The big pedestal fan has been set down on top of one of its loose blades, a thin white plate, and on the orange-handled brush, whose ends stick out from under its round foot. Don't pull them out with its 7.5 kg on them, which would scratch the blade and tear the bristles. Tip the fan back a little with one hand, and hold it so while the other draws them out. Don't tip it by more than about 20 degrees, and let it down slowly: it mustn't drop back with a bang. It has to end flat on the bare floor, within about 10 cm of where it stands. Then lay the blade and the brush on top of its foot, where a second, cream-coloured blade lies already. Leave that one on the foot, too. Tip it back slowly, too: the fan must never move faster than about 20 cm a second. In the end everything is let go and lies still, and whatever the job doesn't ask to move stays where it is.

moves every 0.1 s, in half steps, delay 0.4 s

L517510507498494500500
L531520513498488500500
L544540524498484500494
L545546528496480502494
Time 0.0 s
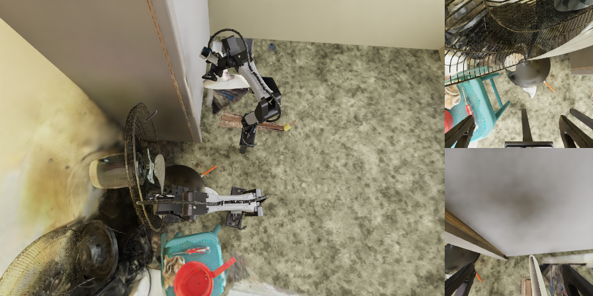C573 R481734424420559515519502598093 L448730262454588511521498598094

L536550525496478504500
L524554524496478504500
L516560523499476506500
L514564525499478506500
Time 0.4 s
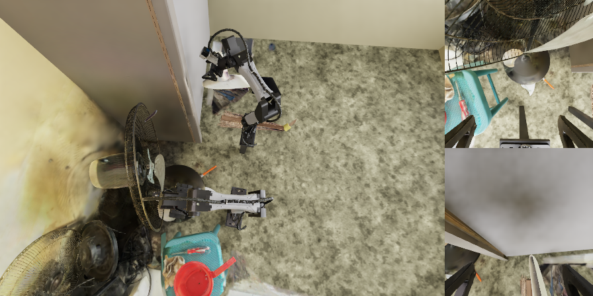C573 R481734424420559515519502598093 L453736266457590510519498598090

L505538514499480508500
L503536514499480508495
L502544518499480510495
L512564525499482506500
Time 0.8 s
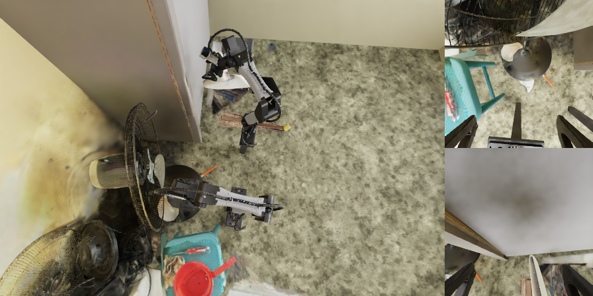C573 R481734424420559515519502598093 L460747272458591505513500599088

L507544515501484506500
L501540514501482508500
L500544518501482510500
L509564527499486506500
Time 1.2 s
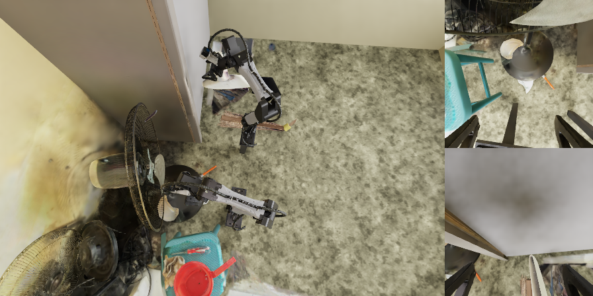C573 R481734424420559515519502598093 L462757276458591502508502600084

L504544518499486506500
L498544518501484506495
L496550520501484506495
L504572526498484504500
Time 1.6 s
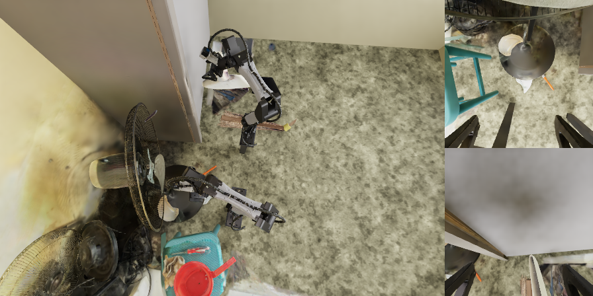C573 R481734424420559515519502598093 L464767281458591499503502600084

L504552518498486504500
R499500486500498502500 L500548518499486506500
R497500472500498504500 L496550522501484506500
R496500460499496506500 L502570526498486504500
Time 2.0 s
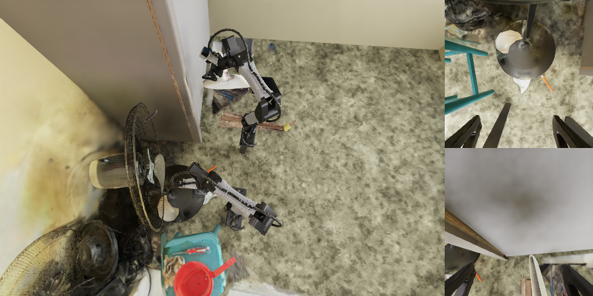C573 R481734424420559515519502598093 L466777285459591498499502600079

R497496464499496506500 L499552516498488504500
R491494451499496510493 L498550518501486506495
R488498435497494512493 L494552525501486508495
R486498413497490516500 L501572530498486504500
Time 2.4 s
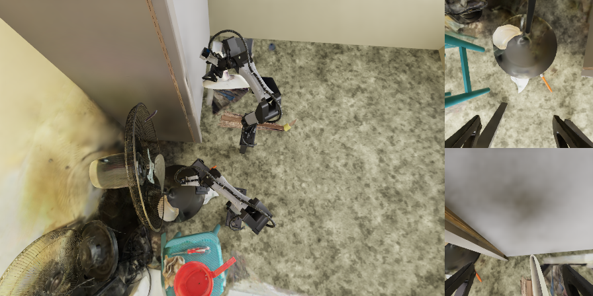C573 R481735423420558514519502598093 L468787289460591496495503600079

R491490441499494512500 L502554518498488502500
R489490445499496514493 L498550518501488506500
R485494441497496514493 L494552523501486506500
R481502421495494516500 L500570526498488504500
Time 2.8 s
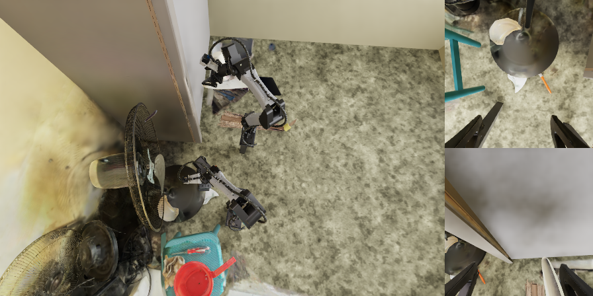C573 R480735414417555511515503599087 L469798293461592494492503600075

R487494443497496516500 L501556516498488502500
R483488447498498518490 L500552518500488504494
R479488446498498520490 L496556524501488506494
R473494428496494522495 L502572526498488502500
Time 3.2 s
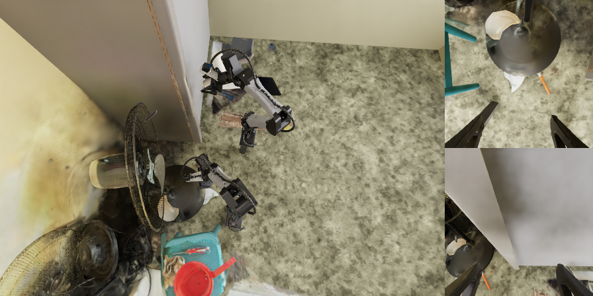C573 R478735402413549506509504600080 L469808298462592492487503599075

R480492452496498518500 L500554520498490502500
R476482458498500522486 L492548527501488506500
R468476453498498526486 L487550537505488506500
R460486435499494528493 L491568539502488504500
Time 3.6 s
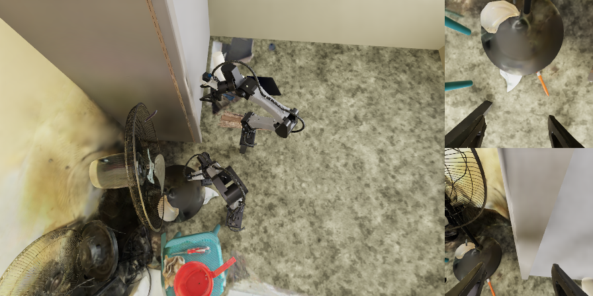C573 R475735389409541499501505600071 L471819301464593491483504599069

R470482457498500524500 L496552524500490502500
R467472465499504528484 L496552526500490502494
R460468461499504530484 L497556532500488500494
R455472444499498532492 L499574534500488498500
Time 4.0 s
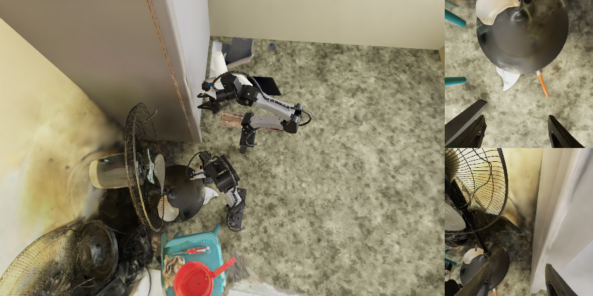C573 R472736377406533491493506600057 L471829305465593489479504598069

R462474461498502526500 L504558520498490498500
R461472465498506524485 L508558517500488496495
R460468457498506526485 L508562521500488496495
R456470438498502526493 L509578529499486494500
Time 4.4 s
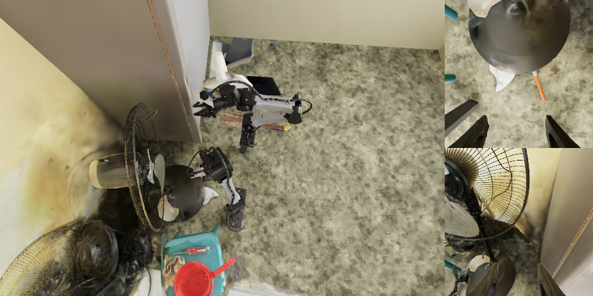C573 R467736366404523484485505599042 L470839311465593488474502597064

R466476461498506520500 L511564515497490492500
R466472463496510520488 L513562513497488492494
R468470457496510520488 L511566515497486492494
R466470437496506520494 L514580521499484490500
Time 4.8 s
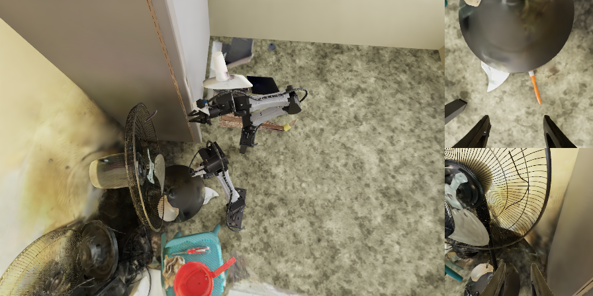C573 R460735354403515479479503598027 L469851316467593488469501595060

R474472456496506518500 L517564509497488490500
R472464460496510518492 L520560504497488488493
R472454452494510523492 L521562506497486488493
R468456431494506521500 L521574514497486488500
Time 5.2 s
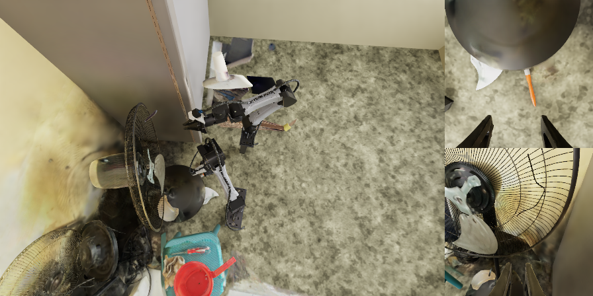C573 R455736346403512478478501598016 L469859320469594488464500593054

R474456452494506519500 L524560500493488489500
R474450456494508519494 L527546489491492489500
R473446448494508521494 L527536484491492491500
R469454426496506518500 L525540486491492491500
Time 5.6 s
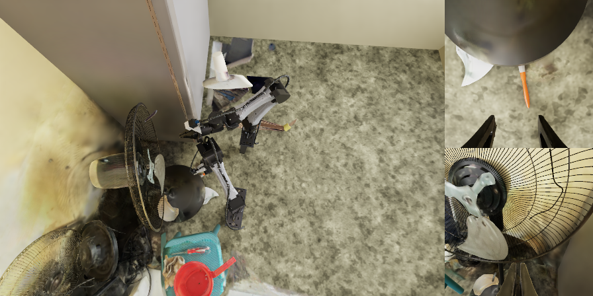C573 R451738335403509477477500597006 L469869325472595490458498591048

R475464446495506514500 L524534482489494491500
R476464456495508514500 L522524478489496491500
R476460462493508517500 L522512474487498493500
R476462454495506514500 L520510472487500493500
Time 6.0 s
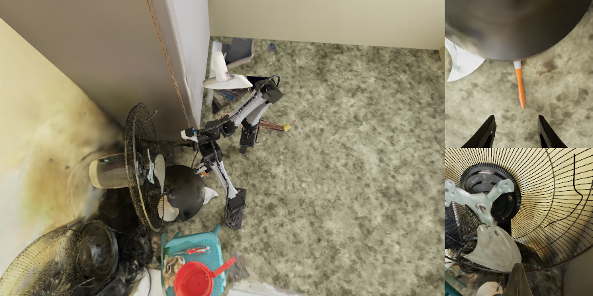C573 R447737324403505477477500597000 L470876328475596491454496589048

R480470458497506512500 L520510472487500493500
R483470467497506512500 L518510472487500493500
R488470479495506511500 L516508474489500493500
R487472485495504511500 L512506481491500495500
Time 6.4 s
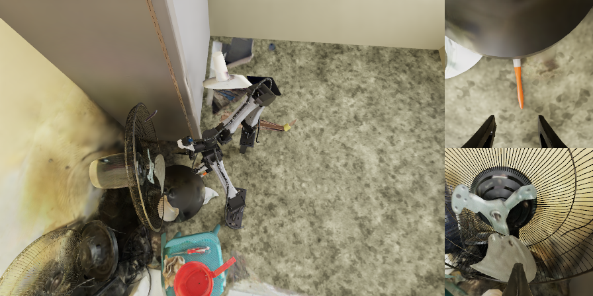C573 R442736314403502477477499597000 L470878329476597491452496588048

R487474485497504510500 L507502489
R486476483497504508500 L504502496
R486478483497502508500
R488478483497502508500
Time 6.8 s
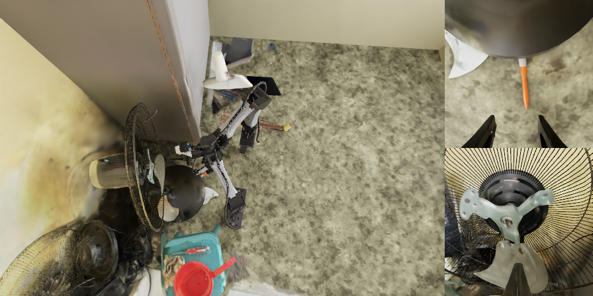C573 R440735310403500477477499597000 L472879327478597487452501588048

R486478483497502508500
R491480485499502508500
R493480491499502506500
R497480494499502506500
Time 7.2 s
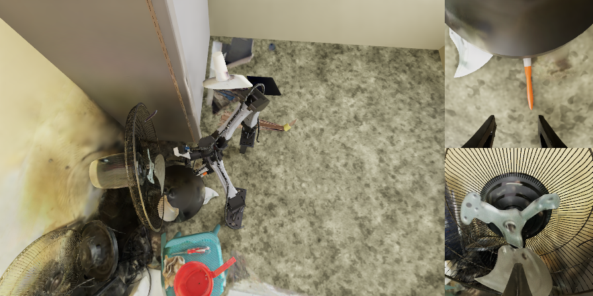C573 R439735308403498478478499598000 L473880326479597485452503588048

R498480496497502506500
R498480496497502506500
R498480496499502506500
R498484496
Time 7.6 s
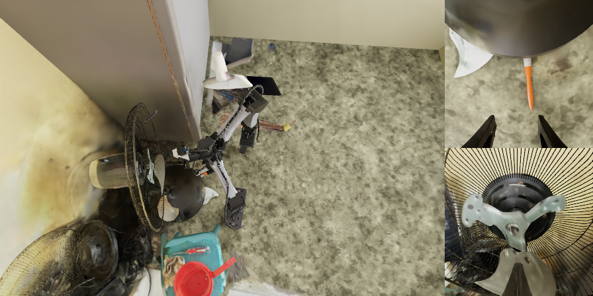C573 R438734306403497478478499597000 L473880326479597485452503588048

R498492496
hold
hold
hold
hold
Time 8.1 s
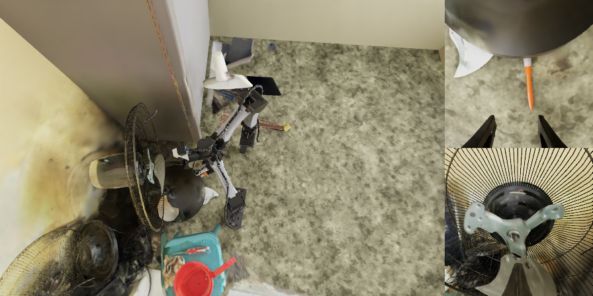C573 R437732306403494478478500598000 L473880326479597485452503588048

hold
R481500492 L500502502
R462500483 L500506504
R450500482 L503514508502498500500
R451504486 L505518508
R453502494 L507522509502496498500
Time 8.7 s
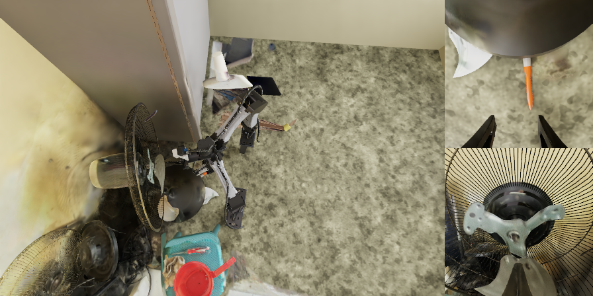C573 R437732305402494479479499598000 L473880326479597486452502588048

R457502494 L507526511504494496500
R464512499502498496500 L507530513503492494500
R468522505503500494500 L509534513505492493500
R473530511505502491500 L513538513503492492500
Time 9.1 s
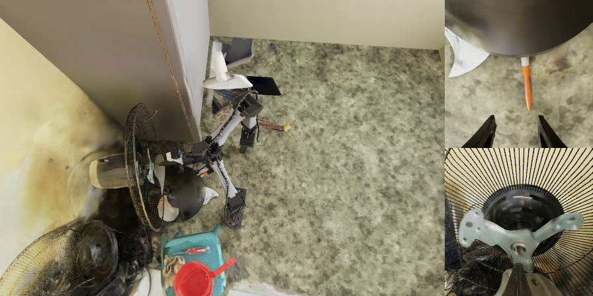C573 R430731302402493480480500598000 L473882327479597486452502588048

R475532514505502489500 L515540513503492492500
R471534517505502489500 L516542517503492494500
R466536519507504487500 L518540516501494494500
R459534518507504487500 L517540514499494494500
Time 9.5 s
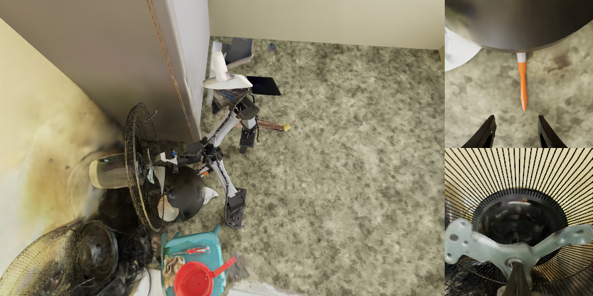C573 R425731302402492481481500598000 L473888330481598489448500586048

R451532516507504487500 L517540512499494494500
R443528517507502485500 L515540507499494494500
R439528516505502486500 L512538501497496494500
R435528516505500486500 L512534497497496494500
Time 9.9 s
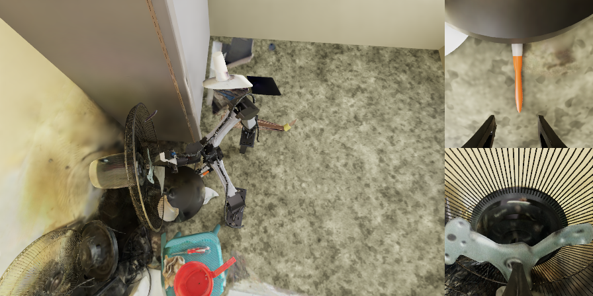C573 R425731302402493481481500598000 L474895334483598491446498584048

R433526514503500486500 L510530497497496494500
R431526514503500484500 L510524495497496494500
R433528514503498484500 L508520495
R443532513503498486500 L507512493
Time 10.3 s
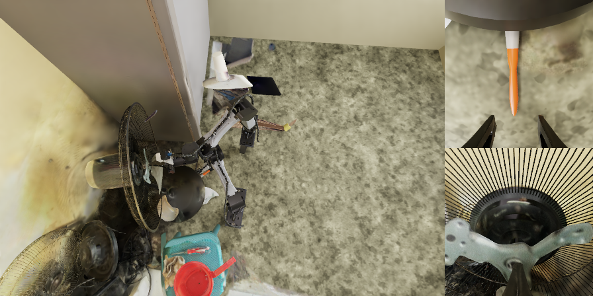C573 R421729302402495482483499598000 L475902336485599493444497583048

R449534515503498486500 L507508491
R453534514503498488500 L505506491
R453534514501498488500 L505506493
R451534514501498488500 L505506493
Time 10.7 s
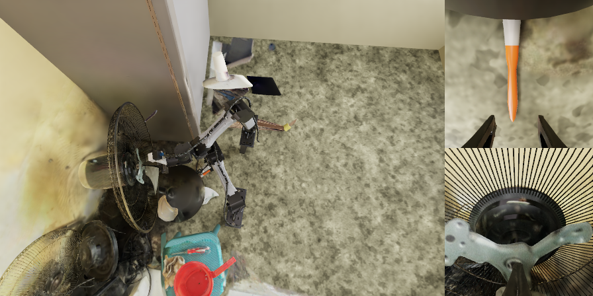C573 R414727301401498483483499599000 L476906337486599493442498582048

R451534514501498488500 L505504491
R451534513501498488500 L505500491
R457536514501496490500 L505500491
R465538513501496490500 L505500491
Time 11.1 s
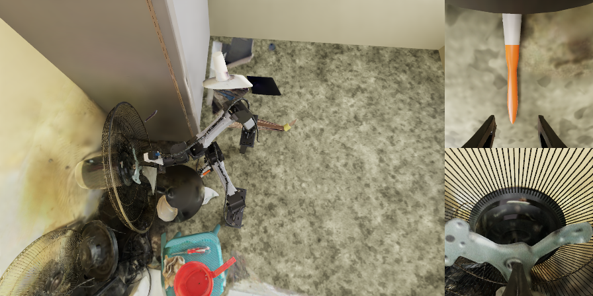C573 R412727301401499484484499599000 L476907337487599493442498582048

R469540513501496490500 L505500491
R471540515501498490500 L505500493
R471540515501498490500 L504500496
R471540515501498492500
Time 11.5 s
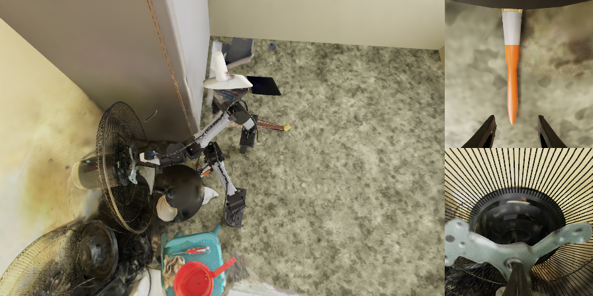C573 R409726301401501483483499599000 L476907337487599493442498582048

R471540515501498492500
R471540515501498492500
R471540515501498492500
R471540515501498492500
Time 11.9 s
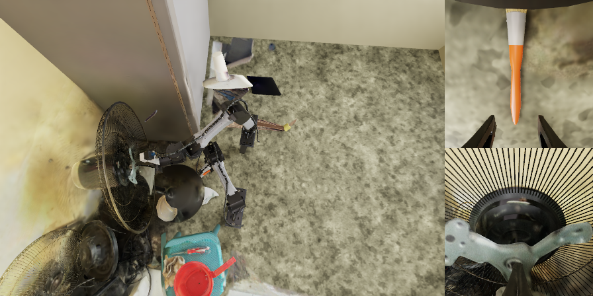C573 R409726301401501483483499599000 L476907336488599492442500582048

R471540515501498492500 L504516498
R471540515501498492500 L505532491
R471540515501498492500 L507544491
R471540515501498492500 L507544489
R471540515501498492500 L502528498
R471540515501498492500 L498518504
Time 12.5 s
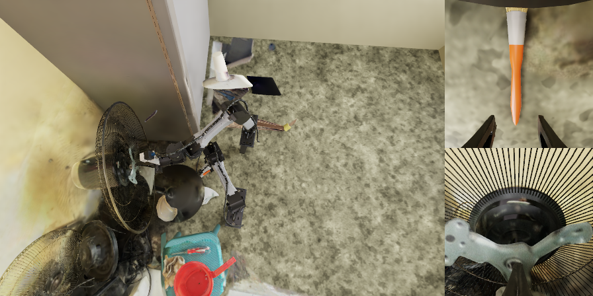C573 R409726301401501483483499599000 L477908336488599492442500582048

R471540515501498492500 L497514508
R471540515501498492500 L497512506
R471540515501498492500 L500514500
R471540515501498492500 L501514494
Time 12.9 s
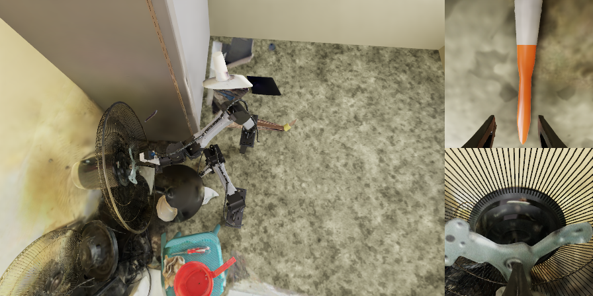C573 R409726301401501483483499599000 L478915334488599491442501582048

R471540515501498492500 L502514496
R471540515501498492500 L502514498
R471540515501498492500 L500516500
R471540515501498492500 L500518498
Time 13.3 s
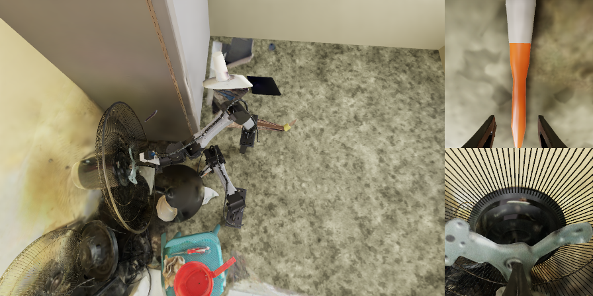C573 R409726301401501483483499599000 L478918335488599492442499582048

R471540515501498492500 L500518498
R471540515501498492500 L502520496
R471540515501498492500 L502520498
R471540515501498492500 L500520498
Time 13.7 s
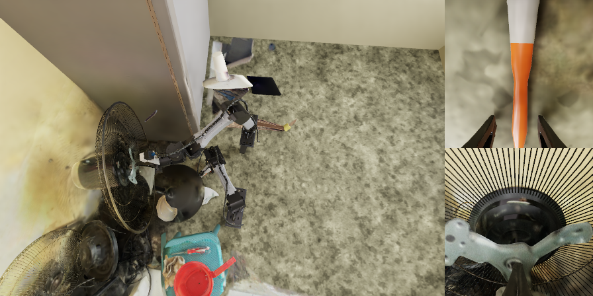C573 R409726301401501483483499599000 L478918335489599490442502582047

R471540515501498492500 L500520500506500501500
R471540515501498492500 L500520498506500501500
R471540515501498492500 L502520498506500501500
R471540515501498492500 L502520498506500501500
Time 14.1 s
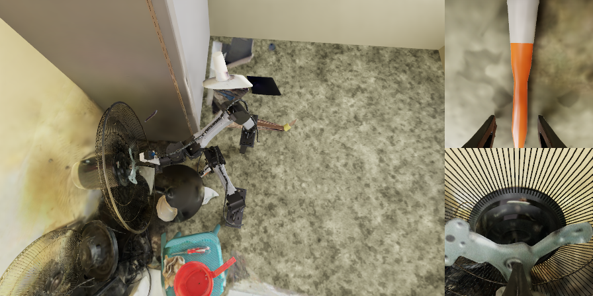C573 R409726301401501483483499599000 L478918335489599489442503582047

R471540515501498492500 L500520500508500501500
R471540515501498492500 L500520498508500501460
R471540515501498492500 L500520500508500501460
R471540515501498492500 L507518485502500500473
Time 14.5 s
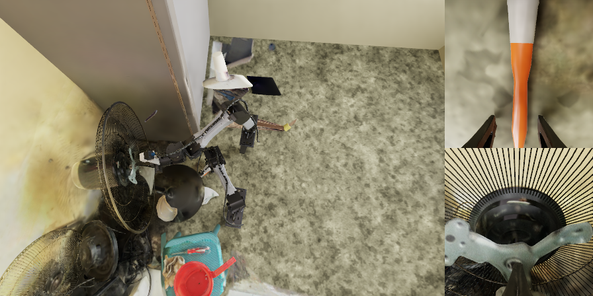C573 R409726301401501483483499599000 L478918335489599488442504582047

R471540515501498492500 L512518477498500498484
R471540515501498492500 L512518477498500498484
R471540515501498492500 L512518477498500496484
R471540515501498492500 L507502485
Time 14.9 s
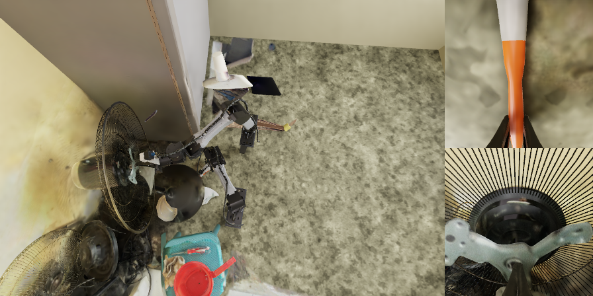C573 R409726301401501483483499599000 L476919338487599492442499581016

R471540515501498490500 L502486496494500497490
R471540515501498492500 L502476502496508498490
R471540515501498492500 L501464510496516498490
R471540515501498492500 L501468514496532500490
R471540515501498492500 L497472528500544500490
R471540515501498492500 L492476541504554502490
R471540515501498492500 L490476543506558503490
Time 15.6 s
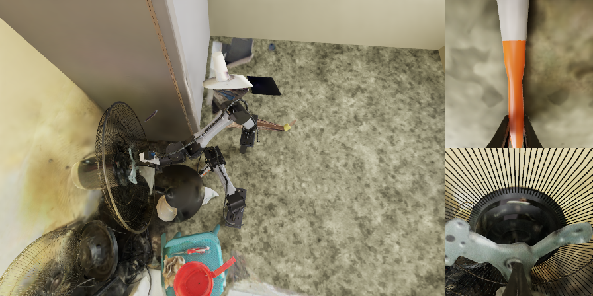C573 R409726301401501483483499599000 L478918336488599490443502582016

R471540515501498492500 L490478545506560503490
R471540515501498492500 L488480549506560503490
R471540515501498492500 L489480551508560503490
R471540515501498492500 L491482551508562503490
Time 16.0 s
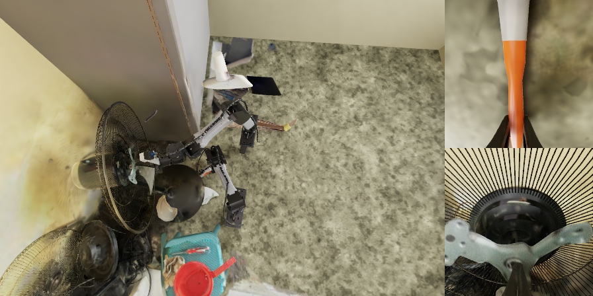C573 R409726301401501483483499599000 L481918334489599488459506591016

R471540515501498492500 L493484551510562503490
R471540515501498492500 L497486555510564501490
R471540515501498492500 L499486558512562501490
R471540515501498492500 L501486560514562499490
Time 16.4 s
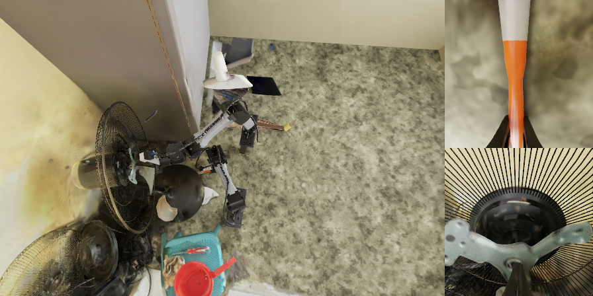C573 R409726301401501483483499599000 L482919334487599490484508598016

R471540515501500492500 L502490562516552499490
R471540515501500492500 L502496564518544498490
R471540515501498492500 L505498560518530496490
R471540515501498492500 L505498556518522496490
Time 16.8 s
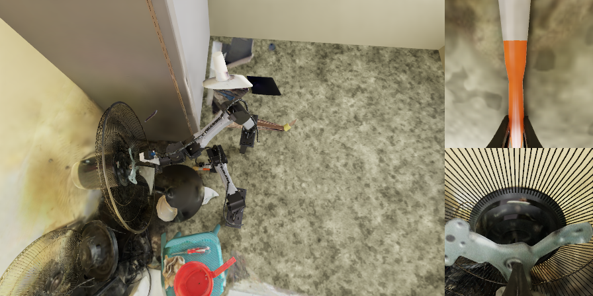C573 R409726301401501483483499599000 L482919335484598491515511598016

R471540515501500492500 L502496546516514499521
R471540515501500492500 L499496532512508499520
R471540515501500492500 L494494525508506501517
R471540515501500492500 L493492531510504501500
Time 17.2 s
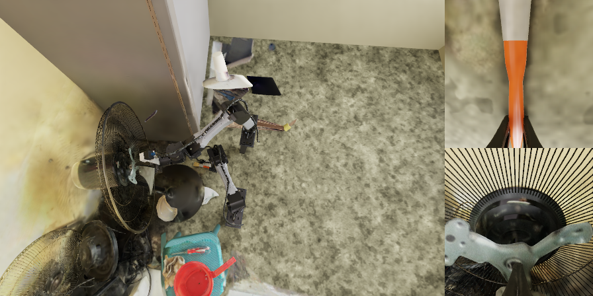C573 R409726301401501483483499599000 L483918338484599495529509595016

R471540515501500492500 L490468541514504501500
R471540515501498492500 L486446549516504503500
R471540515501500492500 L487416537516504503500
R471540515501500492500 L481390538518504504500
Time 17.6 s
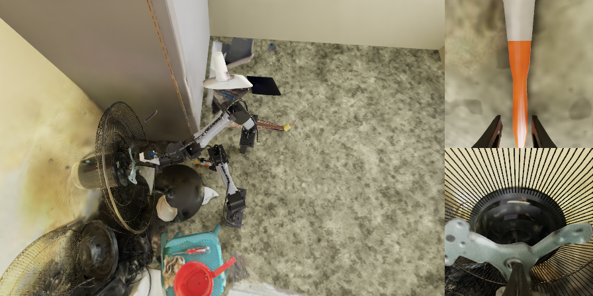C573 R409726301401501483483499599000 L484918339484599497532508594035

R471540515501500492500 L478406522521504506506
R471540515501498492500 L476438506525504508506
R471540515501500492500 L482470478523504506500
R471540515501500492500 L484484473516502505500
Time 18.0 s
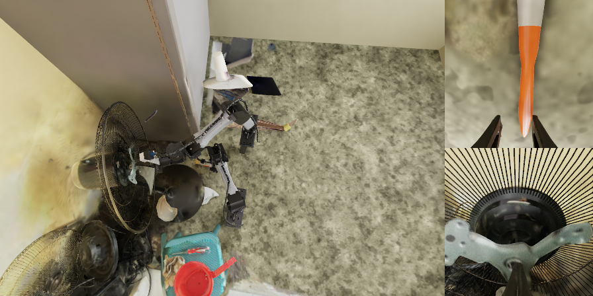C573 R409726301401501483483499599000 L486914335487599495533509594035

R471540515501498492500 L480484476517502507505
R471540515501498492500 L477482488523504508505
R471540515501500492500 L481484470521504506500
R471540515501500492500 L478484482519504506500
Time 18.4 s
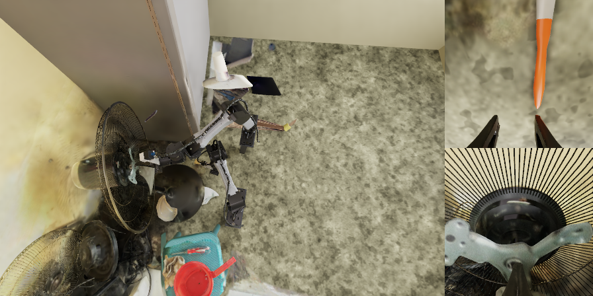C573 R409726301401501483483499599000 L488906328487599498534506594041

R471540515501500492500 L480486480519504506505
R471540515501500492500 L482490474519504508505
R471540515501500492500 L488494455519504506500
R471540515501500492500 L491496451512504505500
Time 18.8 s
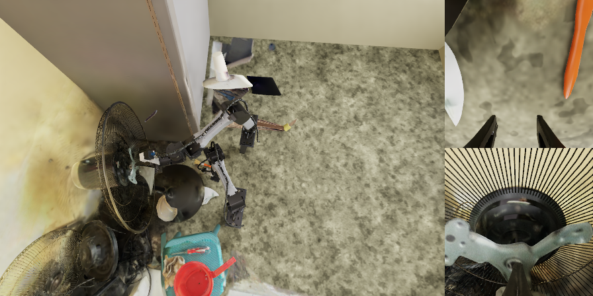C573 R409726301401501483483499598000 L489905316488599499534505594045

R471540515501500492500 L495498446512506505500
R471540515501498492500 L492494453515506507500
R471540515501500492500 L489492451515506507500
R471540515501500492500 L490492459513506507500
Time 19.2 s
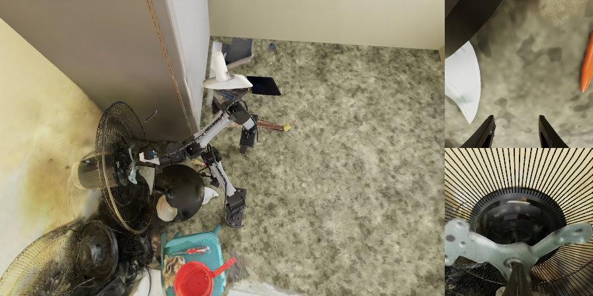C573 R409726301401501483483499598000 L489905306488599503534501594050

R471540515501500492500 L489496469513508507507
R471540515501500492500 L486500479515508509507
R471540515501498492500 L484500481513508509500
R471540515501500492500 L486498483511506507500
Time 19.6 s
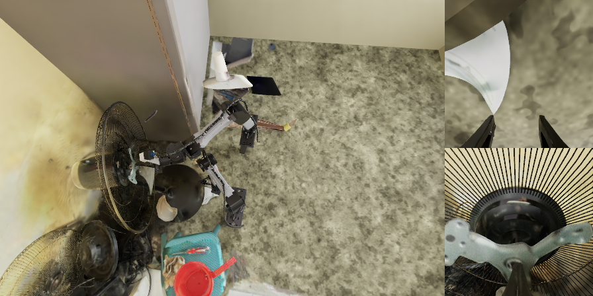C573 R409726301401501483483499598000 L490905295488599504534500594050

R471540515501500492500 L489496487511506507500
R471540515501500492500 L486500499509506507500
R471540515501498492500 L486504505509506507500
R471540515501500492500 L485508511507506505500
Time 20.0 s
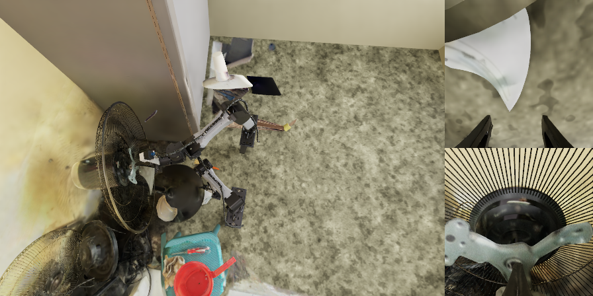C573 R409726301401501483483499598000 L491907288488599507534498594056

R471540515501500492500 L481510516507504507500
R471540515501500492500 L483510514507502505500
R471540515501500492500 L487506509507500505500
R471540515501500492500 L489500507504500504500
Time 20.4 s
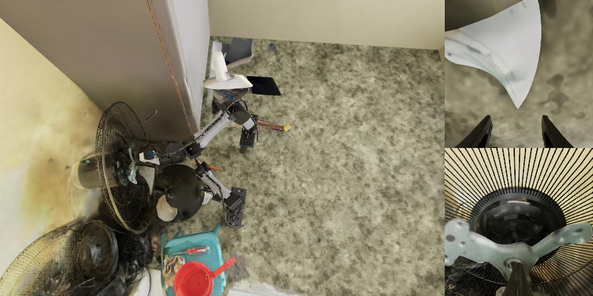C573 R409726301401501483483499598000 L492908285488599508536497593056

R471540515501500492500 L489496507504500504500
R471540515501500492500 L485494509505500506500
R471540515501500492500 L483494512507500505500
R471540515501500492500 L485494511507500505500
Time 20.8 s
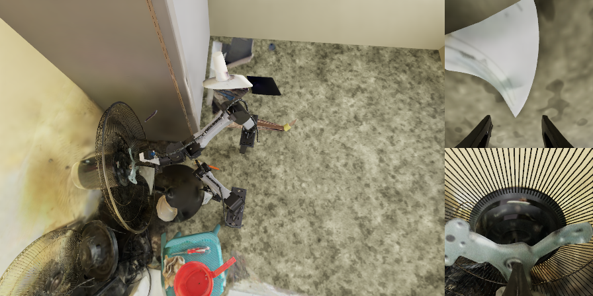C573 R409726301401501483483499598000 L491910286488599509537496593056

R471540515501500492500 L487494509504500504500
R471540515501500492500 L489494509
R471540515501500492500 L493494507
R471540515501500492500 L493496507
R471540515501500492500 L494496505
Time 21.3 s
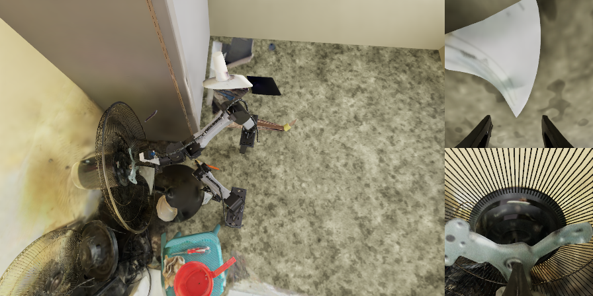C573 R409726301401501483483499598000 L491910286487599510536496593056

R471540515501500492500 L496496504
R471540515501500492500 L496496504
R471540515501500492500 L496496504
R471540515501500492500 L494498505
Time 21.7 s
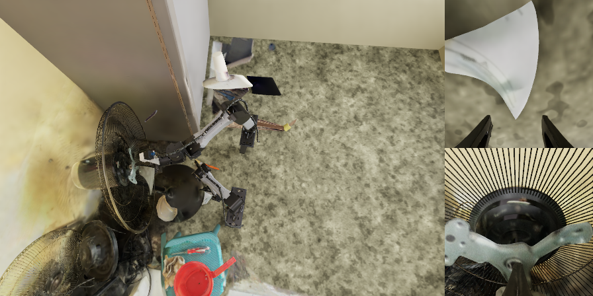C573 R409726301401501483483499598000 L490910286487599510537495593056

R471540515501498492500 L496500502
R471540515501500492500
R471540515501500492500
R471540515501498492500
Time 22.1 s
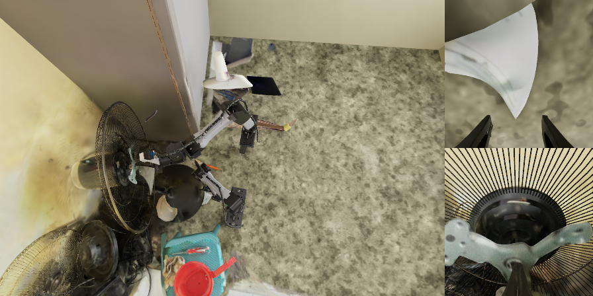C573 R409726301401501483483499599000 L490910287486599511537495593056

R471540515501500492500 L507514491502500496500
R471540515501500492500 L513522485503498492500
R471540515501500492500 L514524483501498490500
R471540515501500492500 L524530478499500490500
R471540515501500492500 L530532479497504490500
R471540515501500492500 L528528481497504492500
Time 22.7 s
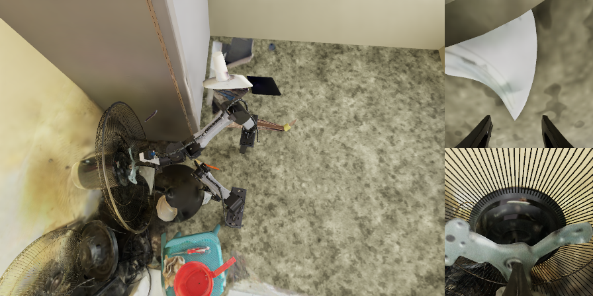C573 R409726301401501483483499598000 L489910287486598512536494593056

R471540515501500492500 L526524482495502492500
R471540515501500492500 L522524482495500494500
R471540515501500492500 L521524484497500494500
R471540515501498492500 L522526482497500494500
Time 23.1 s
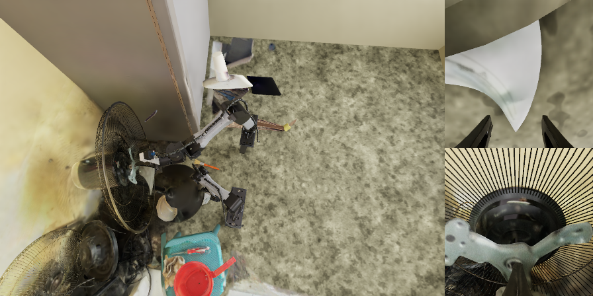C573 R409726301401501483483499598000 L488913287487598514535492593056

R471540515501500492500 L524526482495500494500
R471540515501500492500 L522526482495502494500
R471540515501500492500 L522520482495502494500
R471540515501500492500 L524514482495502494500
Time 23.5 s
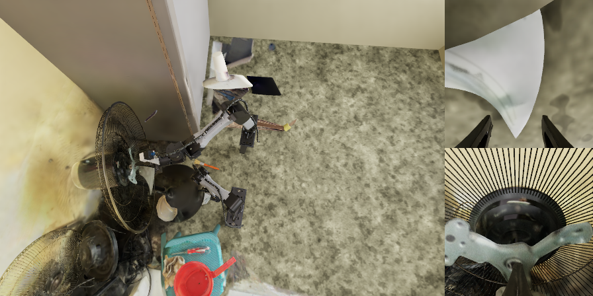C573 R409726301401501483483499599000 L488916287488598514535491593056

R471540515501500492500 L524510482495500494500
R471540515501500492500 L522510482495500494500
R471540515501500492500 L522510482495500494500
R471540515501500492500 L522510482496500496500
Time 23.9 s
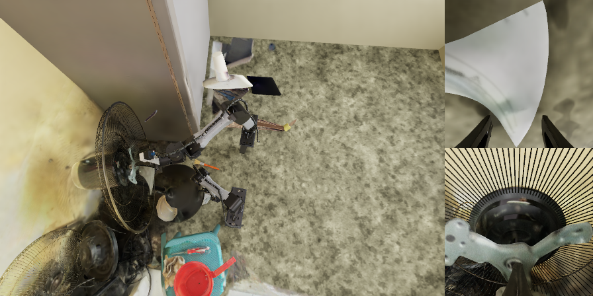C573 R409726301401501483483499599000 L488918287488598514535491593056

R471540513501498492500 L521508484
R471540515501500492500 L515506489
R471540515501500492500 L515506489
R471540515501500492500 L515506489
R471540515501500492500 L515508489498500496491
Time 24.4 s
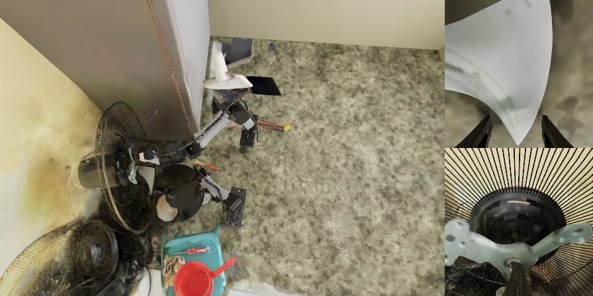C573 R409726301401501483483499599000 L489918286488598514536491593056

R471540515501500492500 L515508489498500496491
R471540515501498492500 L515508491497500494460
R471540515501500492500 L518506494499500492462
R471540515501500492500 L516506499501500492475
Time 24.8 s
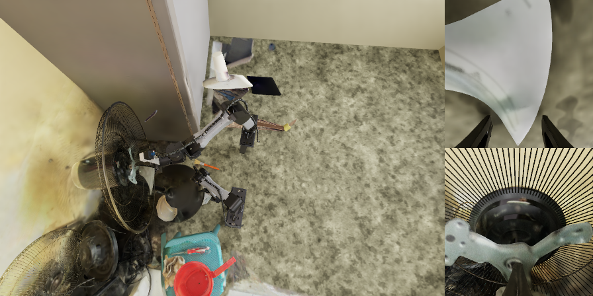C573 R409726301401501483483499599000 L489918286488598513535492593054

R471540515501500492500 L516506499501502492476
R471540515501498492500 L516506501501502494476
R471540515501498492500 L507500507504502496490
R471540515501500492500 L495496514506502497490
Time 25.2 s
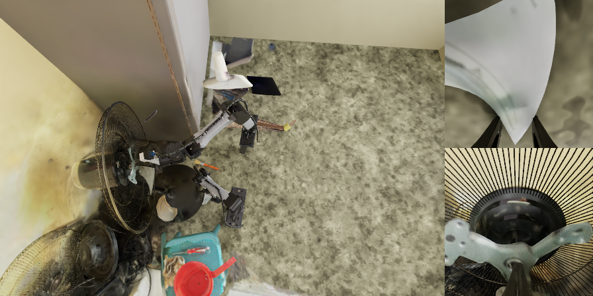C573 R409726301401501483483499598000 L489918285487598511535494593035

R471540515501500492500 L494484525506502499490
R471540515501498492500 L497472536508504499490
R471540515501500492500 L517472555508510499490
R471540515501500492500 L527476574506514503490
R471540515501500492500 L534484585507516505490
R471540515501500492500 L536488585507512505490
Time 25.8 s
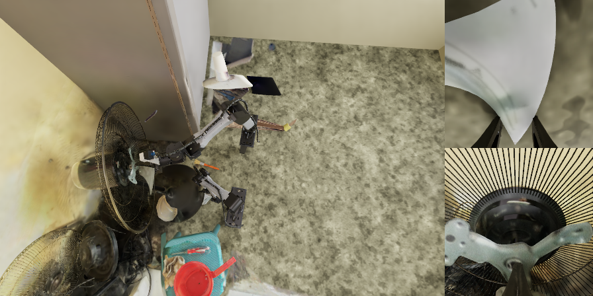C573 R409726301401501483483499598000 L489918285488599512536493593035

R471540515501500492500 L534488581505506506490
R471540515501500492500 L533490579503504508490
R471540515501500492500 L532488581503504510490
R471540515501500492500 L534486583503504510490
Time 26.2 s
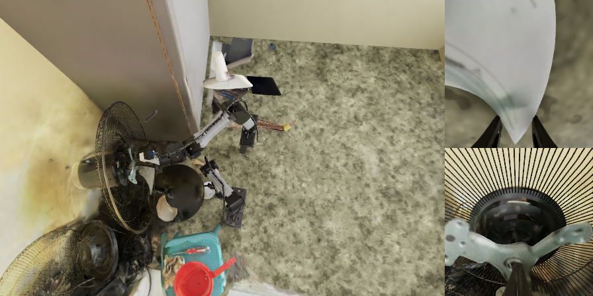C573 R409726301401501483483499598000 L499916293494599515549490587035

R471540515501500492500 L519458577503488508490
R471540515501500492500 L504428570501474508490
R471540515501500492500 L488406561503462510490
R471540515501500492500 L477402554503456512490
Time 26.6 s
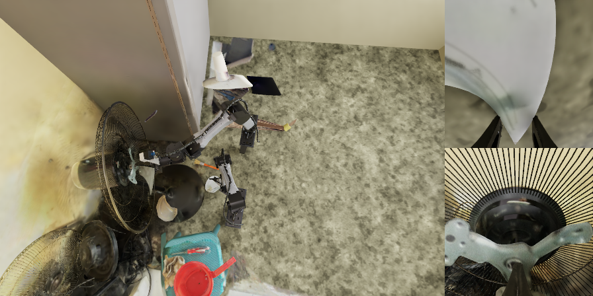C573 R409726301401501483483499598000 L509916301496599515558490581035

R471540515501500492500 L478420540503462512490
R471540515501500492500 L480438528501468510490
R471540515501500492500 L482462518501480510490
R471540515501500492500 L485476511501488510490
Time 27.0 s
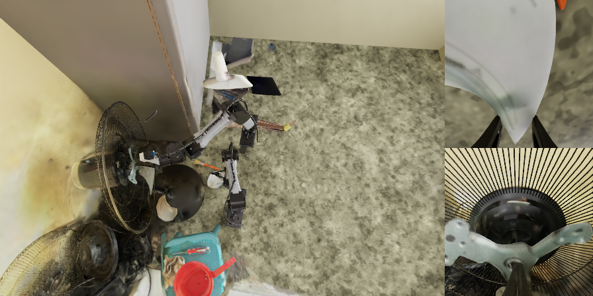C573 R409726301401501483483499598000 L513907310496599514551490586035

R471540515501500492500 L485484511501492510490
R471540515501500492500 L485484513503496510490
R471540515501498492500 L485484515503496510490
R471540515501500492500 L486484517503498510490
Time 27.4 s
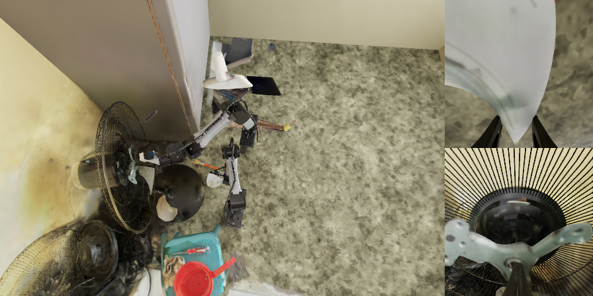C573 R409726301401501483483499598000 L511899313493599513539490592035

R471540515501500492500 L488486519505498508490
R471540515501500492500 L492490519505500506490
R471540515501500492500 L495496509
R471540515501500492500
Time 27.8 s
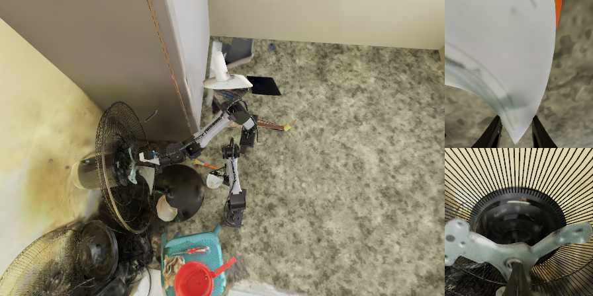C573 R409726301401501483483499598000 L511898313491599512537492593035

R471540515501500492500
R471540515501500492500
R471540515501500492500
R471540515501500492500
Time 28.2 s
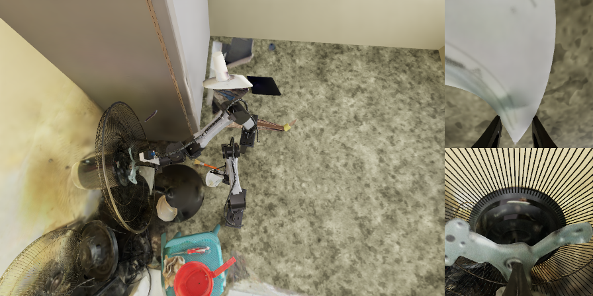C573 R409726301401501483483499598000 L510897315489598514537491593035

R471540515501500492500
R471540515501500492500
R473540514501498492500
R477542514501498492500
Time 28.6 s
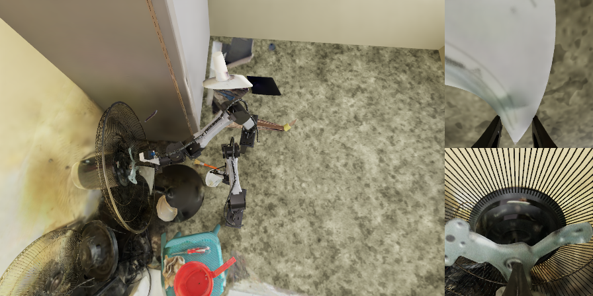C573 R409726301401501483483499599000 L509897315489598514537491593035

R481542514501500492500
R489544515501500494500
R499548516
R512550517502500496500
R520554518
R522554518504500496500
R520554518
R520552518506500495500
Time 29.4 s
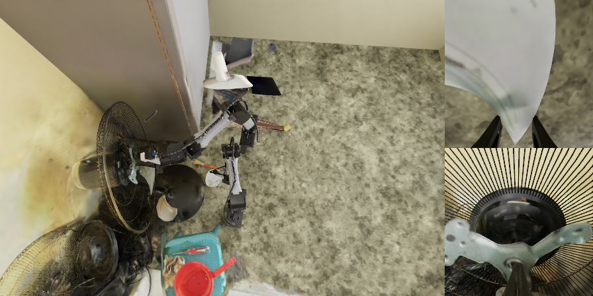C573 R411726301402499482482500598000 L509897315489598514537491593035

R518552518506500495500
R516552519506502495500
R514552519508502495500
R510550519508502495500
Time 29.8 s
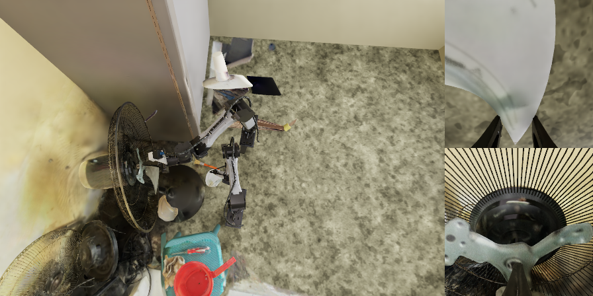C573 R417728302402497482482501598000 L509897315489598514537491593035

R508550519508502495500
R506550518509502493500
R504548518509502493500
R502546518509502493500
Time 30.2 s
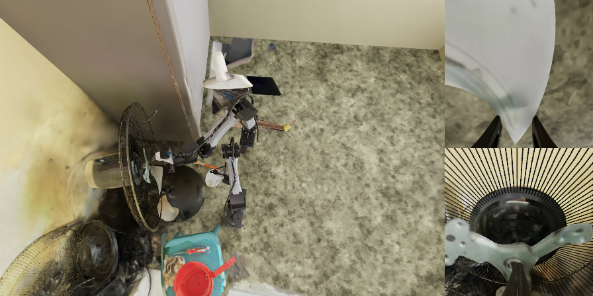C573 R422730302402494482482501598000 L509897315489598514537491593035

R499546516509500493500
R499538512507498493500 L481500494500494500490
R499530506507498493500 L463498489500490500490
R498524502506496495500 L436498482498482500490
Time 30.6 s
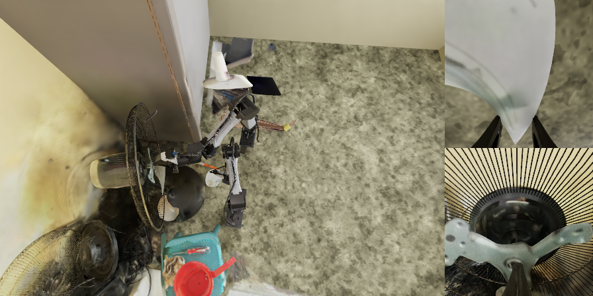C573 R426731302402492482482501598000 L509897315489598514537491593035

R500518500506494495500 L419496475498478500490
R500518498506494495500 L438498480498484500490
R502514496504492498500 L440496481500488500490
R503508492504490498500 L436494484500488500490
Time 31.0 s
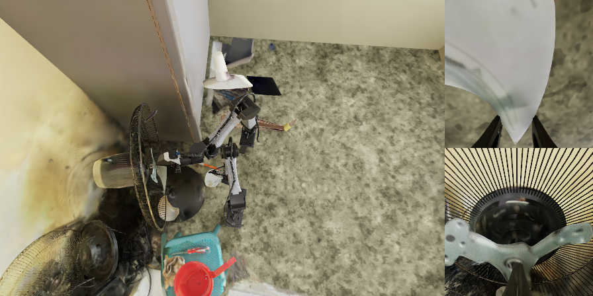C573 R428732303402491483483501598000 L505897314488598514532491594035

R503508492504490498500 L445494487500490500490
R520510494504490498500 L433494488500486500490
R536512499504490498500 L427492493502486502490
R534512501504490498500 L436492502502490502490
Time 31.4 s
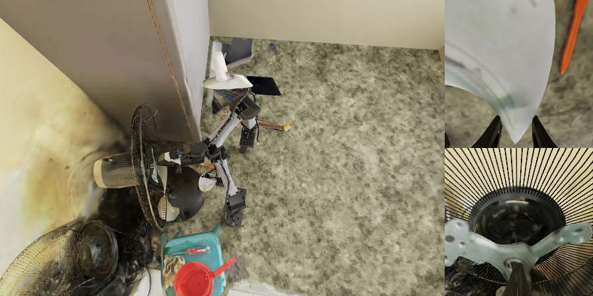C573 R429732303402491483483501599000 L495897311487598512522492597035

R544508520502492500514 L426488501502486502490
R554498539500494502512 L418486503504486502490
R548494540498496502508 L429484511504490502490
R536486547496496502516 L418484505504486504490
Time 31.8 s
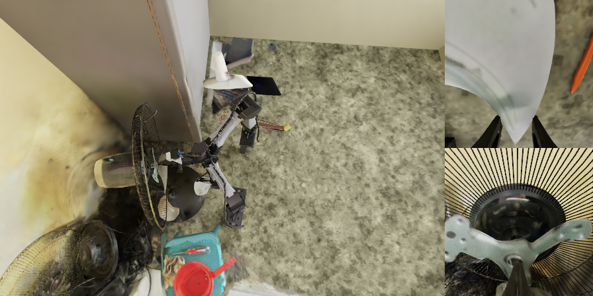C573 R430734303402492482482500598000 L485897306487599509512493599035

R525490552498496502516 L416484500502484502490
R518502547500496500509 L428486503502488502490
R515504557500496500517 L419484495502484502490
R517504559500494498517 L415484498502484502490
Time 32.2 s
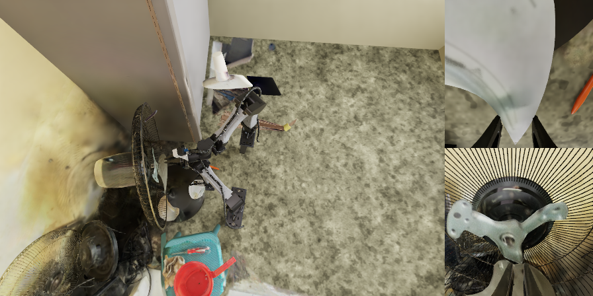C573 R437734307402493481481499598016 L475897303486599508502492600035

R516506547500494498509 L430484504502488502490
R518502547500494498518 L444494507502492504490
R518510545500494498517 L467502509
R516520543501494494508 L475506510
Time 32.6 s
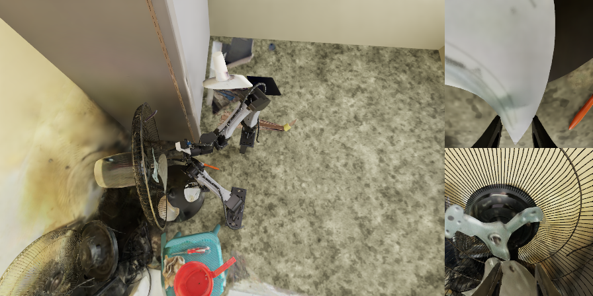C573 R439733315402492481481499598041 L465897301486599506493493600035

R514516541499494494515 L484510505
R515516533499494494515 L496514498
R515518529499494494508 L503516494
R514520525499494494500 L503516492
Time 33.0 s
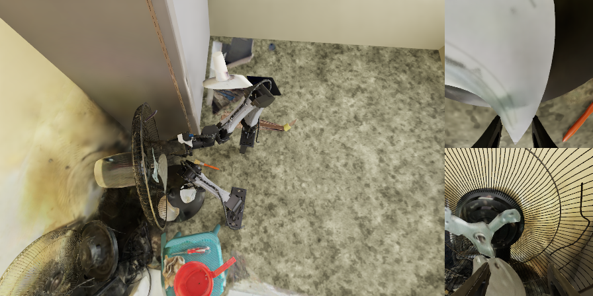C573 R440732323402490481481499598062 L458898301484599506488492599035

R512520521499494494500 L500512496
R511520515499494494500 L496508498
R509520515499494494508 L496506498
R512520517499494494508 L496504498
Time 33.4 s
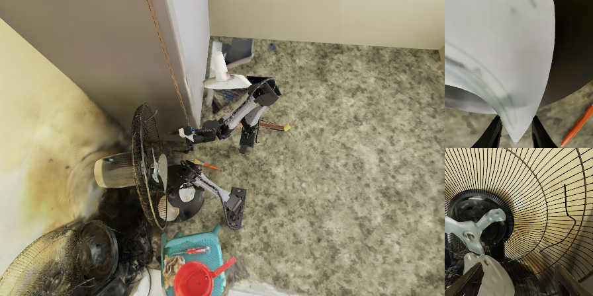C573 R441731328402489481481499598076 L457899302484598507489492599035

R512520521499496494500 L496504498
R512518519499496494500 L496504498
R511518511499496494500 L496502498
R509520507499496492500 L496500498
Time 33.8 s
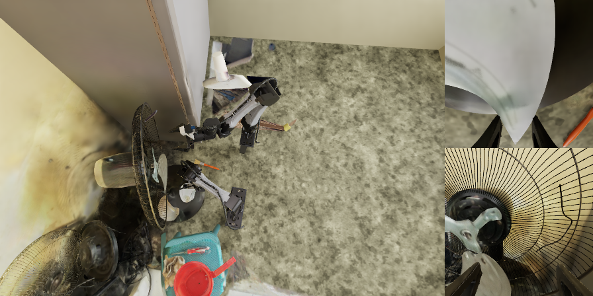C573 R442731330403489480480499598082 L457900301484599506489492599035

R509522505499496492500
R509520505499496492500
R509518505497496494500
R507514505
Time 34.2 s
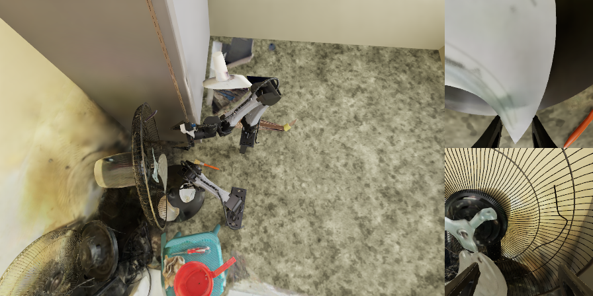C573 R442731332403489480480498598084 L457901301484599506489492599035

R504510502
R500506500
hold
hold
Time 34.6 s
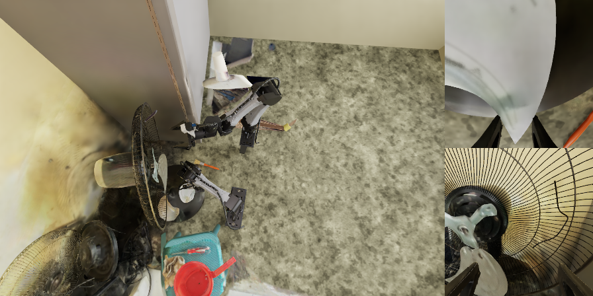C573 R443733333403491479479499598084 L456901301484598506488492599035

hold
hold
L498500502500498500523
L498500502500498500523
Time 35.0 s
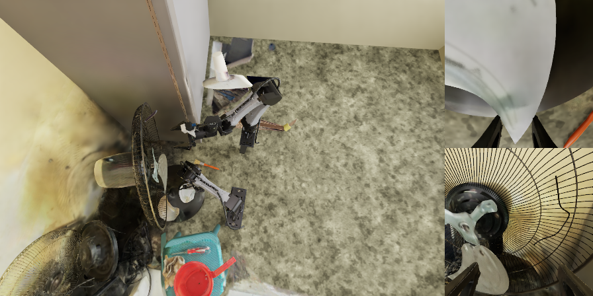C573 R443734333403492478478500598084 L456901301484599506488492599035

L498500502500498500519
hold
hold
hold
L493476507
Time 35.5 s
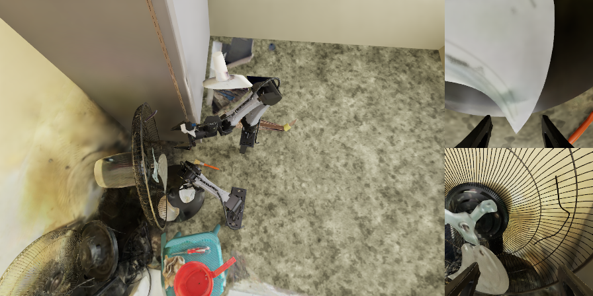C573 R443734333403492478478500598084 L457901301484599506488492599056

L487454509502500504500
L501442532502508504500
L506436562503514506500
L508452564503516506500
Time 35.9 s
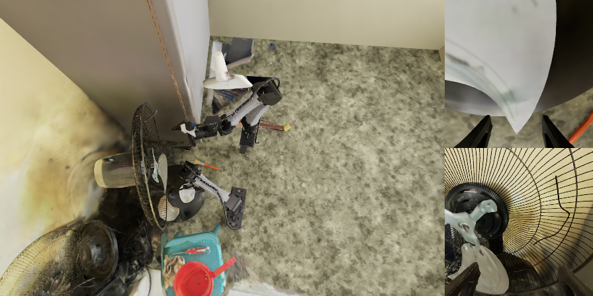C573 R443734333403492478478500598084 L457901301484599506488492599057

L520472566500518504495
L530488562496518502495
L540498563494520501500
L543500572494522503500
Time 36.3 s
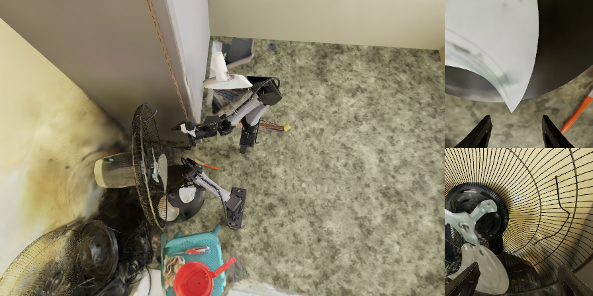C573 R443734333403492478478500598084 L460893306485599507495492600057

L545502570494522503500
L543504558492520501500
L545506554490520501494
L547510552488520501494
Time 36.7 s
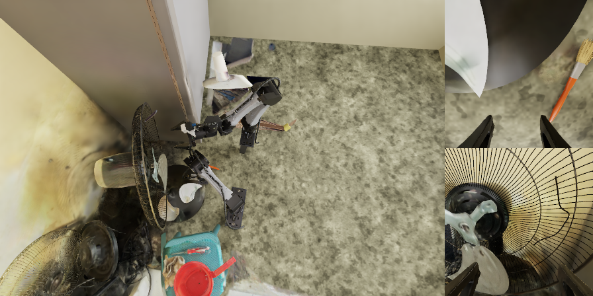C573 R443734333403492478478500598084 L466892316486599508506492600053

L549512548488522501500
L550530540488520501500
L547544528486518499500
L537548511486514499500
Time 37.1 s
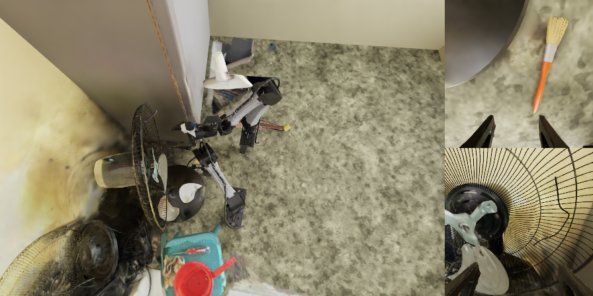C573 R443733333403492478478500598084 L475892331487599510521493597047

L523552492486508499500
L510550481488502501500
L502550478490500501500
L502546478492500503500
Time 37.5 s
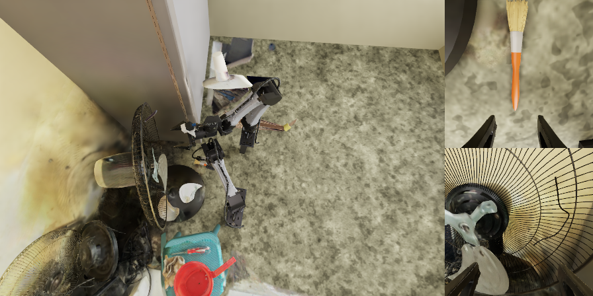C573 R443733333403492478478500598084 L481896341488599511532494595047

L502534482494500503500
L501528486
L499524488
L499524490
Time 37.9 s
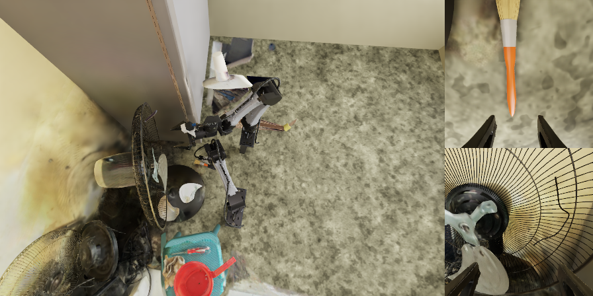C573 R443733333403492478478500598084 L483903341489599508534496594047

L499526488
L501526484
L501524484
L501518484494500503500
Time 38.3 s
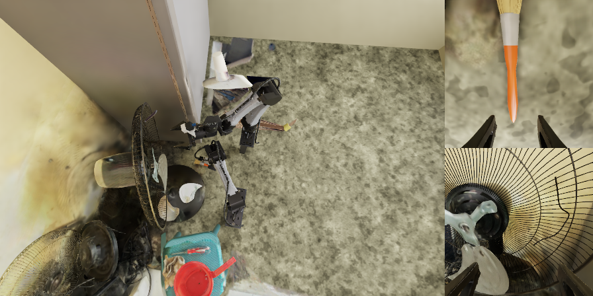C573 R443733333403492478478500598084 L484906341489599508534497594047

L501512486
L499510488
L499508486
L499508486
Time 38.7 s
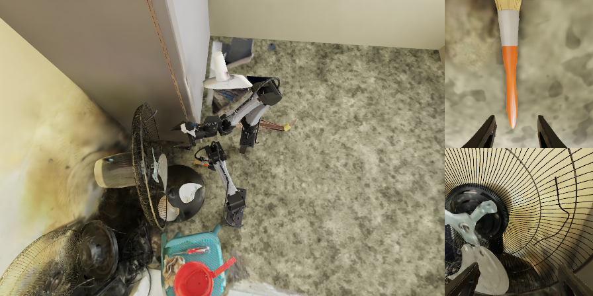C573 R443733333403492478478500598084 L484909341489599508534497594047

L501508486
L501508488
L501506490
L500502496
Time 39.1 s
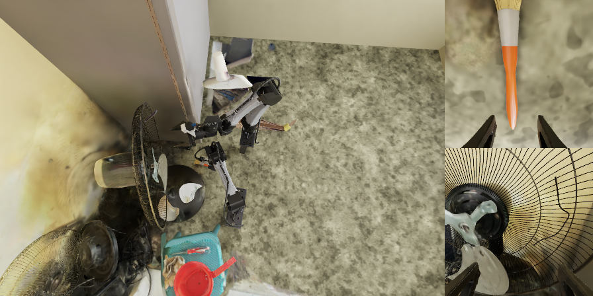C573 R443733333403492478478500598084 L483909341489599507534497594047

hold
hold
hold
hold
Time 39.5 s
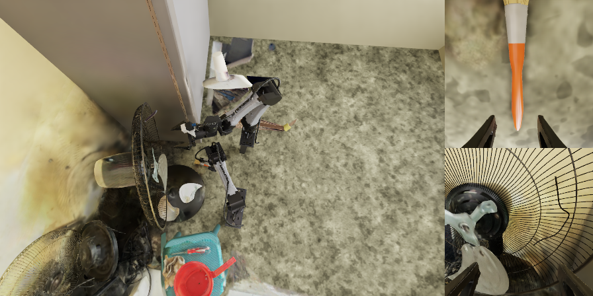C573 R443734333403492478478500598084 L484911339488599505534499594047

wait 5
L498512498
L495524494498502498500
L495534492
L498536482
L502534480
L502530482
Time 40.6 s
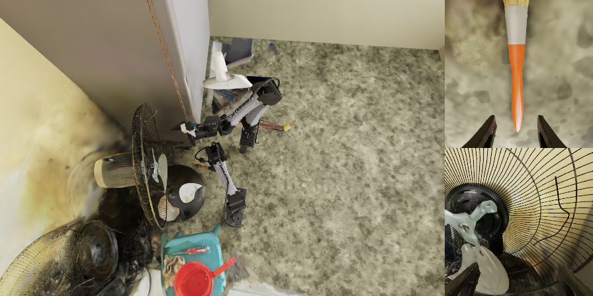C573 R443734333403492478478500598084 L483911340487599506534499594047

L499526486
L499520488
L499516488
L499514488
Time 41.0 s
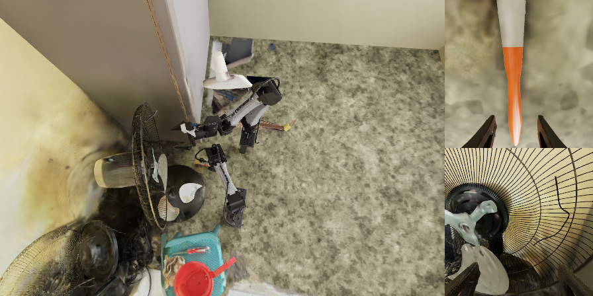C573 R443734333403492478478500598084 L483916340487599506535499594047

L499512488498500498460
L499512488500500498460
L500512482498500498474
L502512478496500498484
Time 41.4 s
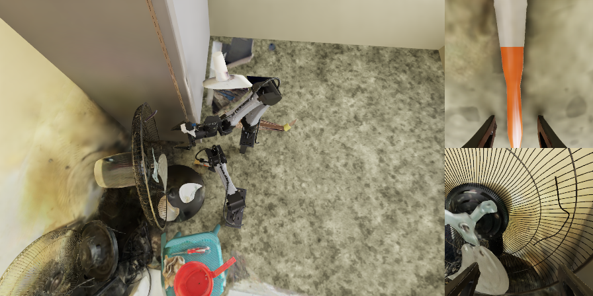C573 R443734333403492478478500598084 L483918340488599505535500594047

L502512478496500498484
L502512478496500498484
L499504486498500500490
L494496497500500500490
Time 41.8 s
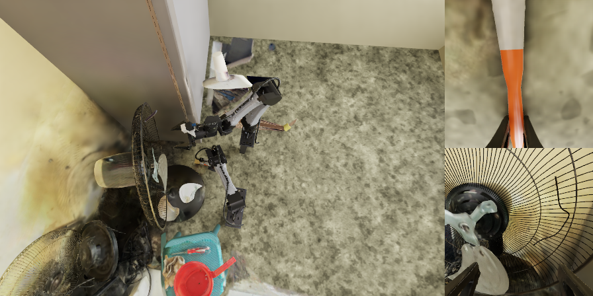C573 R443734333403492478478500598084 L483919341487599506535499594017

L492472503
L491450507502500502490
L489414511
L479380534508500503490
L454366542514494505490
L433368538517488507490
L413410512512480505490
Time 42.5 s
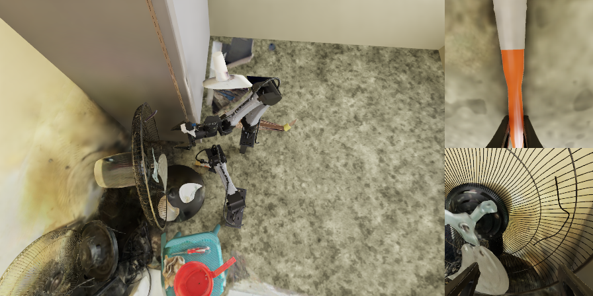C573 R443734333403492478478500598084 L485917336489599502535502594017

L406452486508476503490
L409482470504476502490
L416490461500478500490
L417492465500478500490
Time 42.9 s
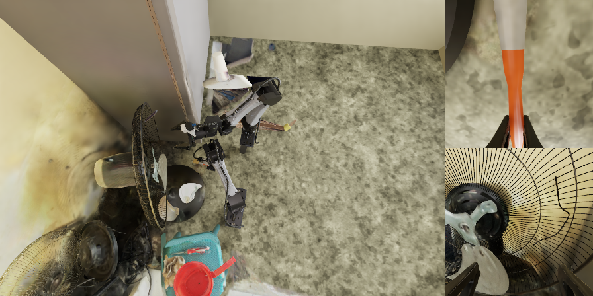C573 R443734333403492478478500598084 L480899338488599504532500595017

L417492469502478500490
L415496468502478500490
L418500459500478498490
L424504457498478498490
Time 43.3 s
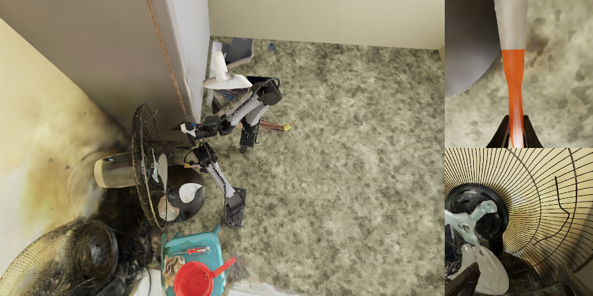C573 R443734333403492478478500598084 L466896333487599503517499599017

L429506452498478496490
L433508448495478494490
L445510451495480494490
L460520461497486494490
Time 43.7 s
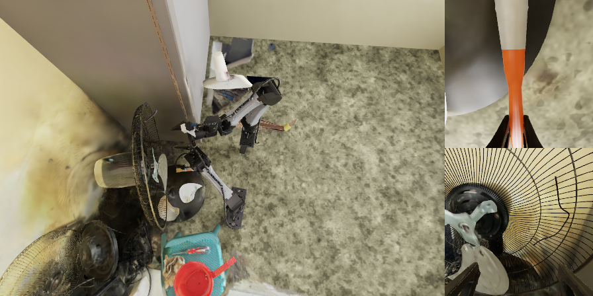C573 R443734333403492478478500598084 L449894329484599503501497600017

L477532470498490496490
L494542478497494494490
L504544482497498494490
L506530481
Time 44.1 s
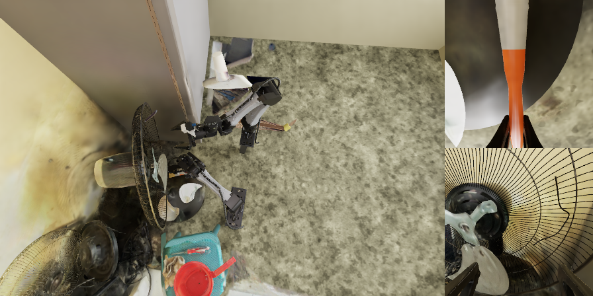C573 R443734333403492478478500598084 L439895324484599501490497600016

L505518484
L499508488500498498520
L497504490500498498520
L497504492500498498517
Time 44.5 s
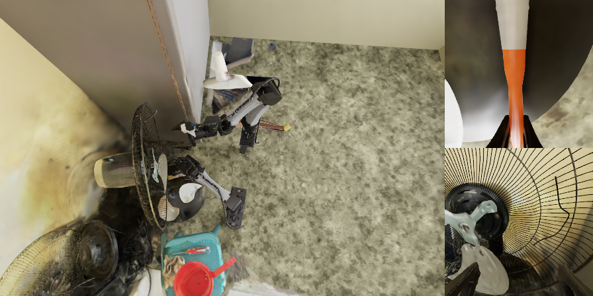C573 R443734333403492478478500598084 L437901322486599499488499599016

L497506490
L497506490
L499506490
L496478496500500500500
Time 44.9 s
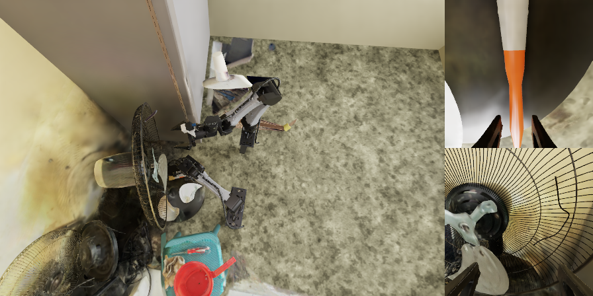C573 R443734333403492478478500598084 L437901322486599499488499599035

L491450507502500502500
L505418508501502508510
L504384518502502518510
L512378527501502530522
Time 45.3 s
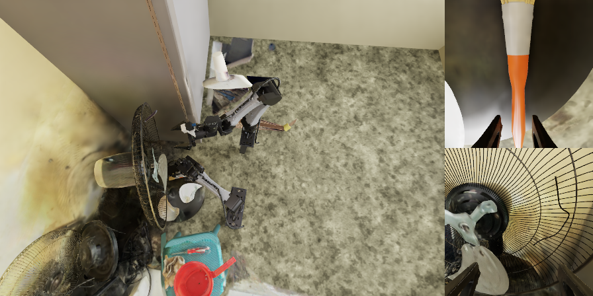C573 R443734333403492478478500598084 L437902321486599499487499599035

L521390532500502540518
L537410527498500542524
L545424512496498541516
L525436512497494536515
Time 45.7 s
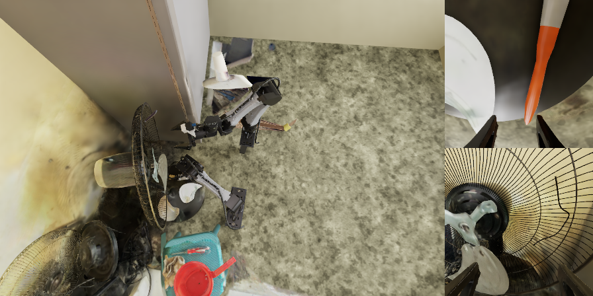C573 R443734333403492478478500598084 L444894314490599494487505599049

L504440518501494534507
L479450530507492528500
L472458529508494521500
L472466529508496517500
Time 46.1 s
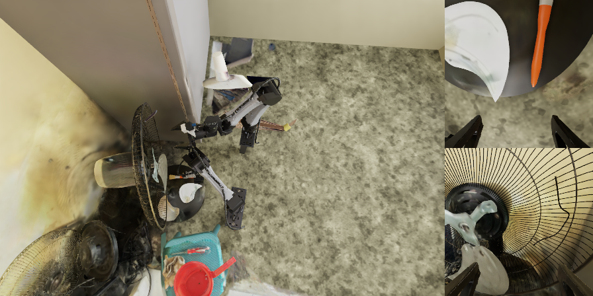C573 R443734333403492478478500598084 L457883313477597488491510599078

L478470524507498513500
L482472522505498512500
L482472524505500510500
L484476524505500510500
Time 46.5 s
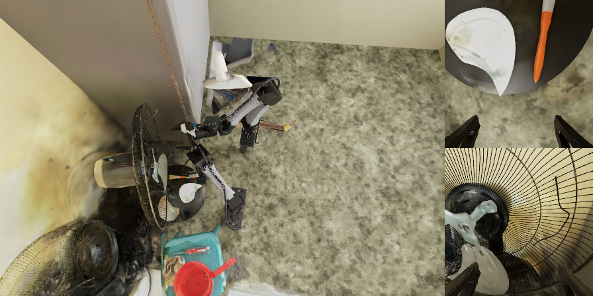C573 R443734333403492478478500598084 L458880313469594487487510599083

L489484515505500506500
L498496504
L504502496
L504504496
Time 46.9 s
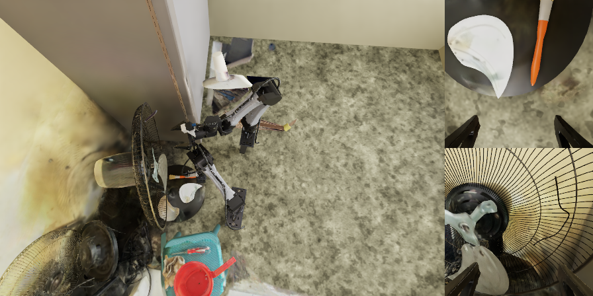C573 R443734333403492478478500598084 L456877316466593488487508599083

L502504496
L502504496
L502504496
L502504496
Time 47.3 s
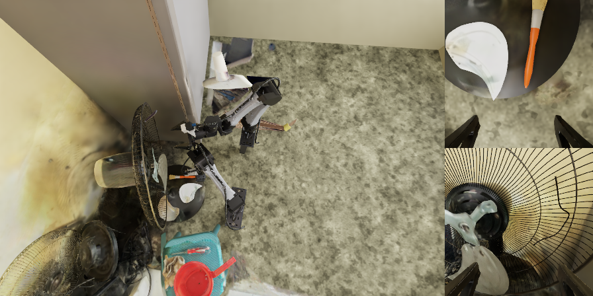C573 R443734333403492478478500598084 L455876317464593489486506599083

L502504496
L502504496
L502502498
L502502498
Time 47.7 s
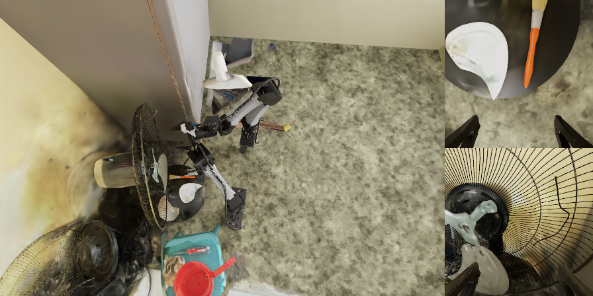C573 R443734333403492478478500598084 L455876317464593489486506599083

L504502498
L502502498
L504502498
L504502498
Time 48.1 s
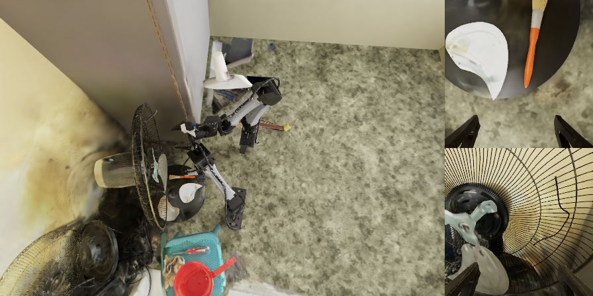C573 R443734333403492478478500598084 L455876317464593489486506599083

L502502498
hold
hold
hold
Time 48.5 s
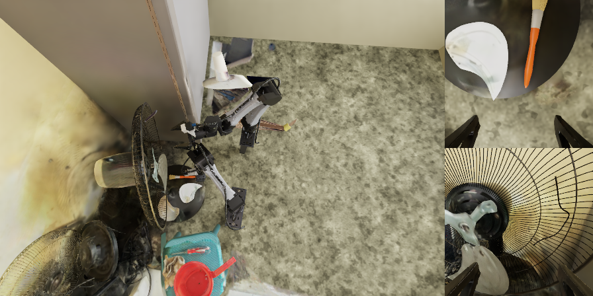C573 R443734333403492478478500598084 L455876317464593489486506599083

done
